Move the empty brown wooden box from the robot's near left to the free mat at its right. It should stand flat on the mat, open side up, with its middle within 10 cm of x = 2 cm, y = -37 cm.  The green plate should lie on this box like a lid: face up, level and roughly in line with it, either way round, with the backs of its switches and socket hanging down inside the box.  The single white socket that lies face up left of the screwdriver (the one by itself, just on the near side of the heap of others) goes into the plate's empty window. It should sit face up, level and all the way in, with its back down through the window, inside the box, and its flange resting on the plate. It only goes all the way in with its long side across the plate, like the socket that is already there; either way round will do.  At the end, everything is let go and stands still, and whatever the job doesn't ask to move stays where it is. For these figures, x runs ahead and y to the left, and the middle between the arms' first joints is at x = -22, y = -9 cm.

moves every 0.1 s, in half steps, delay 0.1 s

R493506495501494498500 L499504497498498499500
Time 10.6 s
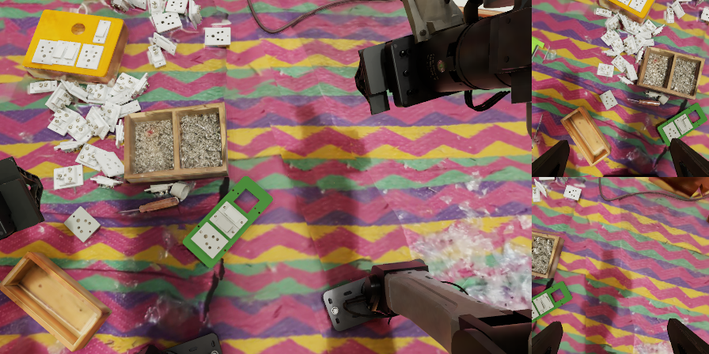C574 R537599313483588544595502532092 L421600273485588544594499535092

R488510491499488497500 L496508492
R469522480500470494500 L493520485495492496500
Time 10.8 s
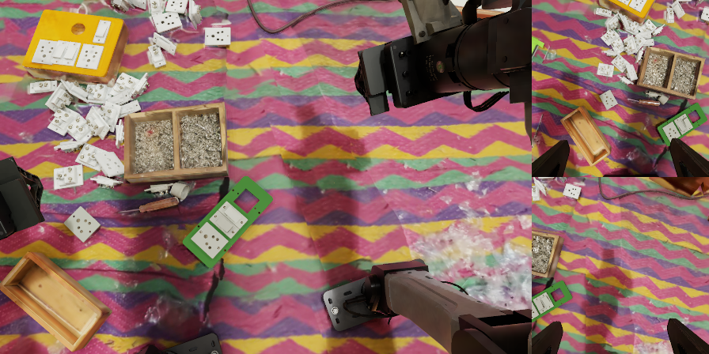C574 R537600313483589543595502532092 L421600273485588544594499535092

R455528471502456490500 L489528479493490495500
R435540457505436485500 L482536468492484493500
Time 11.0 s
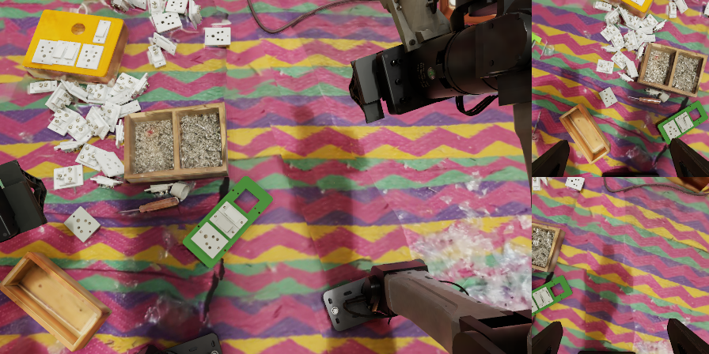C574 R535604311482590539592502538092 L421603271486590541593498536092

R424544451506424483500 L477544458490478492500
R418550445507412481500 L473552450488474491500
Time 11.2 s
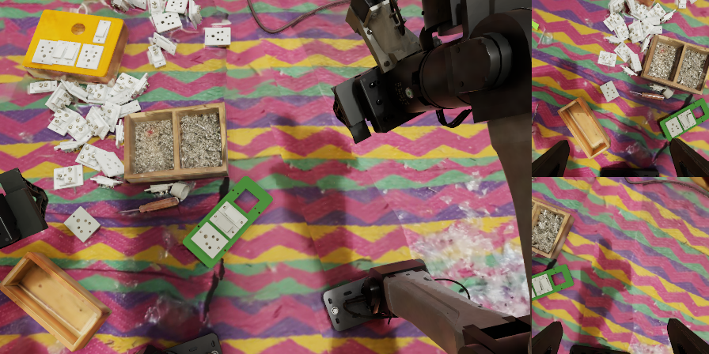C574 R531607309480591536587500548092 L420606270487592538592497539092

R416556444507408481500 L471558445486472491500
R415560442505406481500 L466564441484468490500
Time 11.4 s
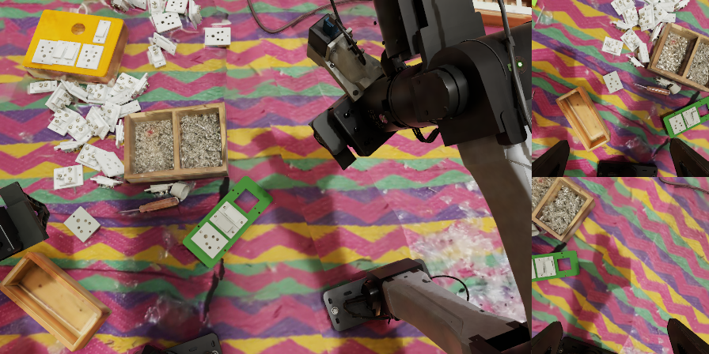C574 R522614303476593528570496571092 L418613264489595531588495547092

R415560442505404481500 L463570438483466489500
R414560443505404481500 L463572438483466489500
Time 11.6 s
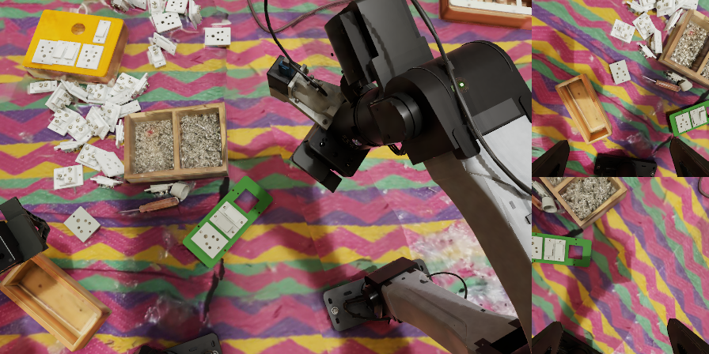C574 R515619297475595521550494586092 L415619259491597524584494555092

R415564446505404481500 L463572438483468489500
R417568447503406480500 L462574440481468489500
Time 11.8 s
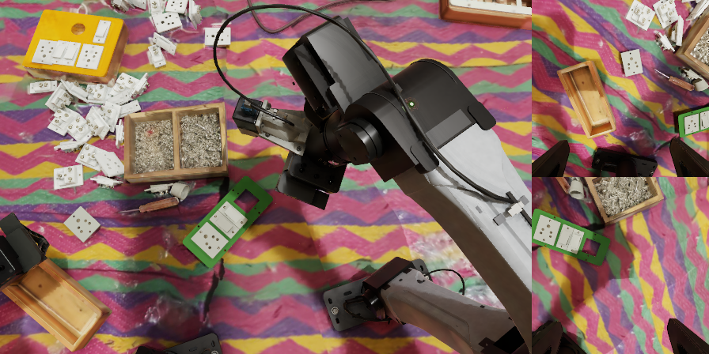C574 R509623293475595516532493594092 L413624255492598519579494561092

R419568447503408480500 L462578441479468488500
R417568447503408480500 L467576450481472489500
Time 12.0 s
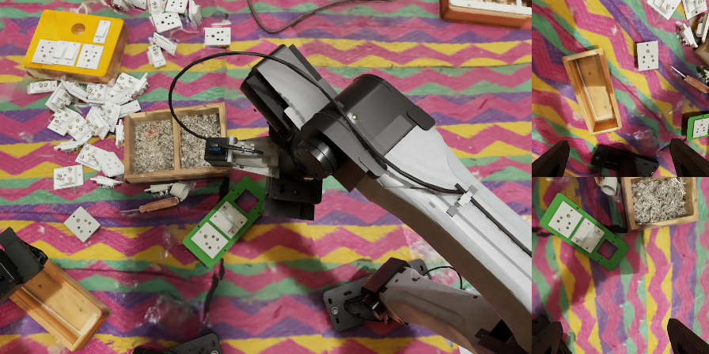C574 R500631287478597507501493600092 L410632249495599512572495569092

R415570446503406480500 L471570456482476491500
R419572447500408481500 L477564464485480495500
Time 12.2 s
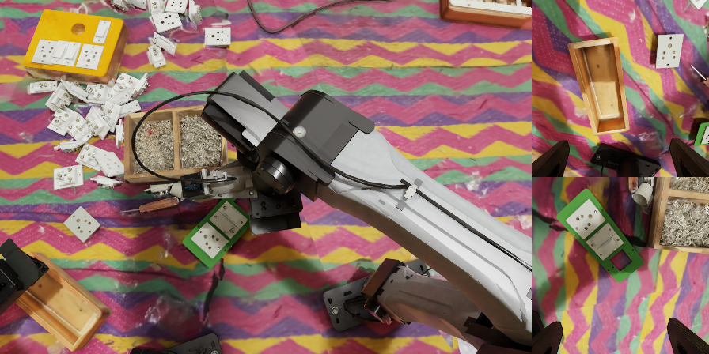C574 R495635284481598503483494598092 L408637245498600507567496574092

R424570451500410481500 L479562471487482495500
R435566464500422487500 L486556480491488497500
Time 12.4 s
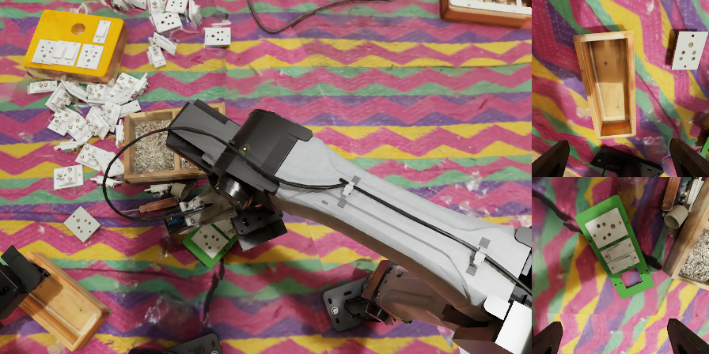C574 R487644277490599496454499589092 L406644242501600503563497578092

R440558478502434494500 L490550488494490500500
R455548496504454501500 L494540494496494501500
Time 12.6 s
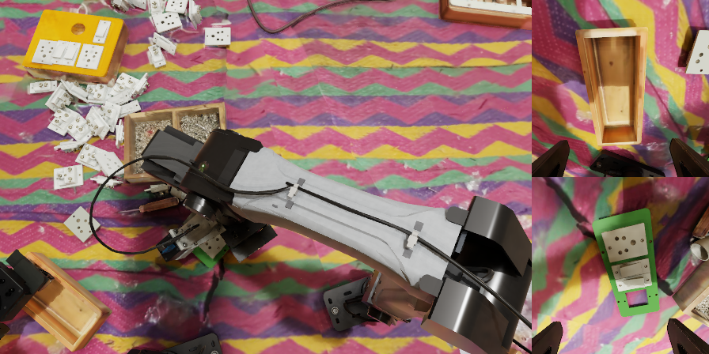C574 R483651274497600493438504578092 L405649241502600501560498580092

R470548506503466503500 L494536498
R485544512503478503500 L494530500
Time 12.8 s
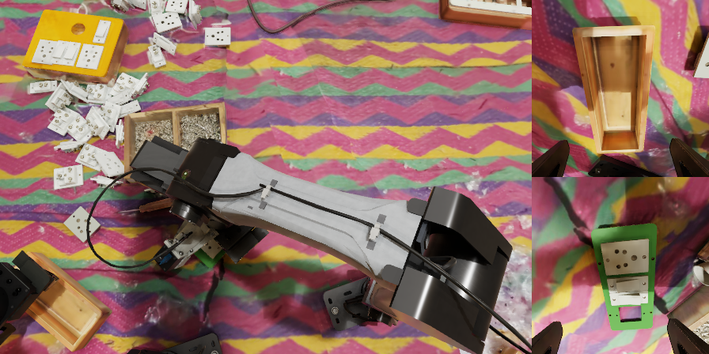C574 R479655273497600493430503571092 L405652241502600500560499580092

R499546508501486498500 L496524501
R504536508501492498500 L496516499
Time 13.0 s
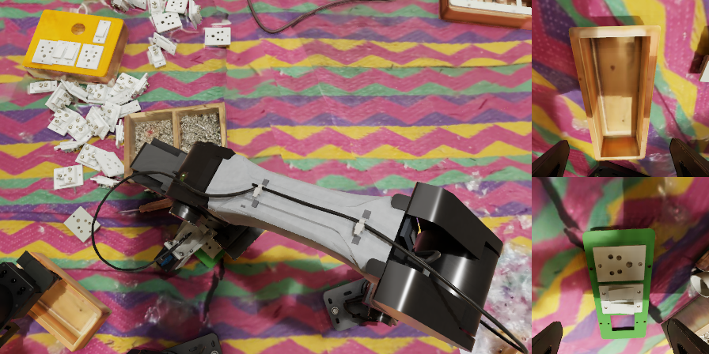C574 R478659274497600493427502568092 L405655241502600500559499581092

R502526507500494500500 L496512499
R500514506 L496508499
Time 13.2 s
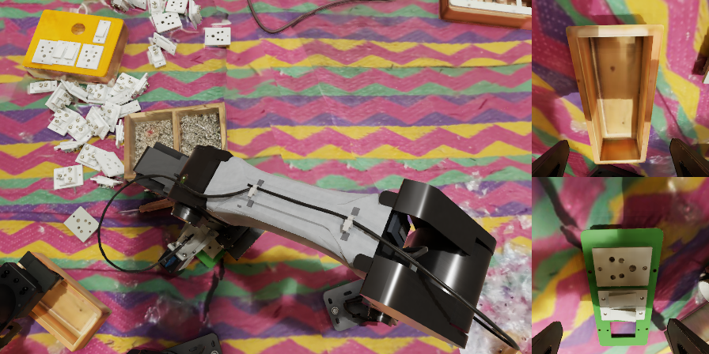C574 R478662274498600493425503567092 L405656241502600499559499581092

R498508506 L496504501
R497506508 L494502500
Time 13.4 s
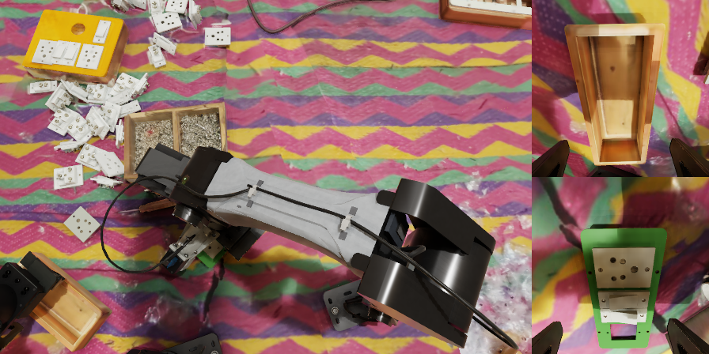C574 R479662274498600493425503566092 L405656241503600499559499581092

R497504508 L494502500
R498504506 L494502500
R498504506 L494502500
R498504506 L494502500
R498504506 L494502500
R498504506 L494502500
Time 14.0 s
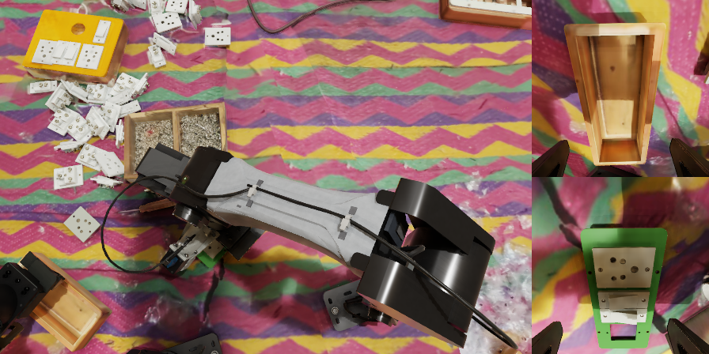C574 R479662274498600493425503566092 L405657241503600499559499581092

R498504506
R499504502
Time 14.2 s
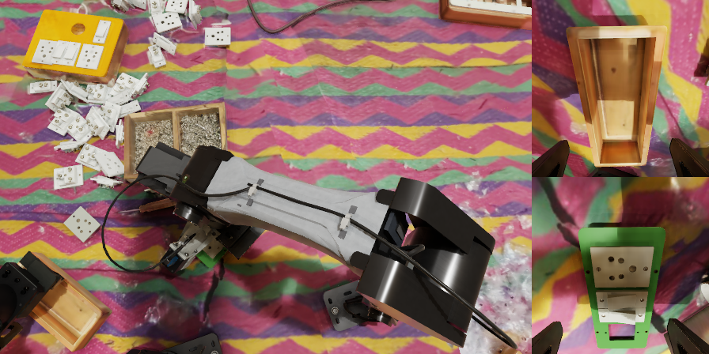C574 R478663275498600494425502566092 L404657241502600499558500581092

hold
hold
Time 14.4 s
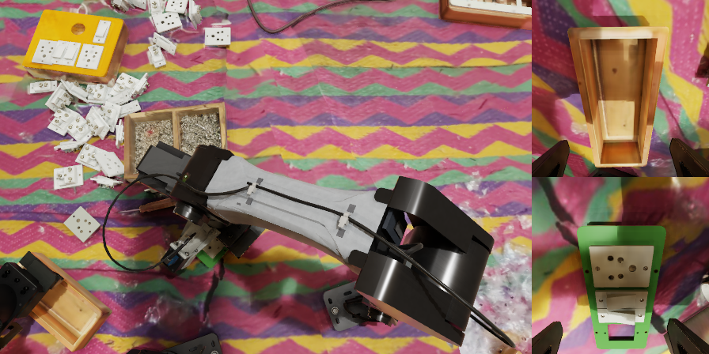C574 R479663275498600493424503565092 L404657241502600499558500581092

hold
R497508503 L500510500
R496518505 L499518502
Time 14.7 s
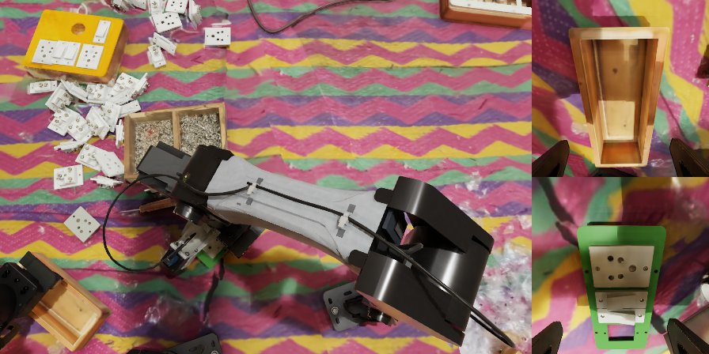C574 R478663275498600494424503565092 L404657241502600499558500581092

R496530505 L504532501
R498536506497502501500 L504542499
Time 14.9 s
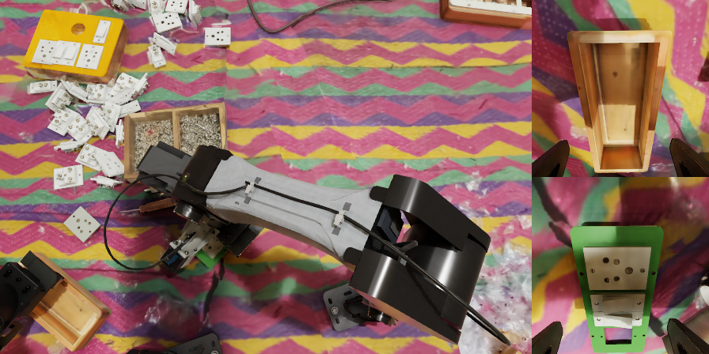C574 R478665276497600494424502565092 L404659241501600499558500581092

R501536504 L506542500
R502534501 L507538498
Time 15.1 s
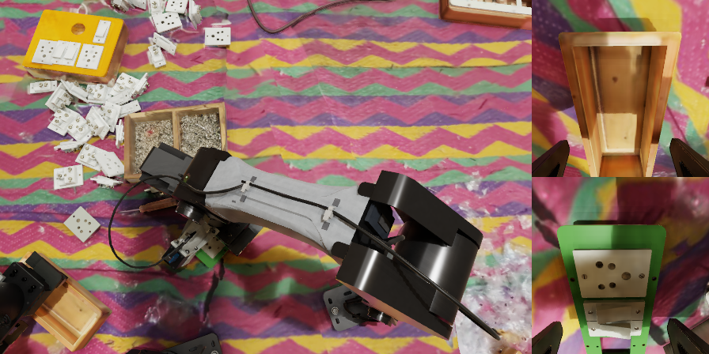C574 R477668276497600494425501566092 L404663241501600499558500582092

R501524496 L504528499
R499518496 L504520499
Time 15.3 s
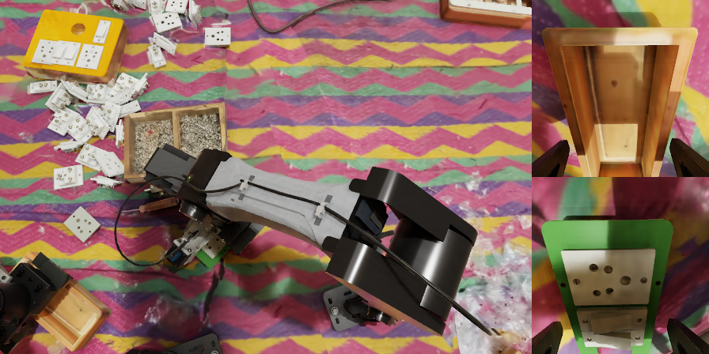C574 R478671277497600494425501566092 L404666241501600499558500582092

R499508496 L504510501500500500460
R497504497 L504504501500500500460
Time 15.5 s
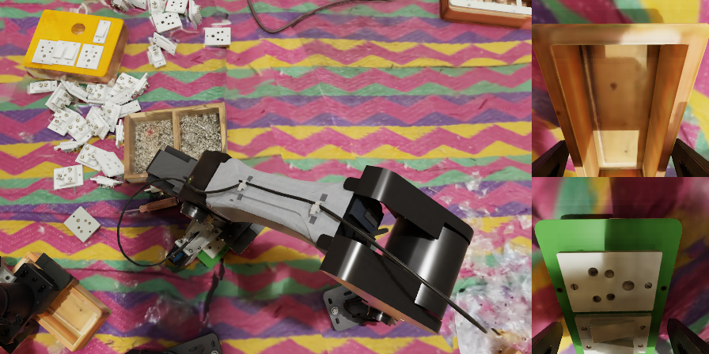C574 R478672277497600494425502566092 L404667241501600499558500582084

R498500495 L502500501500500500460
R497500497 L502500501500500500460
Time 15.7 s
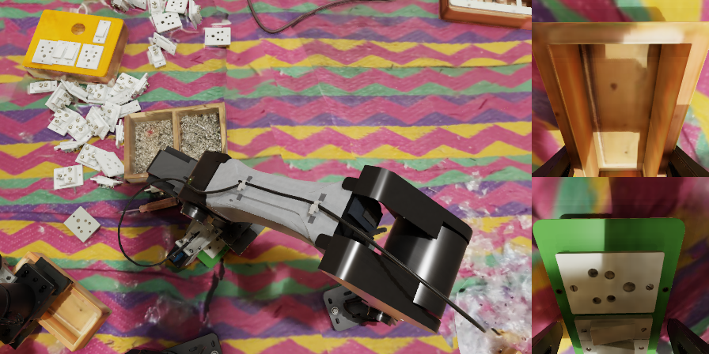C574 R478672277497600494425502566092 L404667241501600499558500582076

R497500497 L502502501500500500460
R497500497
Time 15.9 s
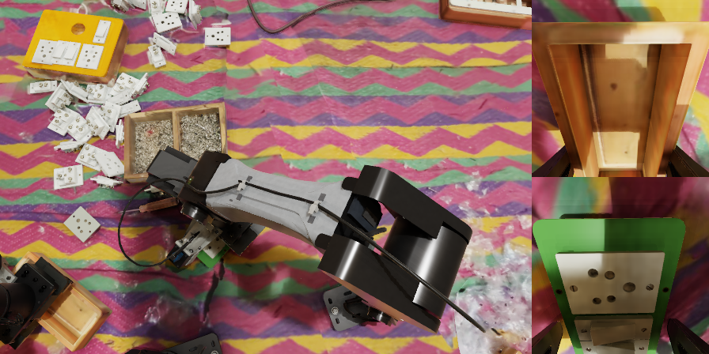C574 R478672276497600494425502566092 L404667241501600499558500582076

R497500497
R497500497
R497500497
R497498497
hold
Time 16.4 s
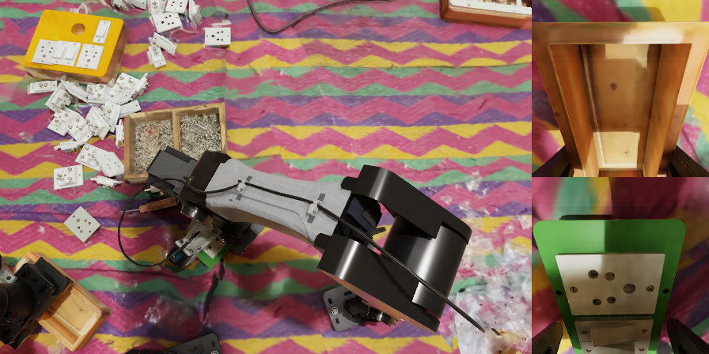C574 R478673276497600493425502566092 L404667241501600499558500582076

hold
hold
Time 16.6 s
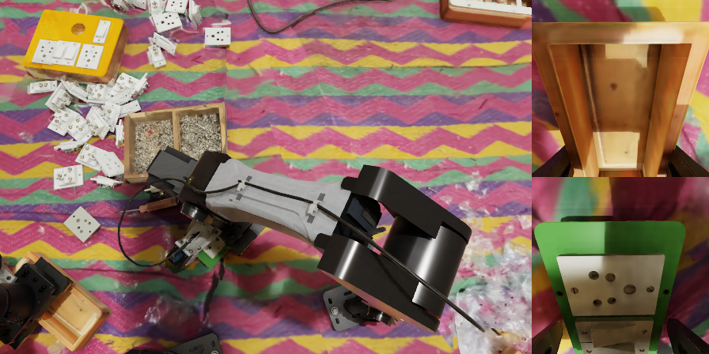C574 R478673276497600493425502566092 L404667241501600499558500582076

R498498499500500500460
R498498499500500500460
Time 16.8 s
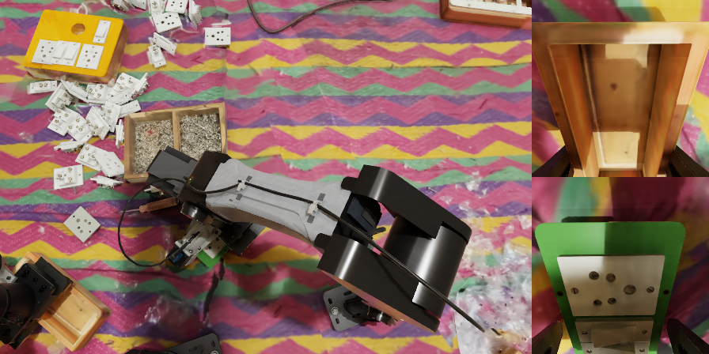C574 R478673276497600493425502566084 L404667241501600499558500582076

R498498499500500500460
R500498500500500500460
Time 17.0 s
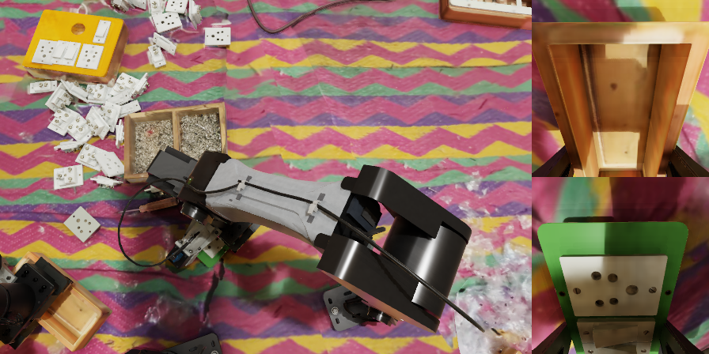C574 R478673276497600493425502566075 L404667241501600499558500582076

R498498499500500500460
R498490499 L502492501
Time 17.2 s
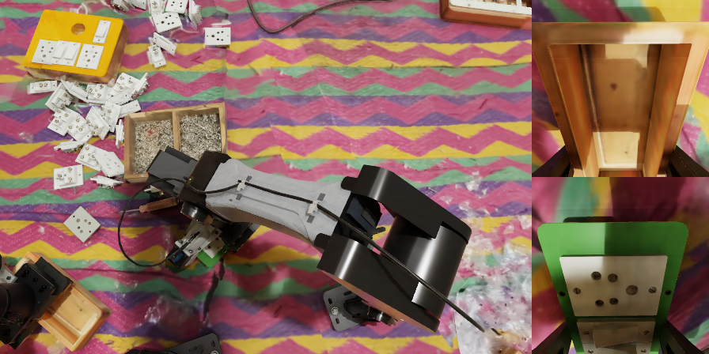C574 R478673276497600493425502566075 L404667241501600499558500582076

R500482500 L502484501
R499458497 L504464501
R496436499 L502444505
R501412509504508508490 L515424516503504503490
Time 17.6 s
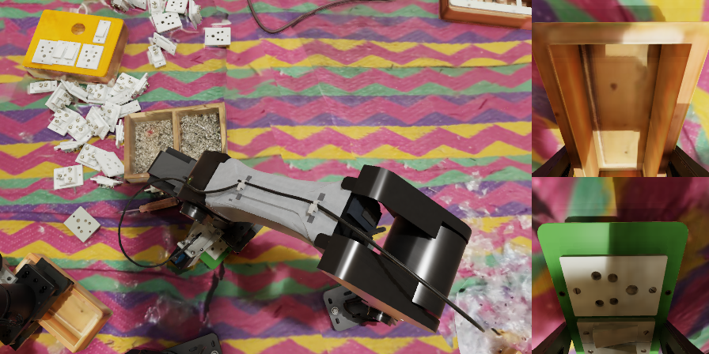C574 R480672275501600491425507566075 L406667240504600497557500582076

R506392519508514513490 L517410534507506511490
R537396533508532513490 L547416551510510512490
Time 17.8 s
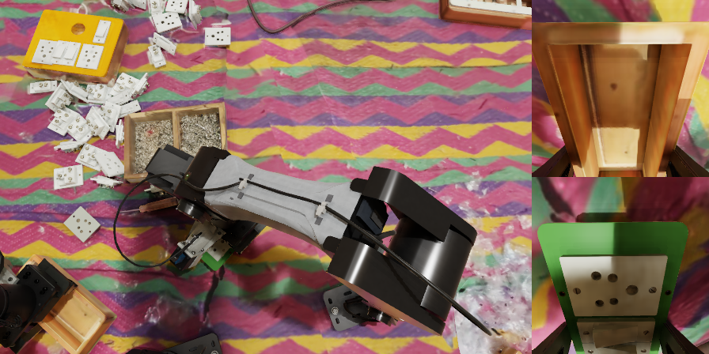C574 R481669274503599490425509566075 L408664239507600495558500582076

R560408545509546512490 L573432558510512512490
R597434556506562506490 L602454565507514509490
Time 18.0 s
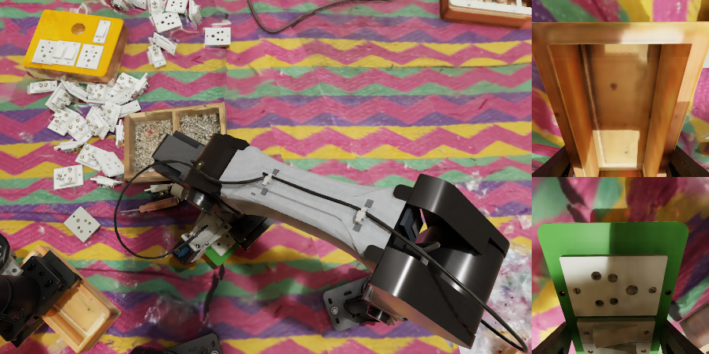C574 R486660277499600491431506572075 L414657244504600496563501578076

R624458558506572502490 L620470567507512505490
R645476557503580499490 L637486562504508501490
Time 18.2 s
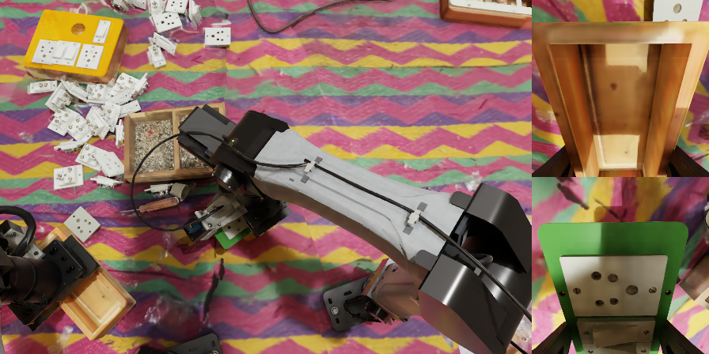C574 R494655283496600493444504583075 L423654250501600498569501572076

R651482559501582496490 L643490558502504501490
R653482560501582496490 L645490557503502499490
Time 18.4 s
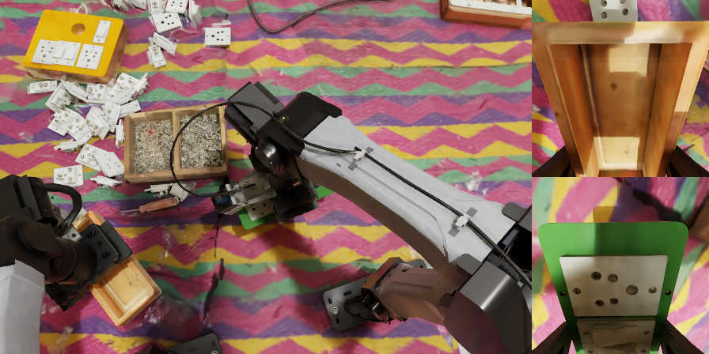C574 R503654287495600493459504591075 L431654254500600498574501568076

R651484559504580495490 L645490559503502499490
R652484557505578493490 L641490564503500499490
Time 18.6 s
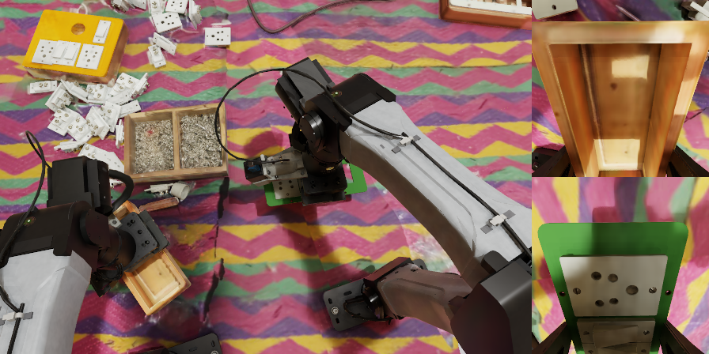C574 R516653293494600493483506598075 L444654259500600497578502562076

R654484556503576492490 L639484574504502499490
R657482559501578492490 L642478583509502499490
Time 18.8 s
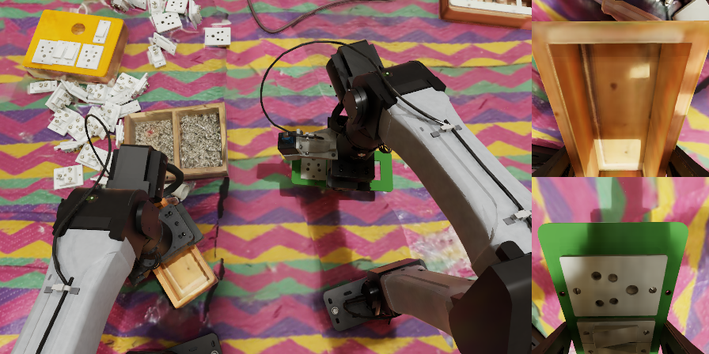C574 R529653298494600495507506600075 L456656262499600494581504558076

R658480568502578490490 L647478583510504497490
R657478576504578489490 L647480581508506496490
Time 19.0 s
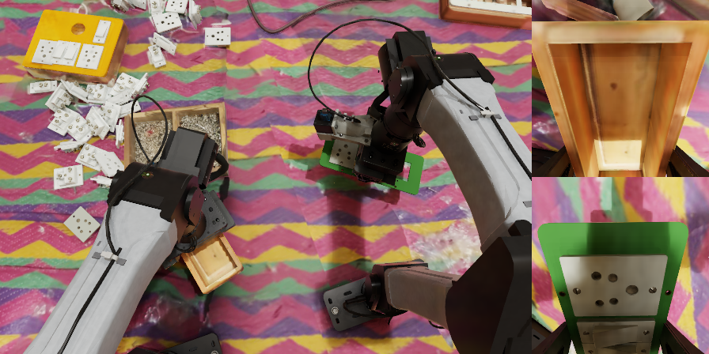C574 R546653303493600495535507593075 L471656269497600495584505554076

R657476572502580488490 L644482578508508496490
R656476569502580490490 L646482578506510496490
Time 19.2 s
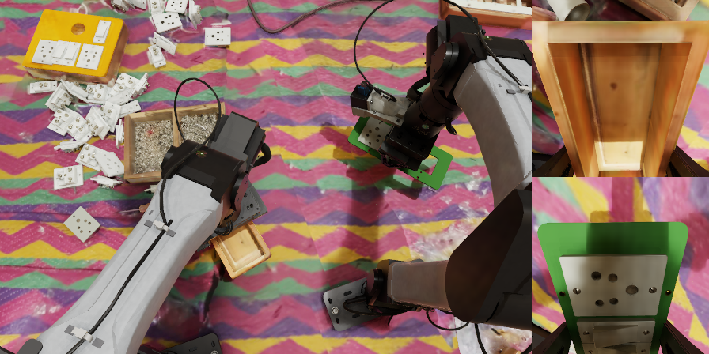C574 R559653310494600496555507583075 L483656275497600496586505550076

R654478568502582490490 L649482575506512496490
R640486561502574490490 L652482574504516495490
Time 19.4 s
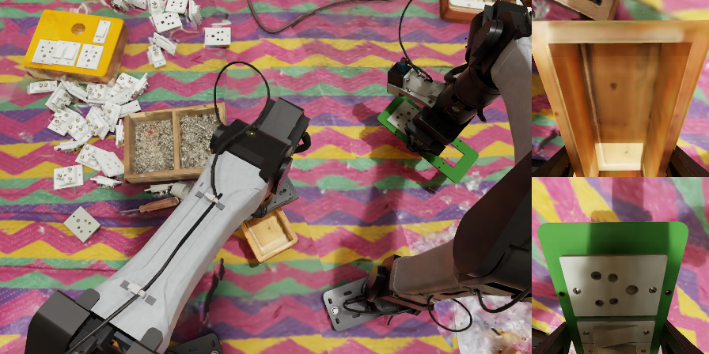C574 R572652315494600497572506570075 L496656282497600497589504546076

R625492554500568489490 L653482572504516495490
R595506538499554491490 L639488567504516495490
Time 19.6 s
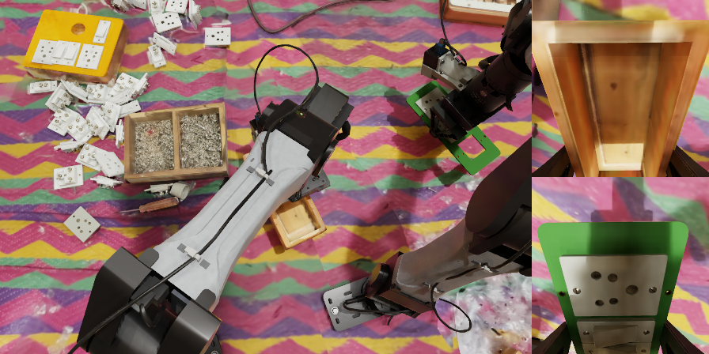C574 R583652320495600497584506554075 L508656288497600497591504542076

R574516531502544490490 L627492561504516495490
R544528518501528492490 L600502547504512495490
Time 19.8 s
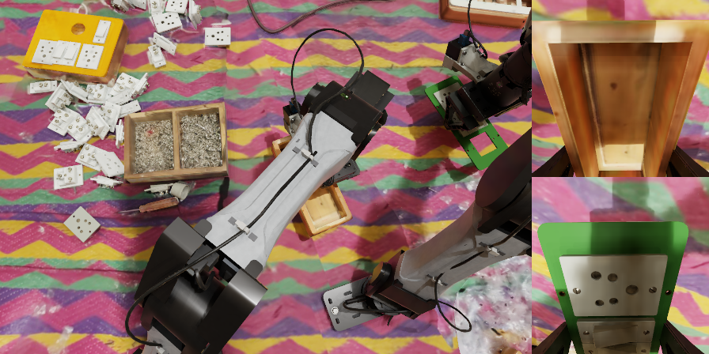C574 R589654323495600497589506544075 L517657292497600497592504538076

R530534517503518491490 L581512540504510495490
R519532511503510492490 L553522524501506496490
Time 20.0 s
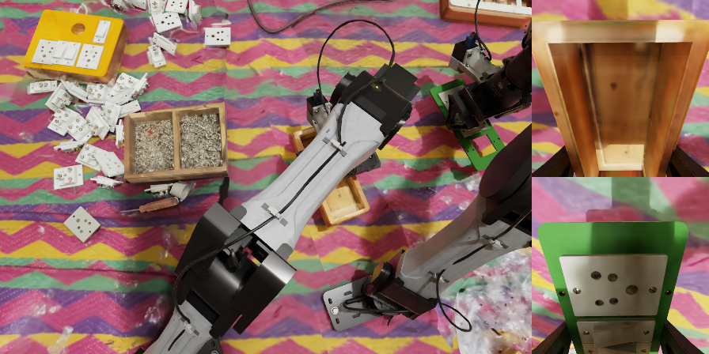C574 R593657323495600496593506537075 L526658297497600498594504535076

R510536497498506495490 L535530515
R507530492495506496490 L523526508
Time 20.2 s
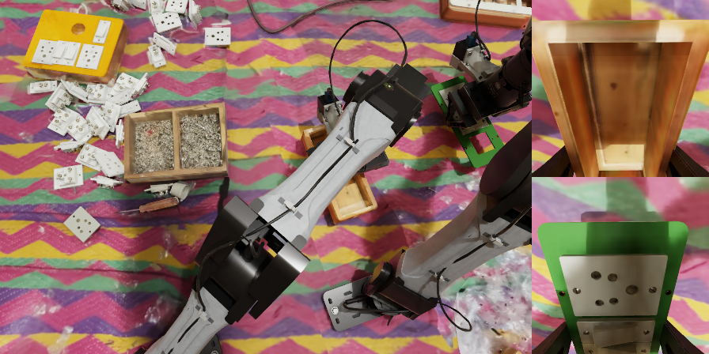C574 R594661326497600499594503535075 L531662299496600497594504533076

R507522492495506496490 L520520509504502495490
R508510495498504495490 L514516503
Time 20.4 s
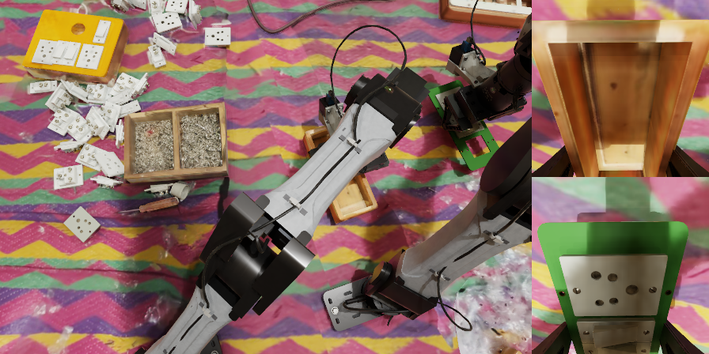C574 R594663326497600498594504535075 L532665300497600498594503533076

R508504495498504495490 L508516496
R508500495498504495490 L505510493497502501516
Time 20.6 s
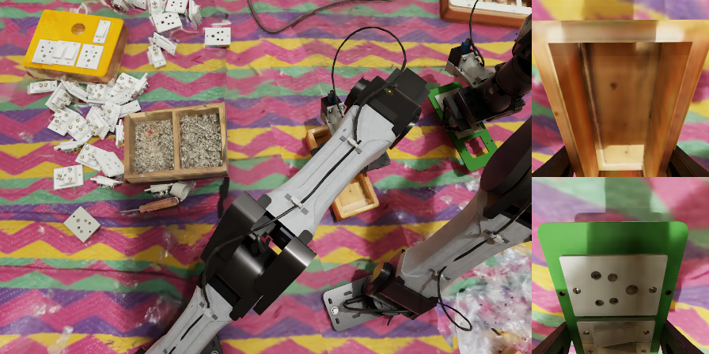C574 R594664326497600498594504535075 L533666301498600500594502533076

R508500495498504495490 L504504495498502499516
R508500495498504495490 L504502495498502499514
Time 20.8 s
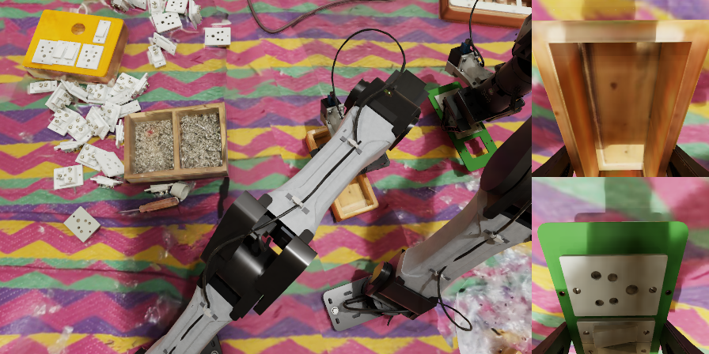C574 R594664326497600498594504535075 L533667301498600499594502533077

R508500495498504495490 L504502495
R508500495498504495490 L504502495
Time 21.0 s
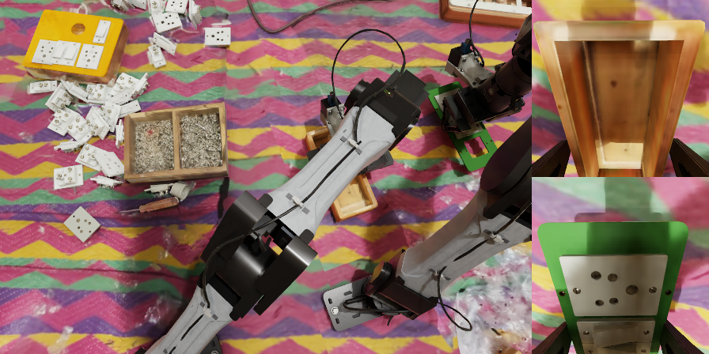C574 R594664326497600498594504535075 L533667301498600500594502533091

R508500495498504495490 L504500495
R506500496 L504500495
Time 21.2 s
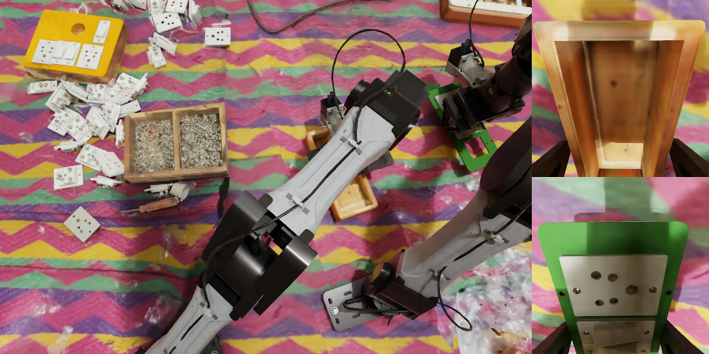C574 R594664325497600498594503534075 L533667301498600500594502533091

R505498498 L504500495
R503498497 L504500495
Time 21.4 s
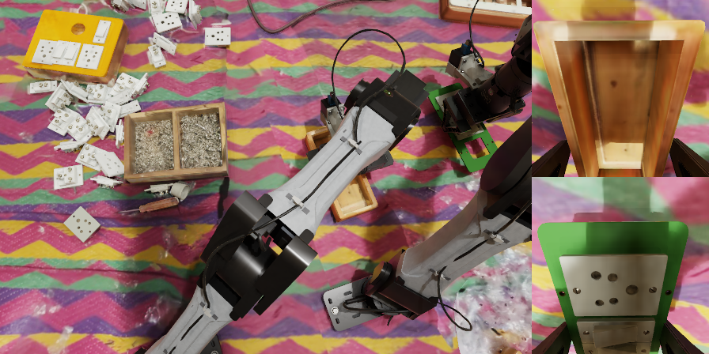C574 R595665325498600497594503534075 L533667301498600500594502533091

R503498499 L504502495
L504500495
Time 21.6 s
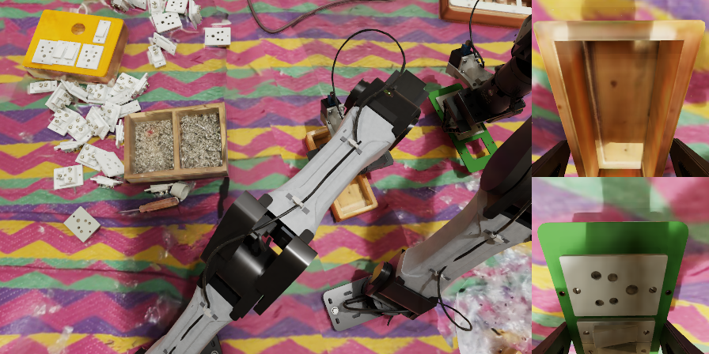C574 R595665325498600497594503533075 L533667301498600500594502533091

R502496501 L504500495
R502496501 L504500495
R502496501 L503502497
R502496501 L501502496
R502496501 L501500496
R502496501 L501500496
R502496501 L501500496
L501500496
L501500496
L501502496
L503500497
L503500497
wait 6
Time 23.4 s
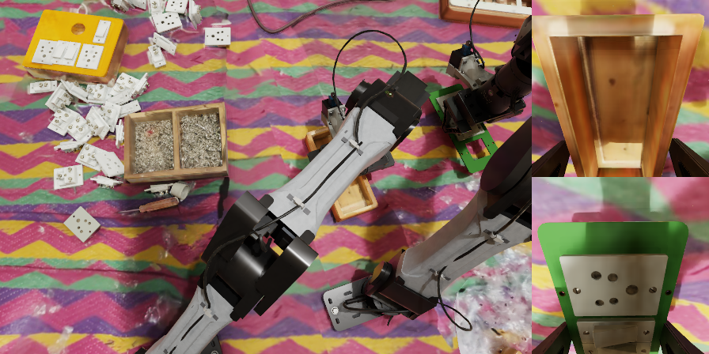C574 R595665325499600497594502533075 L534667300498600499595502532091

hold
hold
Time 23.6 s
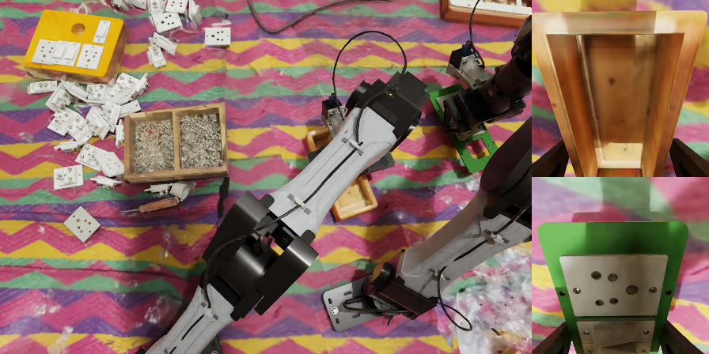C574 R595665325499600497594502533075 L534667300498600499595502532091

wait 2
L501490503
L501482503
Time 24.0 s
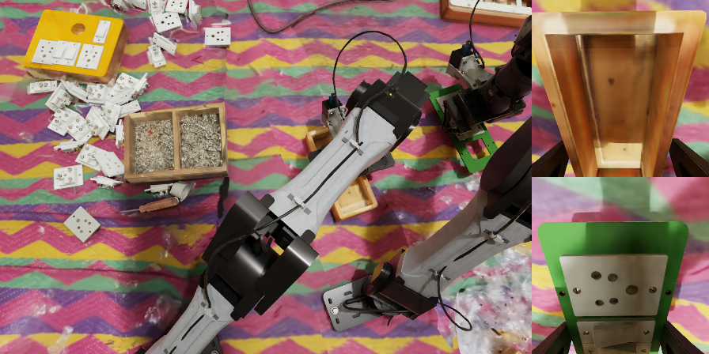C574 R595665325499600497594502533075 L534667300498600499595502532091

L503464503
L504452506
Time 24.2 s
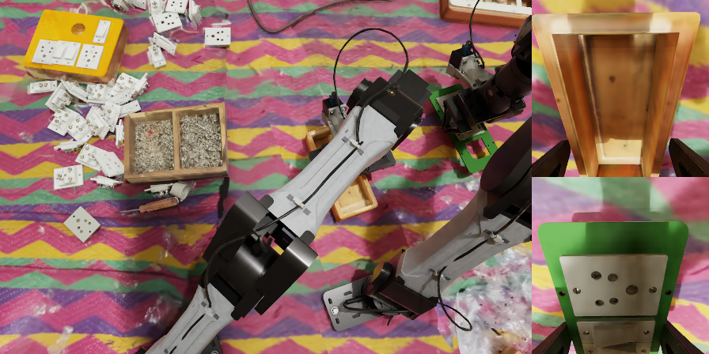C574 R595665325499600497594502533075 L534665300498600498595502532091

R490494498 L504444508
R481492493 L499444508
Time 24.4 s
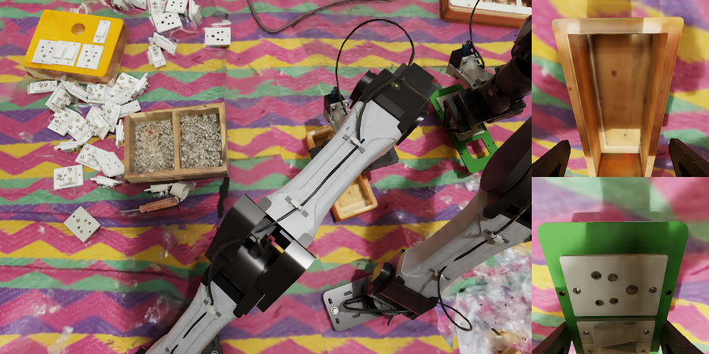C574 R595665325499600497594502533075 L534661300498600498595503532091

R455486484 L476456502503508499500
R431482473 L454470498503512499500
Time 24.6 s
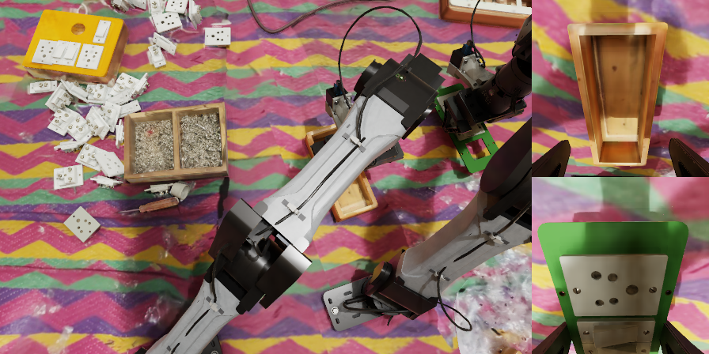C574 R594664324499600497595502532075 L534657300498600498595503532091

R396476464 L409476482500522500500
R373472458 L375460480504528495500
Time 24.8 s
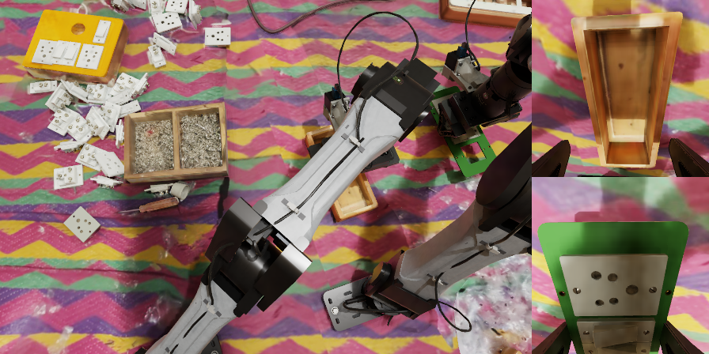C574 R589662321499600497595502532075 L531659298496600495596505528091

R362468452 L344448478506536494500
R362468448 L333452474508542495500
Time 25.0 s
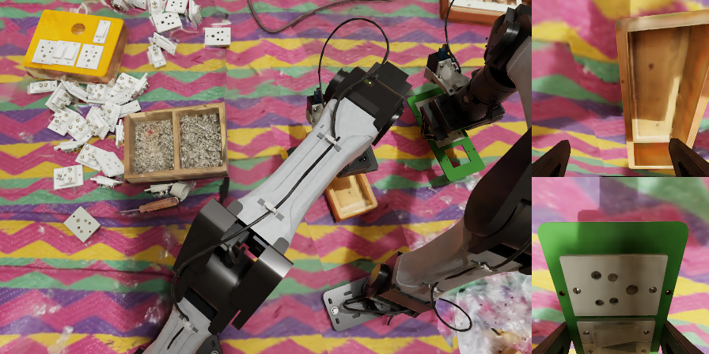C574 R579658319500600499594500534075 L520658296496600495597505523091

R361472443495506502490 L329464466506548496495
R360474441493506502490 L331474462505552498495
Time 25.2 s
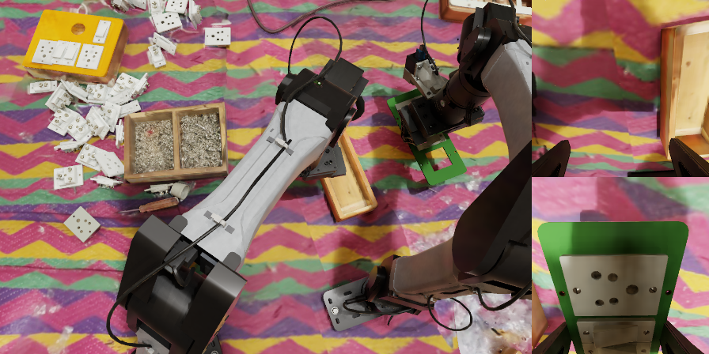C574 R571655316501600500593499535075 L510655295498600496598503518091

R362476441495508502490 L331478462505554498495
R366476441496510501490 L333480461505554498500
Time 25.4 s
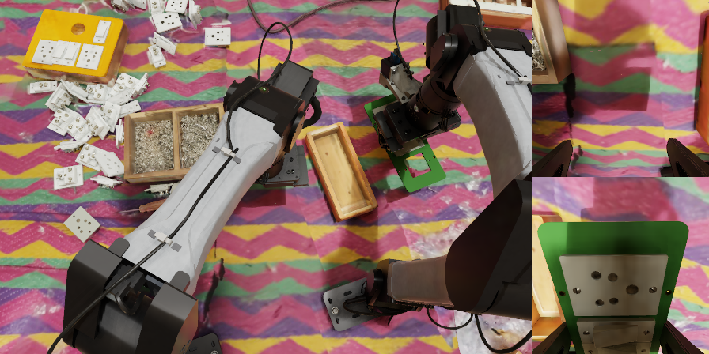C574 R556651311500600500593500537075 L493653291498600495600502505086

R382486444496512501490 L333482461505556498500
R394496451494512500490 L336484460507558498500
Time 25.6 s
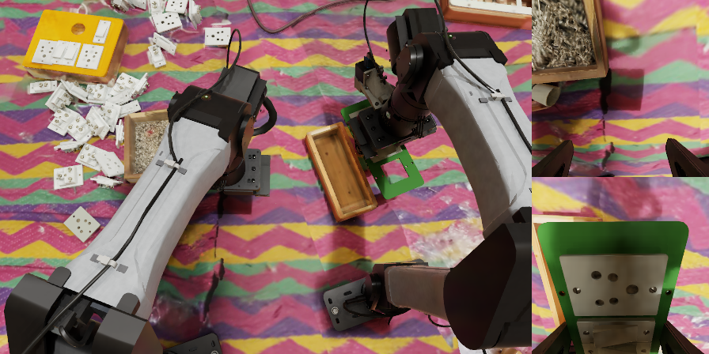C574 R547649308500600500593500538075 L482653288499600495600501498085

R425514460492512499490 L336486460507558498500
R448526468492512499490 L337488458507560498500
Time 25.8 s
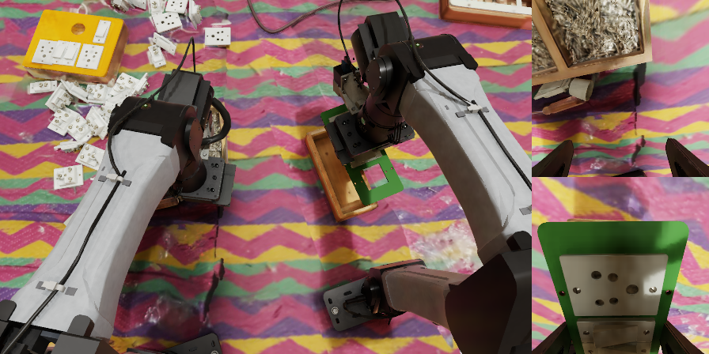C574 R536647305500600501593499537075 L465652285500600495599500486085

R476542479492510499490 L337490456506562500494
R491554488494506500490 L340490455506562500494
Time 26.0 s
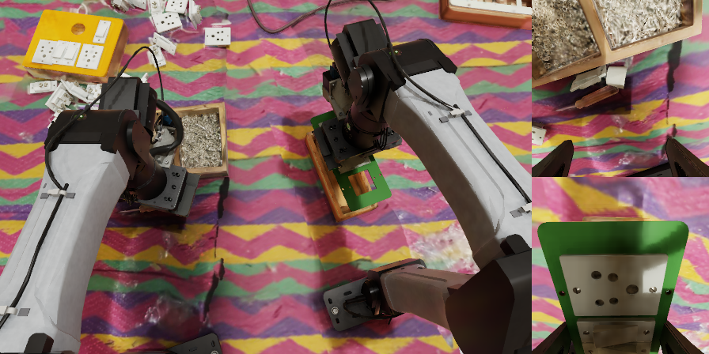C574 R533648303501600499594500534075 L451651282501600496597498476083

R499554496 L342490455506564502495
R503552492492500499490 L344492454506564502500
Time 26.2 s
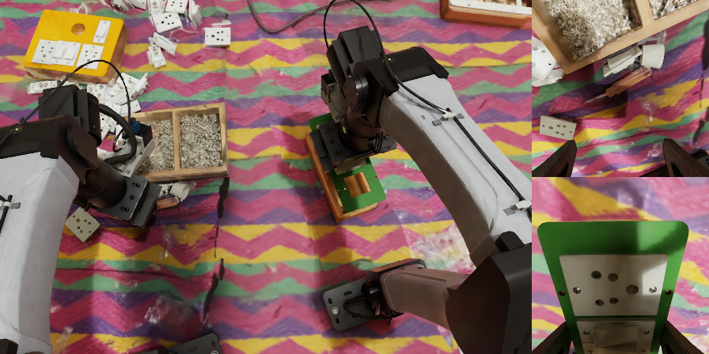C574 R532650303500600500594500533075 L440651280502600496595497468080

R501544492490498498490 L361496460506560502500
R503540491490498498490 L374502471505556504500
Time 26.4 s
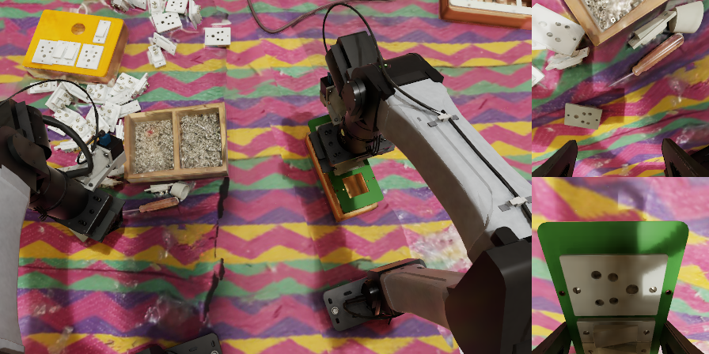C574 R532653304500600501595499533075 L427651276502600496591496458078

R503532491490498498490 L409516486503548503500
R502526490492498499490 L436524496503538503500
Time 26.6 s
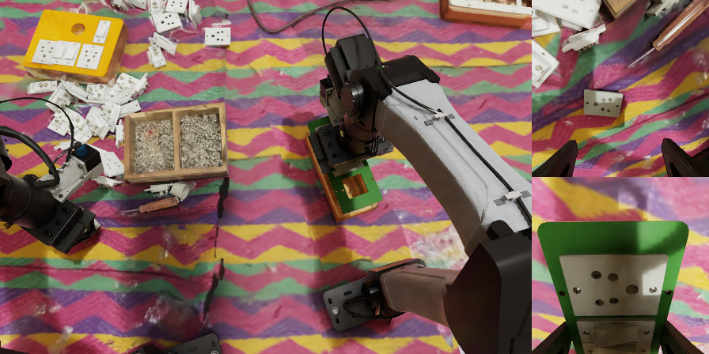C574 R532655304500600501595499532075 L416651273503600497585496448078

R500524489492498499490 L467532503503526503500
R500522489492498499490 L485536505503516503500
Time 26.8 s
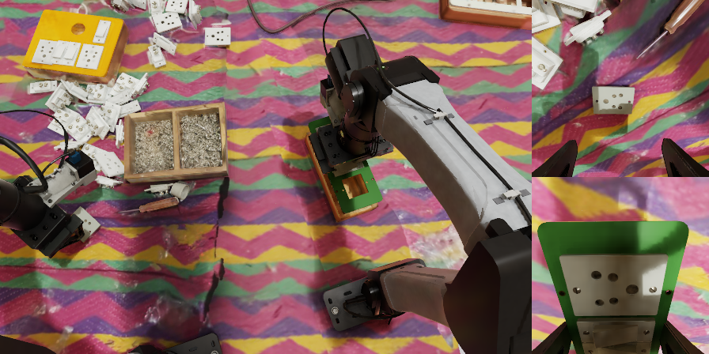C574 R533655304500600500595499532075 L410654273503600497579496439078

R500522489492498499490 L499538502501508503500
R500520489492498499490 L509542493
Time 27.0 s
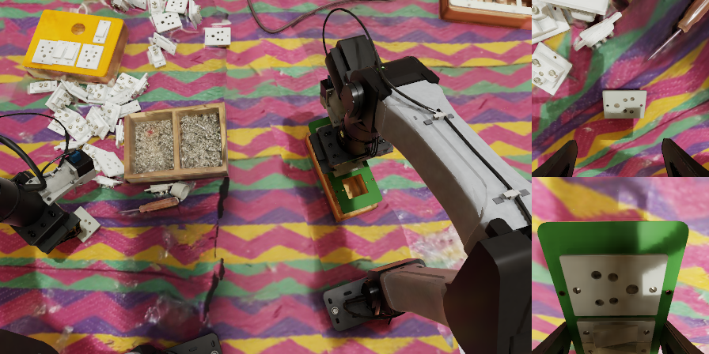C574 R533655304500600500595499532075 L409655275501600499577499436078

R500520489492498499490 L510536491
R500520489492498499490 L510526491
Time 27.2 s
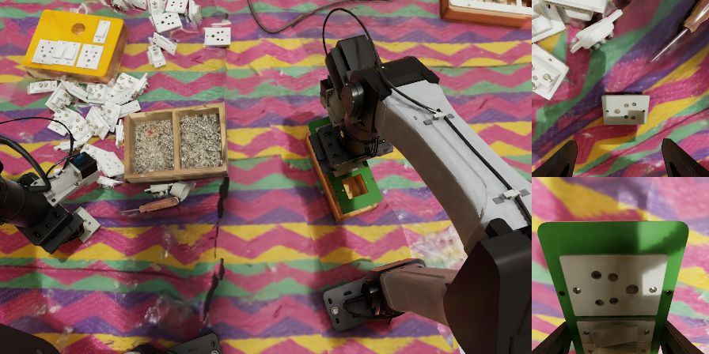C574 R533655304500600500595499532075 L409659275501600499576499436078

R500520489492498499490 L506518489
R500520489492498499490 L506514489
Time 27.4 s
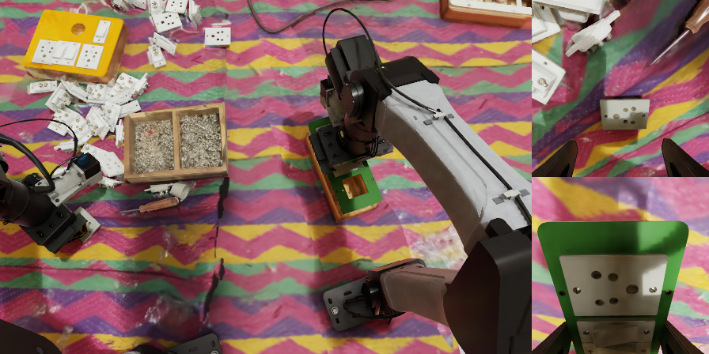C574 R533656303500600500595500532075 L409660275501600499576499435078

R501518492494498500490 L504512489
R499512496 L504512489
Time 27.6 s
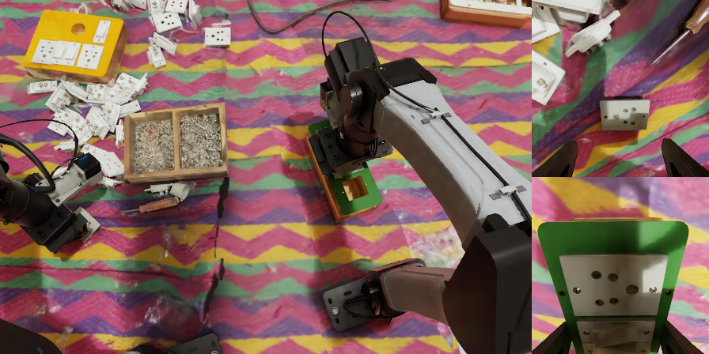C574 R533656303501600499595500532075 L409660275501600499576499435078

R499506497 L504512489
R498504499 L504512489
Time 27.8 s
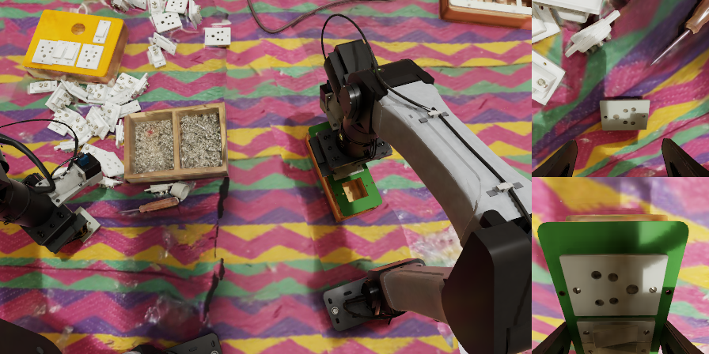C574 R533658302501600498595500532075 L409660275501600499576499435078

R499504497 L504512489
R499504497 L504510489
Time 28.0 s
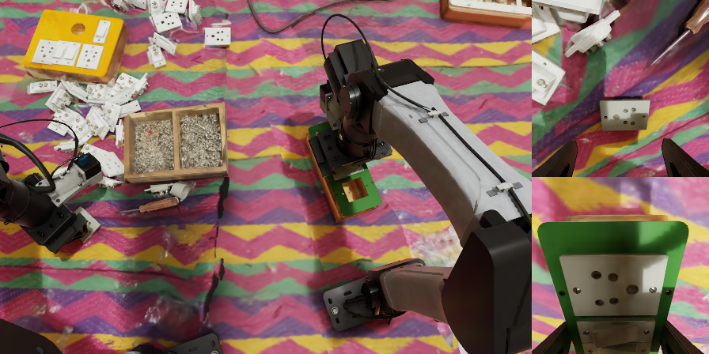C574 R533658302501600498595500532075 L409660275501600499576498435078

R499504497 L503506491
L502502494
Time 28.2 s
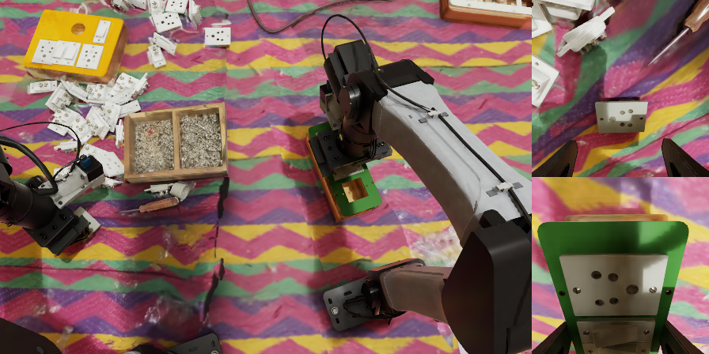C574 R533658302501600498595500532075 L410661274502600498576498435078

L501500496
hold
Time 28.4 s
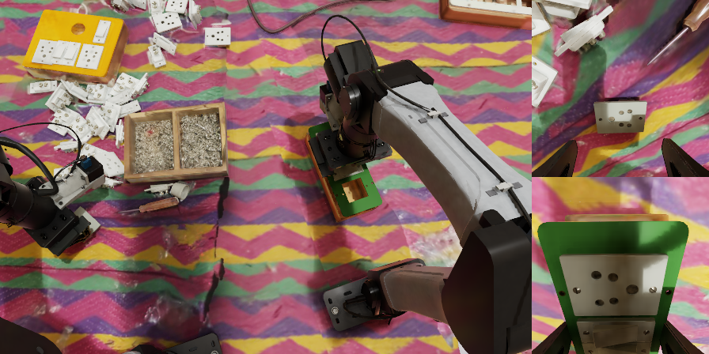C574 R533658302501600498595500532075 L410662274502600498576497435078

hold
hold
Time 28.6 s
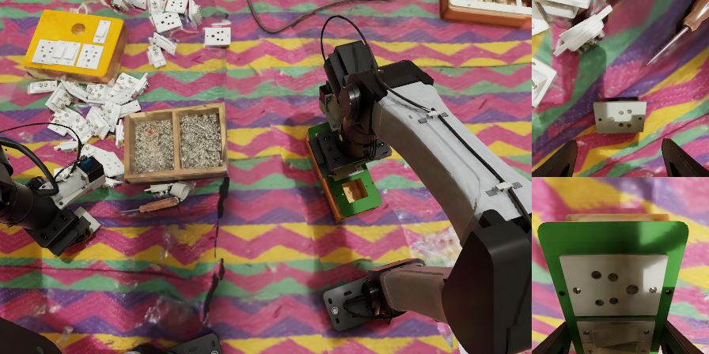C574 R533658302501600497594500533075 L410662274502600498576497435078

R499504502 L501506498
R501510503 L502514501
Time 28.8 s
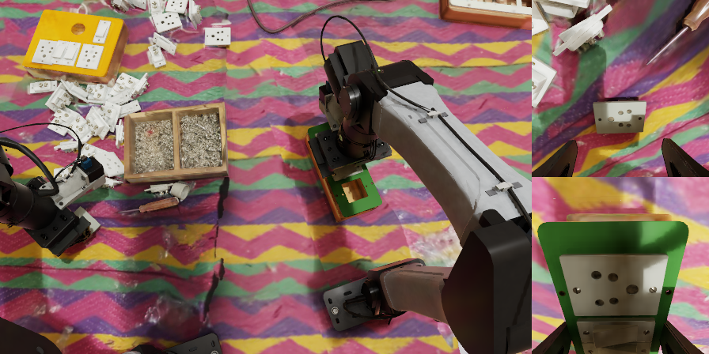C574 R533658302501600497594500533075 L410662274502600498576497435078

R501516503 L504524501
R502522501 L504532501
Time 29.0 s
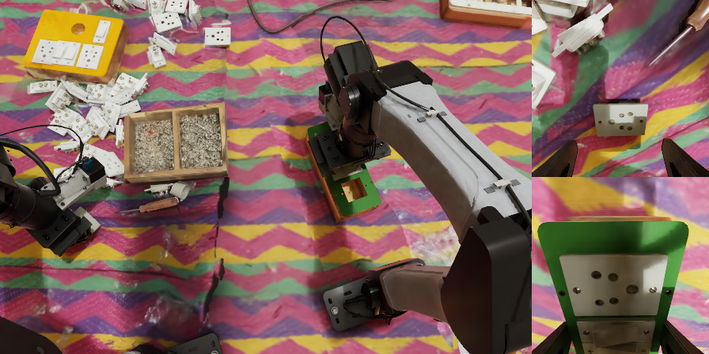C574 R533659303500600498594500533075 L410663274501600499576498435078

R502522501 L505536498
R503522499 L504536495
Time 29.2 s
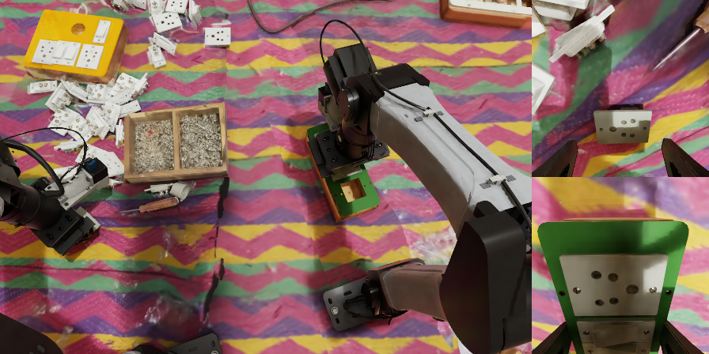C574 R533660303500600498594500533075 L410665275500600499576499435078

R501516498 L503526497
R501514498 L501520496
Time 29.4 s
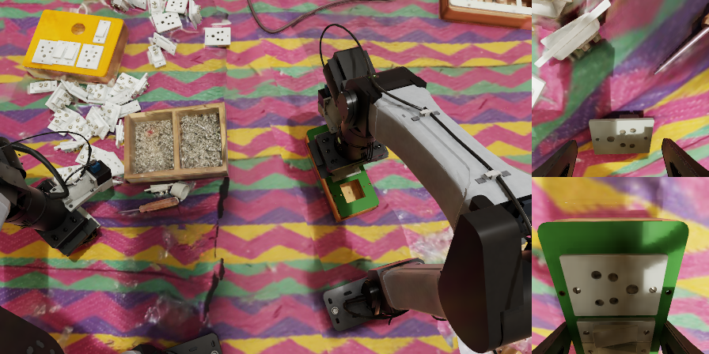C574 R533663303500600497594500533075 L410668275501600499575499434078

R501508498 L501512496
L501508496
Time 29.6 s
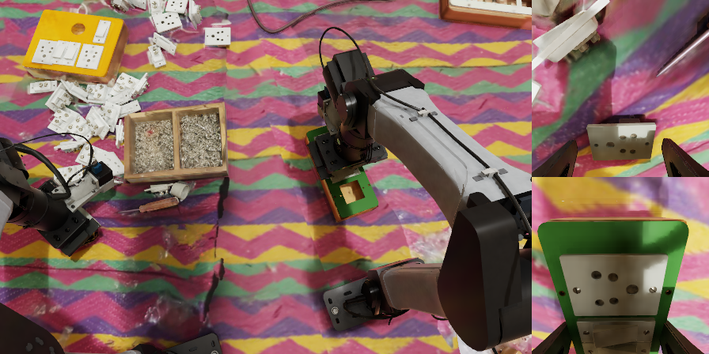C574 R533664303500600497594500533075 L410669275501600499575499434078

L501506498
L501506498
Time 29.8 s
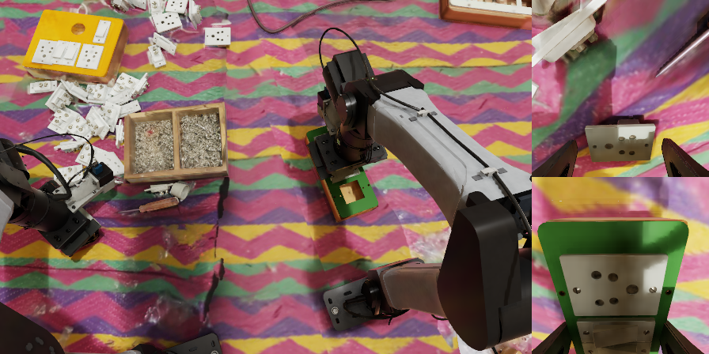C574 R533664303500600497594500533075 L410670274501600499575498434078

L501504498
hold
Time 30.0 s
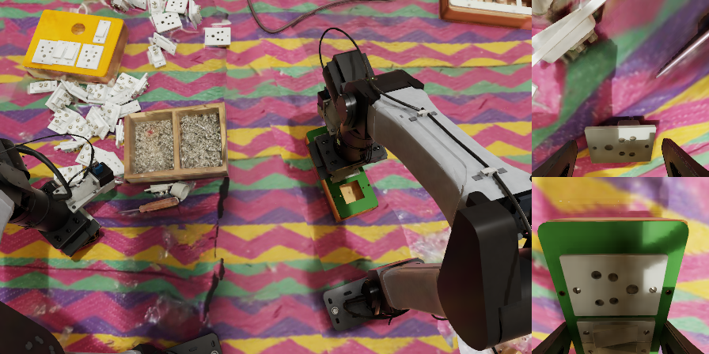C574 R533664303500600497594500533075 L410670274501600499575498434078

hold
R501506498
R501510498
R501510498
R501508498
R501508498498500499519 L500500500500498500460
R501508498498500499519 L500500500500498500460
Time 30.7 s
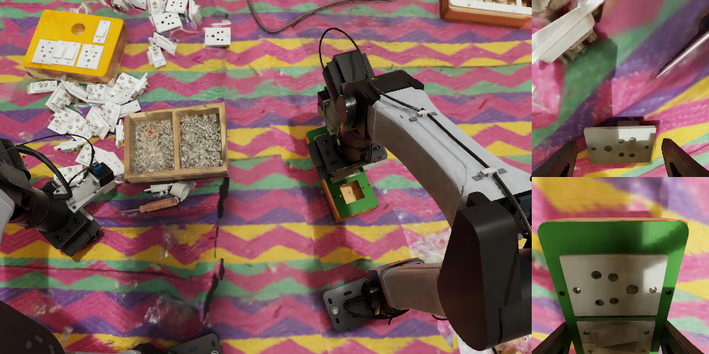C574 R533664303500600498594500533075 L410670274501600498576498435067

R501508498498500499516 L500500500500498500460
R501504498 L500500500500500500460
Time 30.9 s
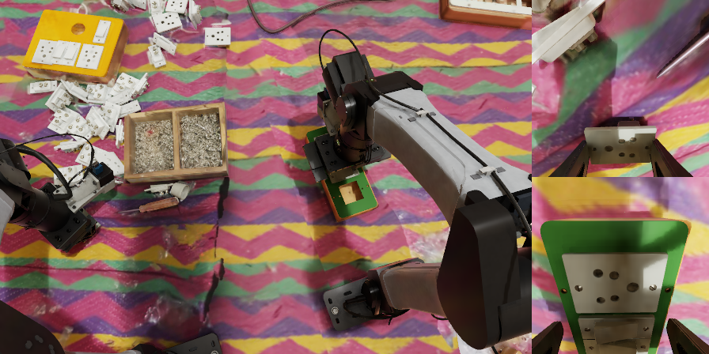C574 R533665303501600497594500533091 L410670274501600498576498435055

L500500500500500500460
L500500500500500500460
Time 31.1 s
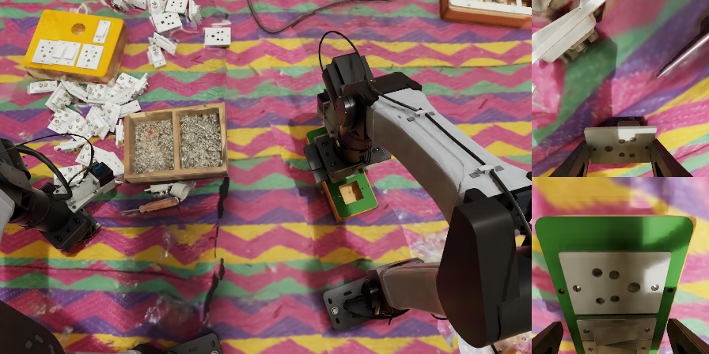C574 R533665302501600497594500533091 L410670274501600498576498435055

R499492502 L500492500
R499484504 L500484500
R498468506 L500460500
R496454511 L499438502
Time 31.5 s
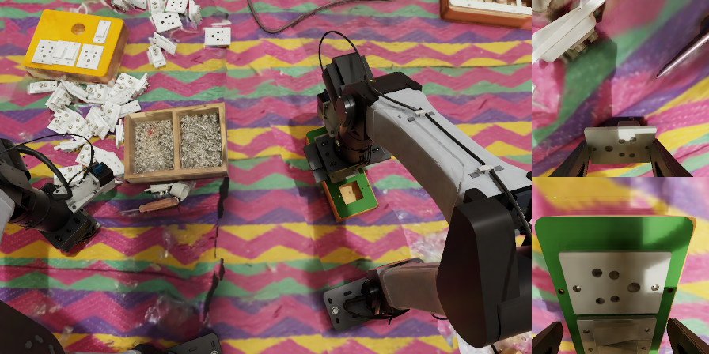C574 R533665302501600496594500533091 L411670274502600497576497435055

R504442525506500500500 L508410513505496504490
R512436532508500501500 L514390526512492509490
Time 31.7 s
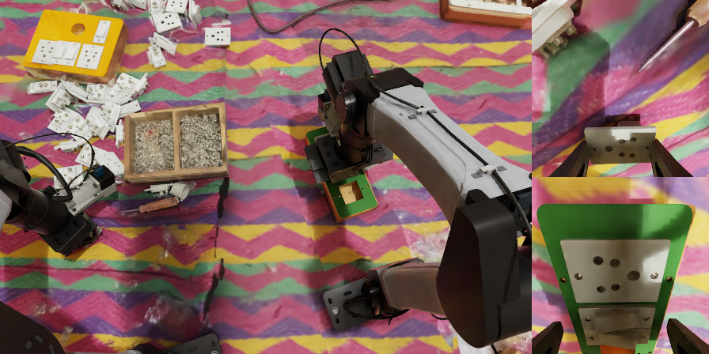C574 R533663302502600494594501533091 L412668271505600493576492436055

R540444536510500502500 L548392532516484510490
R563452542510498502500 L575404534516476510490
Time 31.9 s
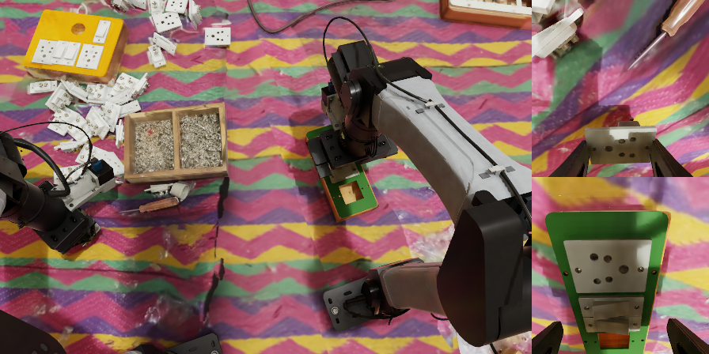C574 R535659303501600494595501532091 L415661272504600493577492436055

R600458547508496501500 L614428531512464507490
R621460554508492501500 L638442531511452506490
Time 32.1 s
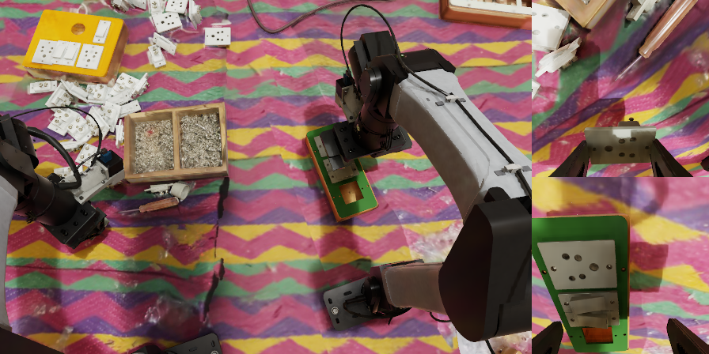C574 R539658305501600495595501530091 L420656274503600494578494438055

R638466559506488500500 L656454527509444503490
R645470557504486499500 L664464517506436500490
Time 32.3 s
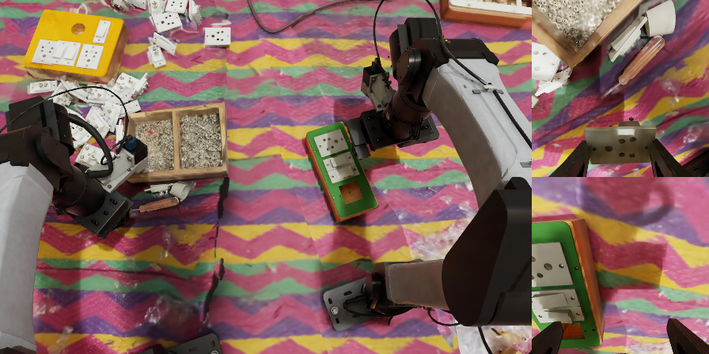C574 R553655310500600497596501527091 L435652278501600496583497444055

R651470559503484499500 L666468511504432499490
R655470560503484499500 L666468511504430499490
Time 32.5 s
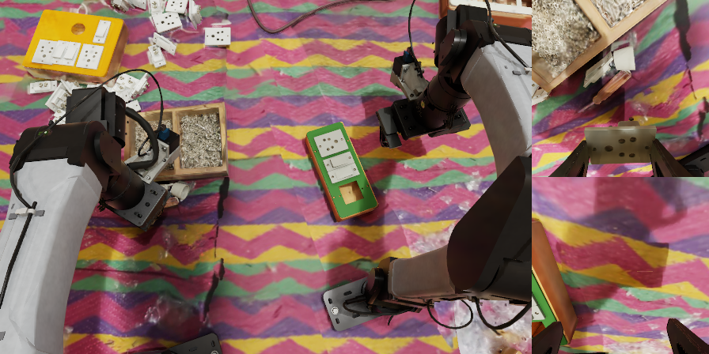C574 R565654314499600496597502526091 L450650279500600496588499453055

R640480555505482498500 L665464519507428498490
R621488548505484498500 L666462530508428496490
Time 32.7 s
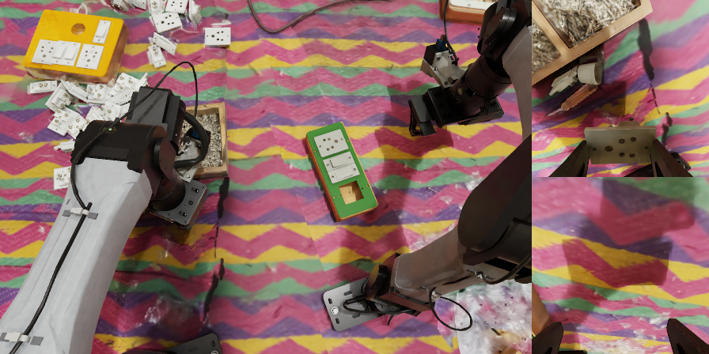C574 R579653319498600497596502526091 L465649279499600496593500463055

R587502536503484499500 L666468528505428498490
R566514530503488499500 L671470528504430495490
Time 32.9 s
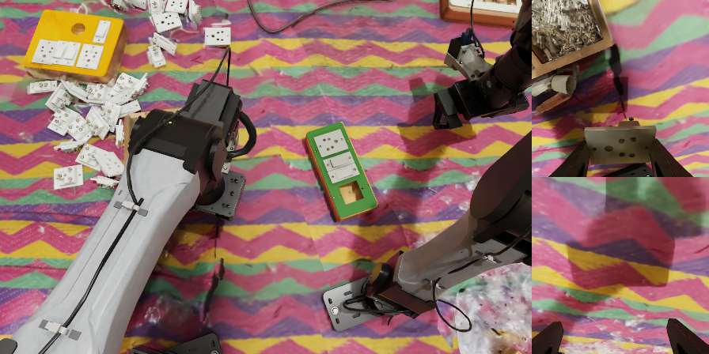C574 R589653322498600497596502528091 L479648281498600497597501476055

R537530520501490498500 L671468526506430496490
R522538516503494499500 L671468526504432495490
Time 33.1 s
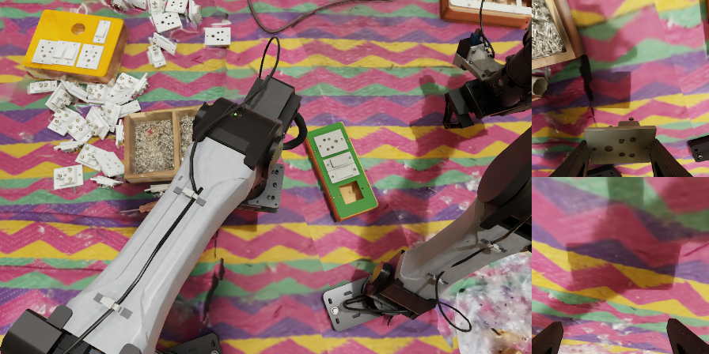C574 R593656323498600496595503531091 L493647283498600498599502489055

R510536512 L663472525504434495490
R503538499 L657478525505438493490
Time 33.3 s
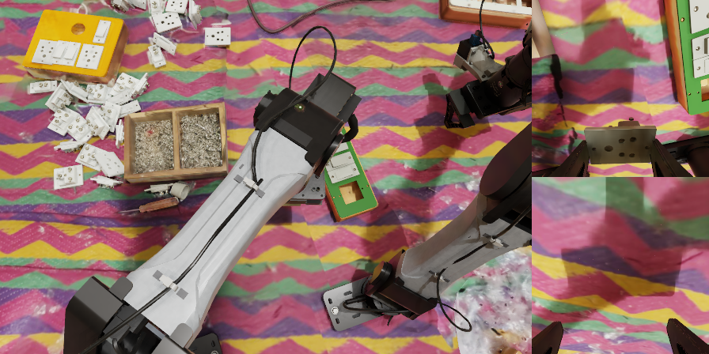C574 R595659325499600498595502532091 L508645285498600498600502503055

R498532495 L629490521504446495490
R499524497 L608498520504456495490
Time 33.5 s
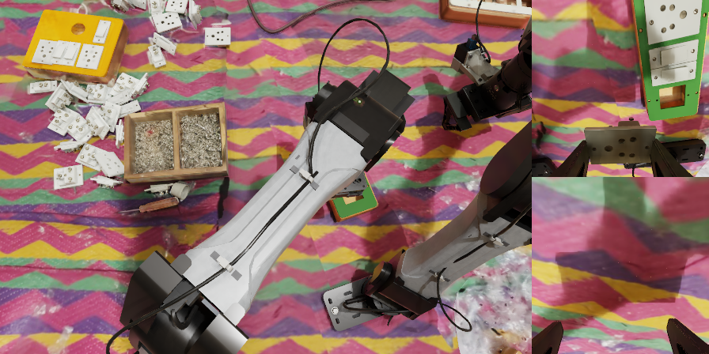C574 R595662325499600498595502532091 L521645286498600498599502515055

R499514497 L571512515504468495490
R498508499 L550524514504478495490
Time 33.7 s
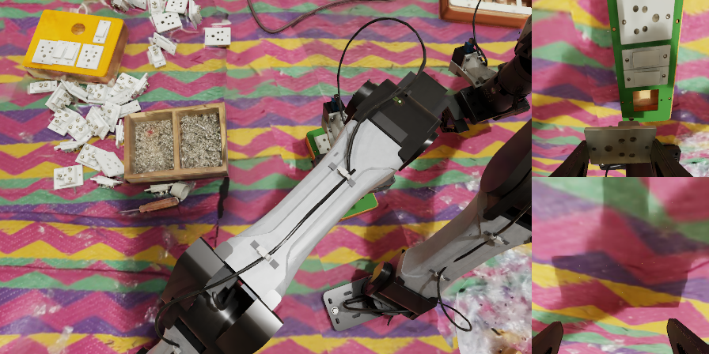C574 R595663325499600498595502533091 L530647287498600499597502525055

R498504499 L530524511501486496490
L524520511503492497490
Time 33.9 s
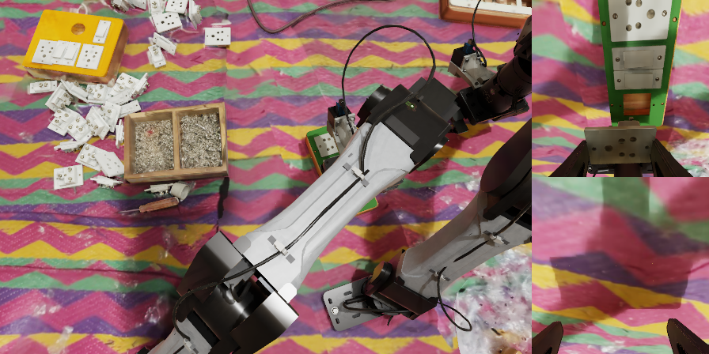C574 R595664325499600498595502533091 L532650287498600498595503530055

L519512511504496495490
L514504507504498495490
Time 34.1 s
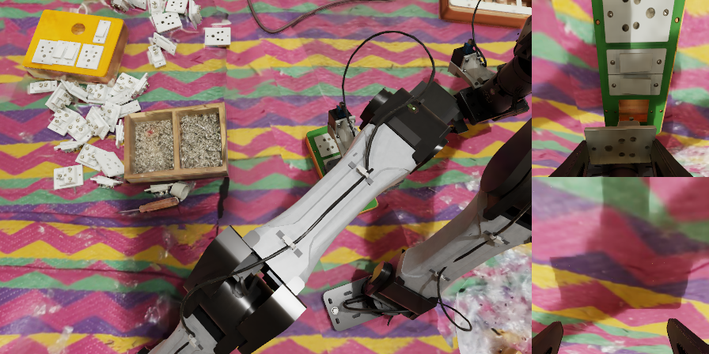C574 R595664325499600498595502533091 L533652288497600498595503531055

L508500503
hold
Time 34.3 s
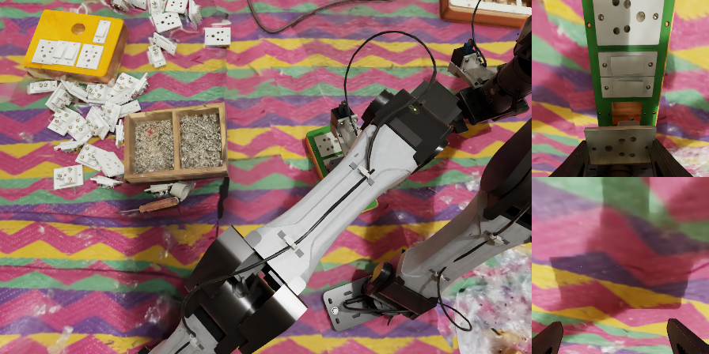C574 R595664325499600498595502533092 L535653289499600500595501532055

hold
hold
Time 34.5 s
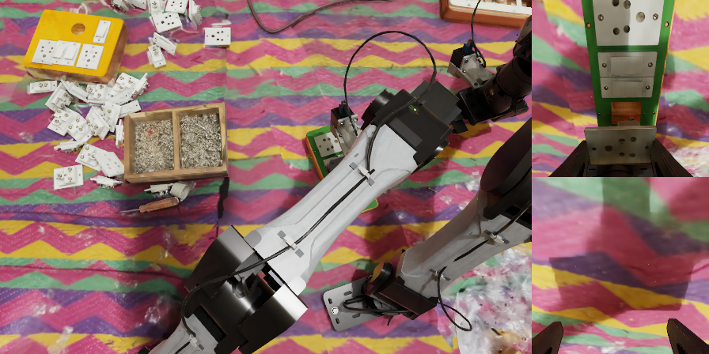C574 R595664325498600497595502533092 L535653289499600500595501532055

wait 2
L504506499
L506510500
L508516501
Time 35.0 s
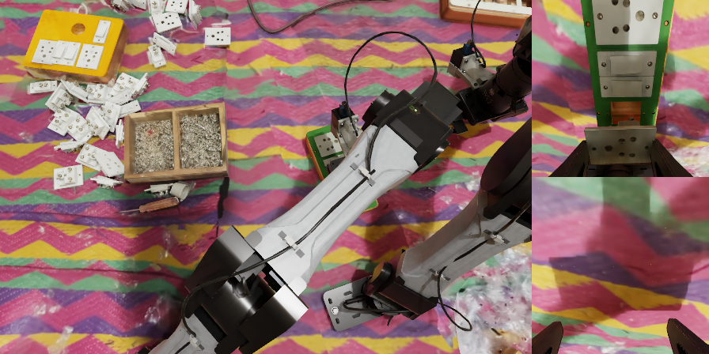C574 R595664325498600497595502533092 L535653289500600500595500532055

L508522501
L506522500
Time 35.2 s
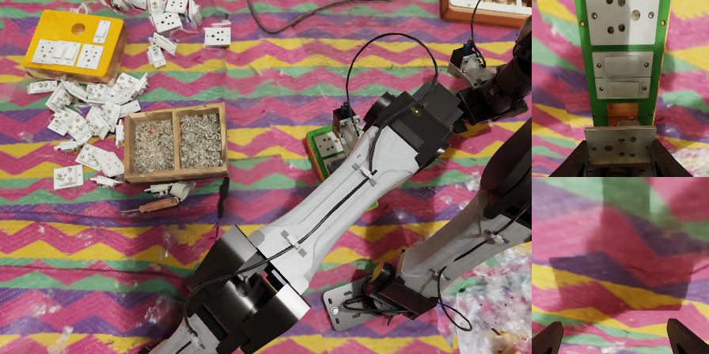C574 R595664325498600497595502533092 L536654289500600501595500532055

L504522499
L503518499
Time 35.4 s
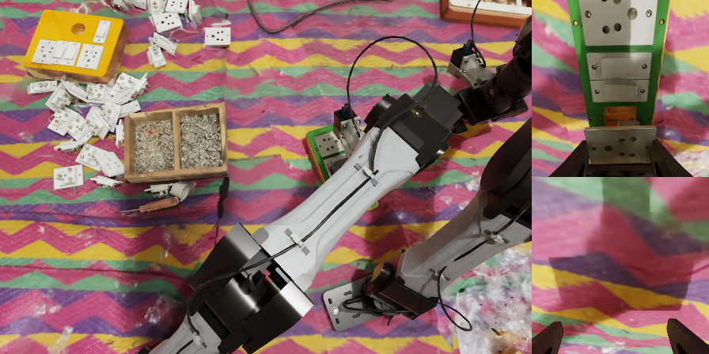C574 R595664325498600497595502533092 L537656289500600500595500532055

L501514498
L499510497
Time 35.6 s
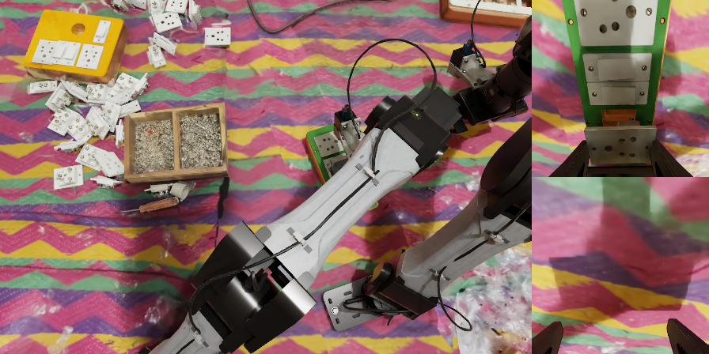C574 R595664325498600497595502533092 L537657290500600500595500532055

L499506497
L499504497
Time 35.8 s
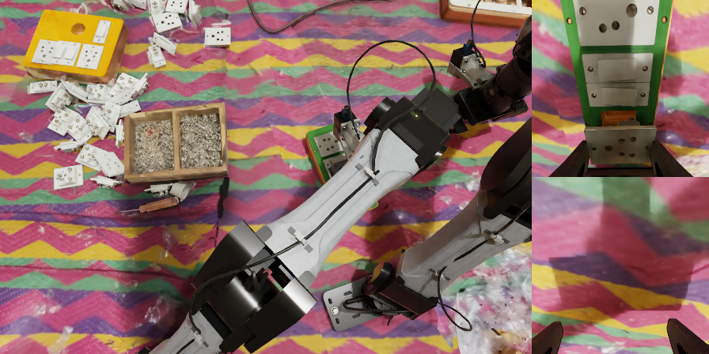C574 R595664325498600497595502533092 L537657289500600500595500532055

hold
hold
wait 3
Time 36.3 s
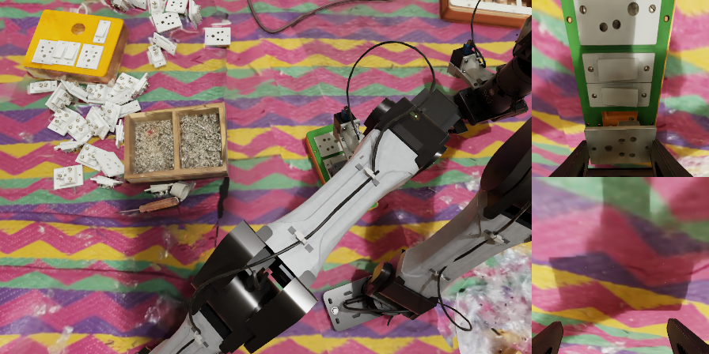C574 R595664325498600497595502533092 L537658289499600500595501532055

hold
hold
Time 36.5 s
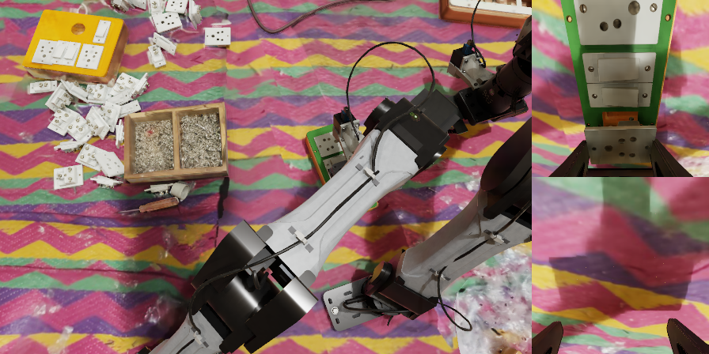C574 R595664325498600497595502533092 L537658289499600500595501532055

hold
L500502500
L503506499
L501508498
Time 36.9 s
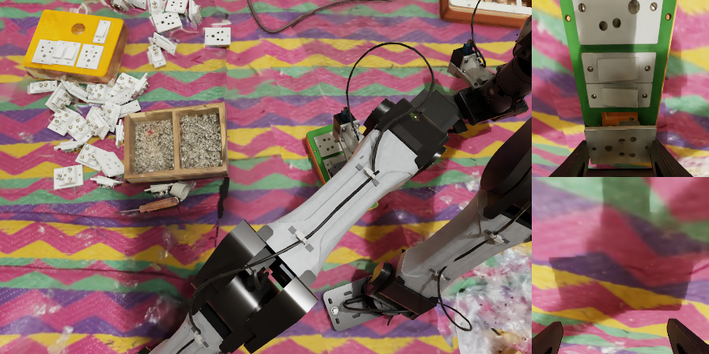C574 R595664325498600497595502533092 L537658289500600500595501532055

L501506498499502502490
L498508499
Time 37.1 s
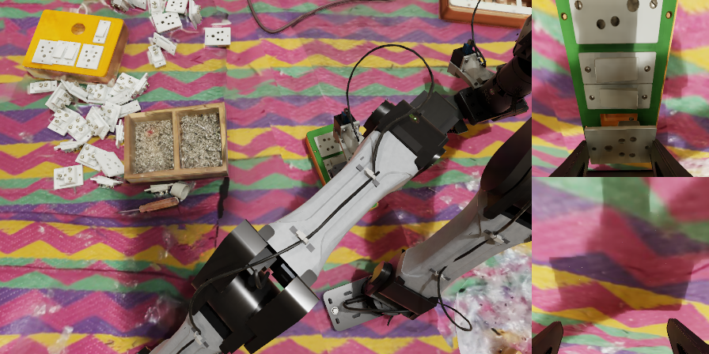C574 R595664325498600498595502533092 L537659289500600500595500532055

L500510500497500503490
L498516499
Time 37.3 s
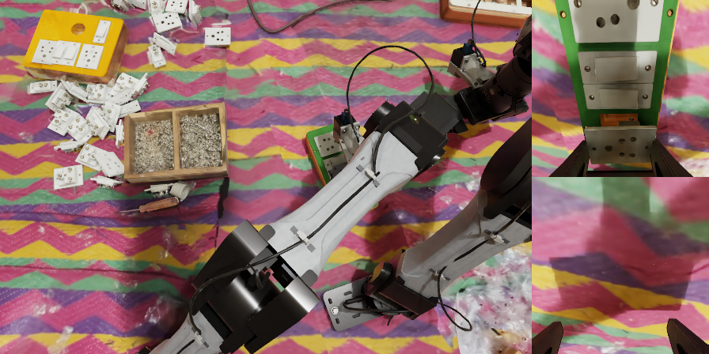C574 R595664325498600498595502533092 L537660289499600500595501532055

L499518502
L499510502497500501490
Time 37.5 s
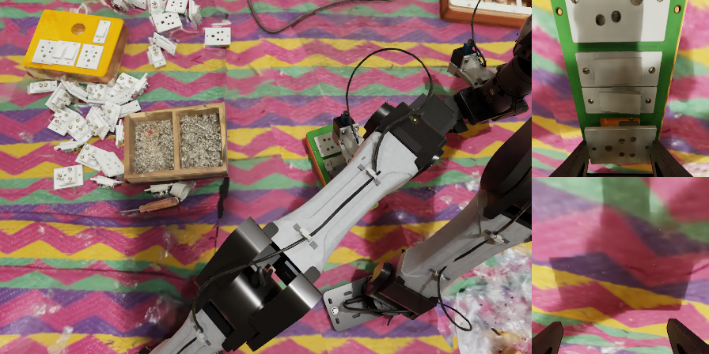C574 R595664325498600498595502533092 L537661289498600499595502532055

L499514502497500503490
L499518502
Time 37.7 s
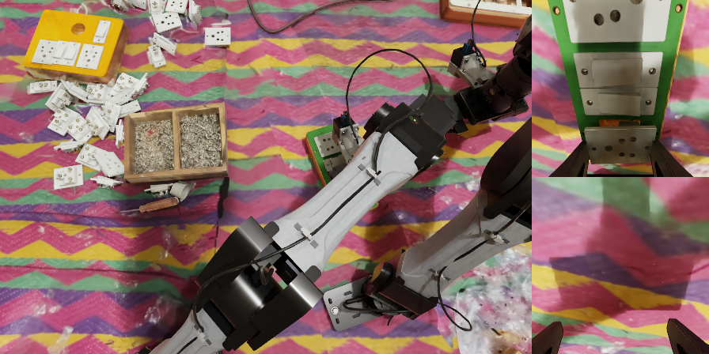C574 R595664325498600498595502533092 L537662289498600498595502532055

L499518502
L501518503499500504490
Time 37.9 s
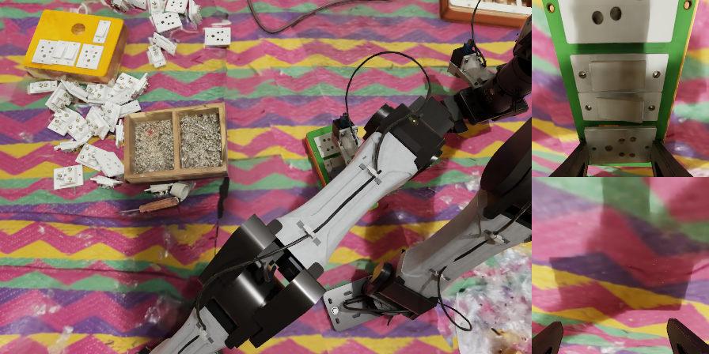C574 R595664325498600498595502533092 L537663289497600497595503532055

L500500500500500500490
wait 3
L500502500500500500527
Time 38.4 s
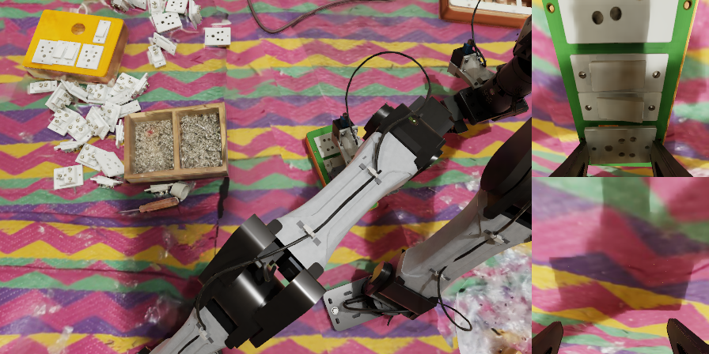C574 R595664325498600498595502533092 L537663289497600497595503532055

L500500500500500500527
L500502500500500500523
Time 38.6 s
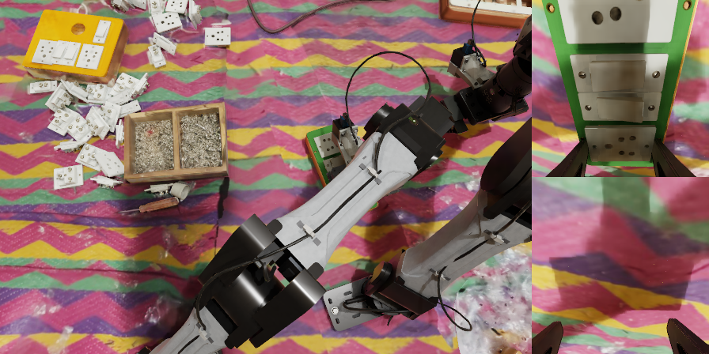C574 R595664325498600498595502533092 L537663289497600497595503532069

hold
hold
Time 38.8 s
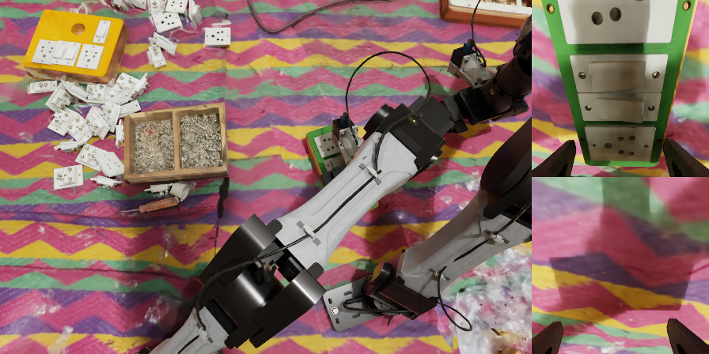C574 R595664325498600498595502533092 L537663289498600498595503532081

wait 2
L498490499
L498480499
L494448498
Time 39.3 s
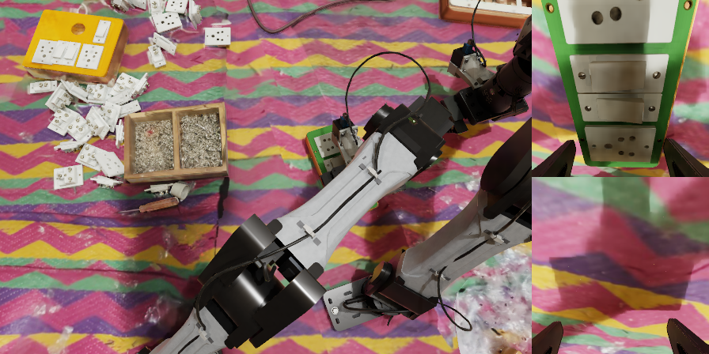C574 R595664325498600498595502533092 L537663288497600497595503532081

L490418498
L484392503506500496500
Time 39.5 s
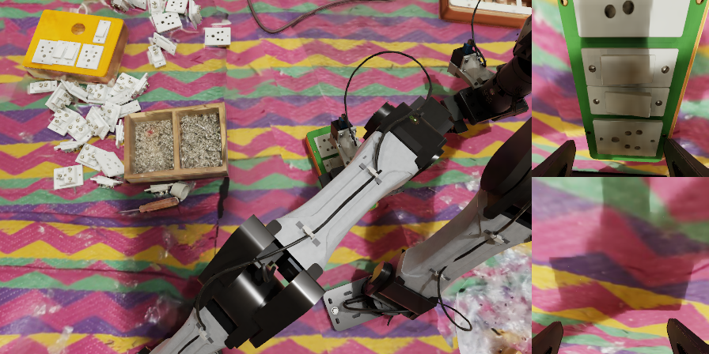C574 R595664325498600498595502533092 L536661287495600495595506532081

L474378501507500492500
L475388504510500491500
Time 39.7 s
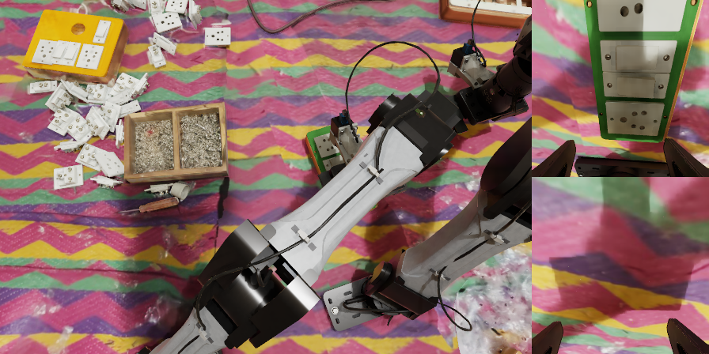C574 R595664325498600498595502533092 L534656286493600493594509532081

L480394510513500488500
L486416514513500488500
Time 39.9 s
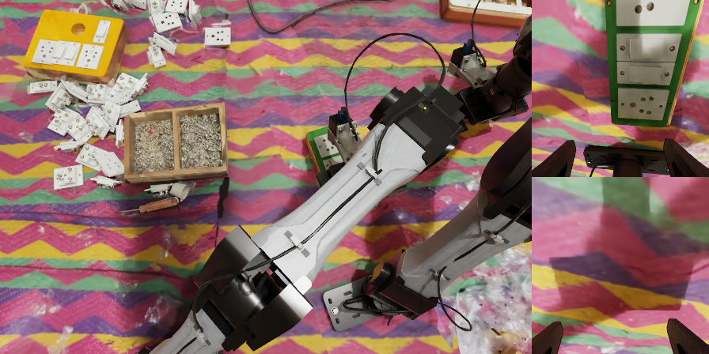C574 R595664325498600498595502533092 L533650284493599493594509532081

L489438513510502491500
L491452512509502493500
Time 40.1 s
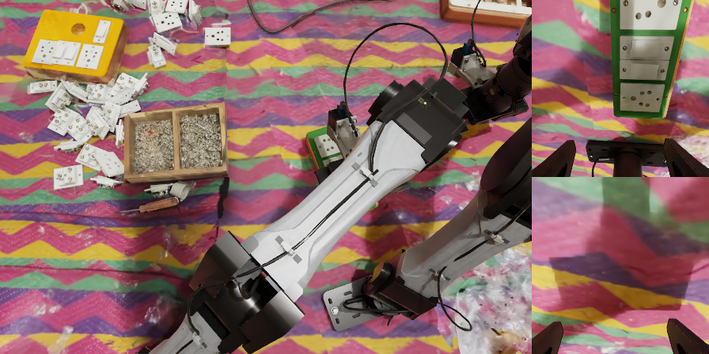C574 R595664325498600498595502533092 L532647285494600494594508532081

L493456512509502493500
L493458512509502493500
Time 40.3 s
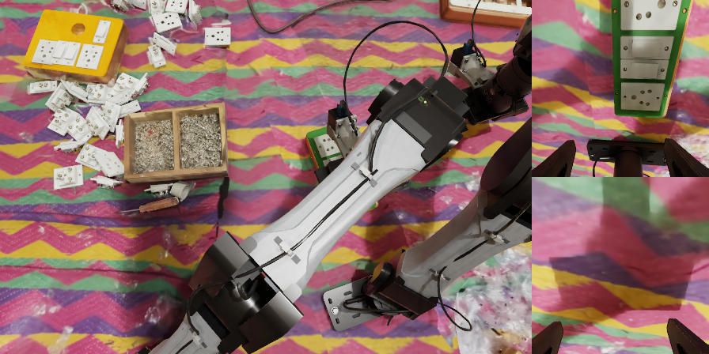C574 R595664325498600498595502533092 L532646285494600494594508532081

L493458512507502492500
L493458512507502492500
L493458512509502493500
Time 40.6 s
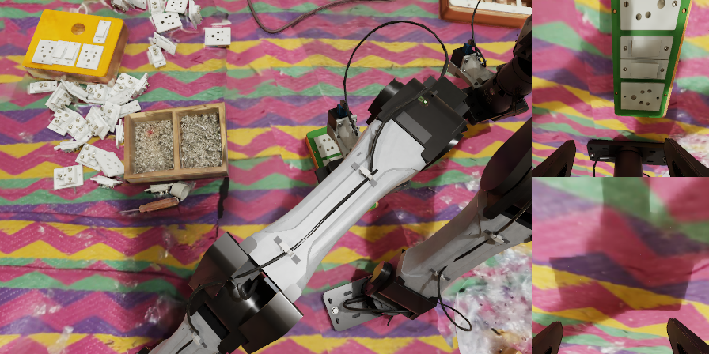C574 R595664325498600498595502533092 L532646285494600494594507532081

L494460511507500492500
L492460510507500492500
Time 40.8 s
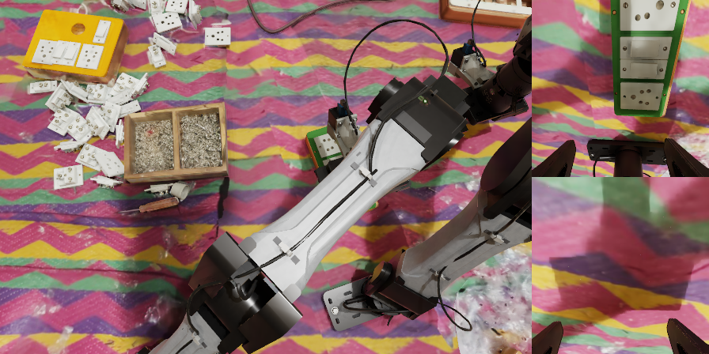C574 R595664325498600498595502533092 L532646285494600494594507532081

L492460510507500492500
L492460510507500492500
L492460510509500493500
L492460510509500493500
L495464509506502494500
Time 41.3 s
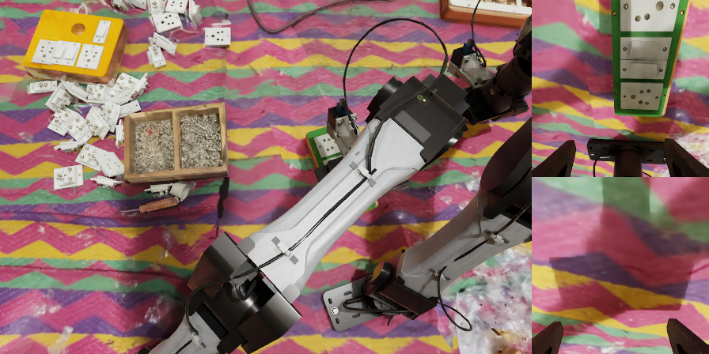C574 R595664325498600498595502533092 L532645285495600494594507532081

L495470509506502496500
L495472509506502496500
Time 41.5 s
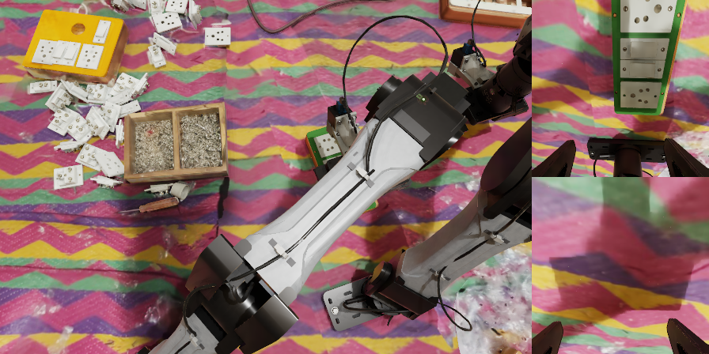C574 R595664325498600498595502533092 L532644285496600495594506532081

L495476509506502496500
L495476509506502496500
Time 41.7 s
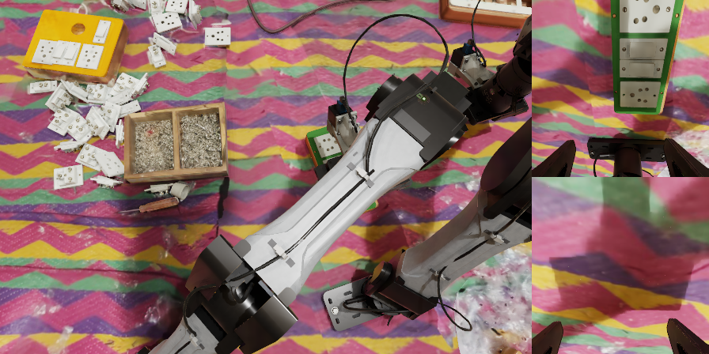C574 R595664325498600498595502533092 L532644285496600495595506532081

L495476507506500496500
L495476507506500496500
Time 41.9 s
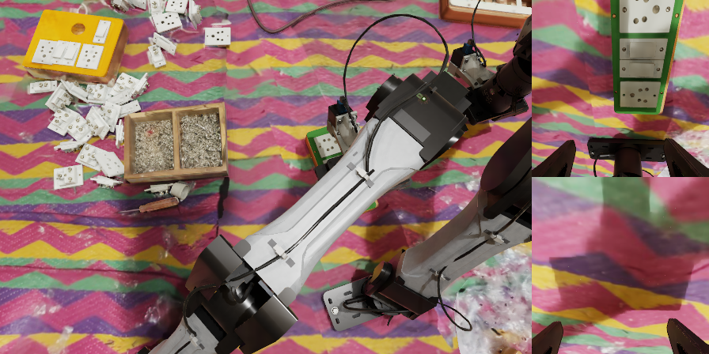C574 R595664325498600498595502533092 L532644285496600495595505532081

L495476507506500496500
L494476506
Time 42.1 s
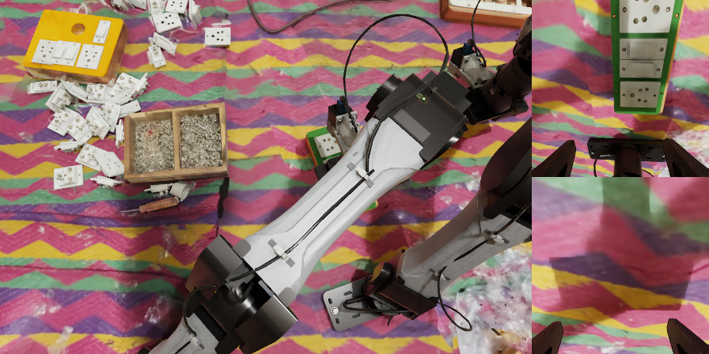C574 R595664325498600498595502533092 L532644285496600495595505532081

L494476506
L494476506
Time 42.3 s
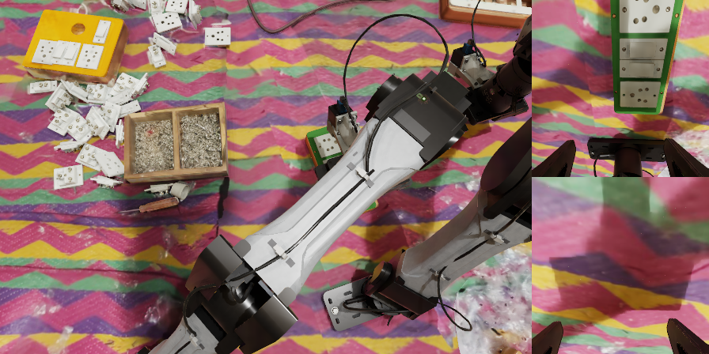C574 R595664325498600498595502533092 L532644285496600495595505532081

L494476506
L494476506
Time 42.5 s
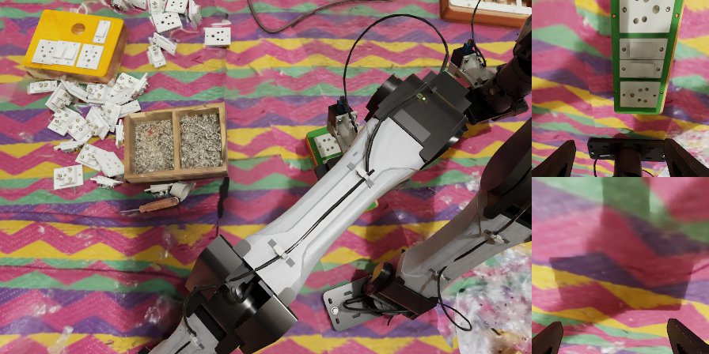C574 R595664325498600498595502533092 L532644285496600495595505532081

L494476506
L494476506
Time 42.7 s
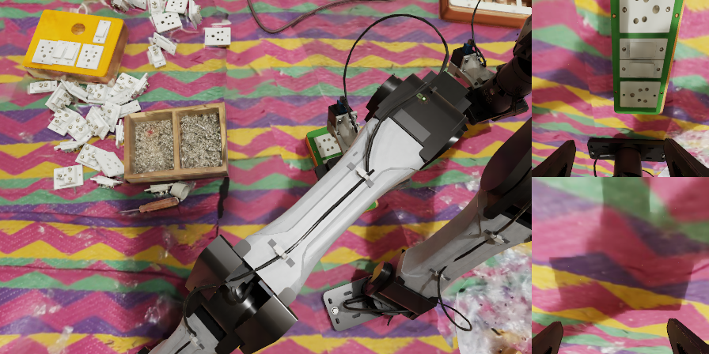C574 R595664325498600498595502533092 L532644285496600495595505532081

L494476506
L494476506
L494476506
L494476506
L494476506
L492476505
done
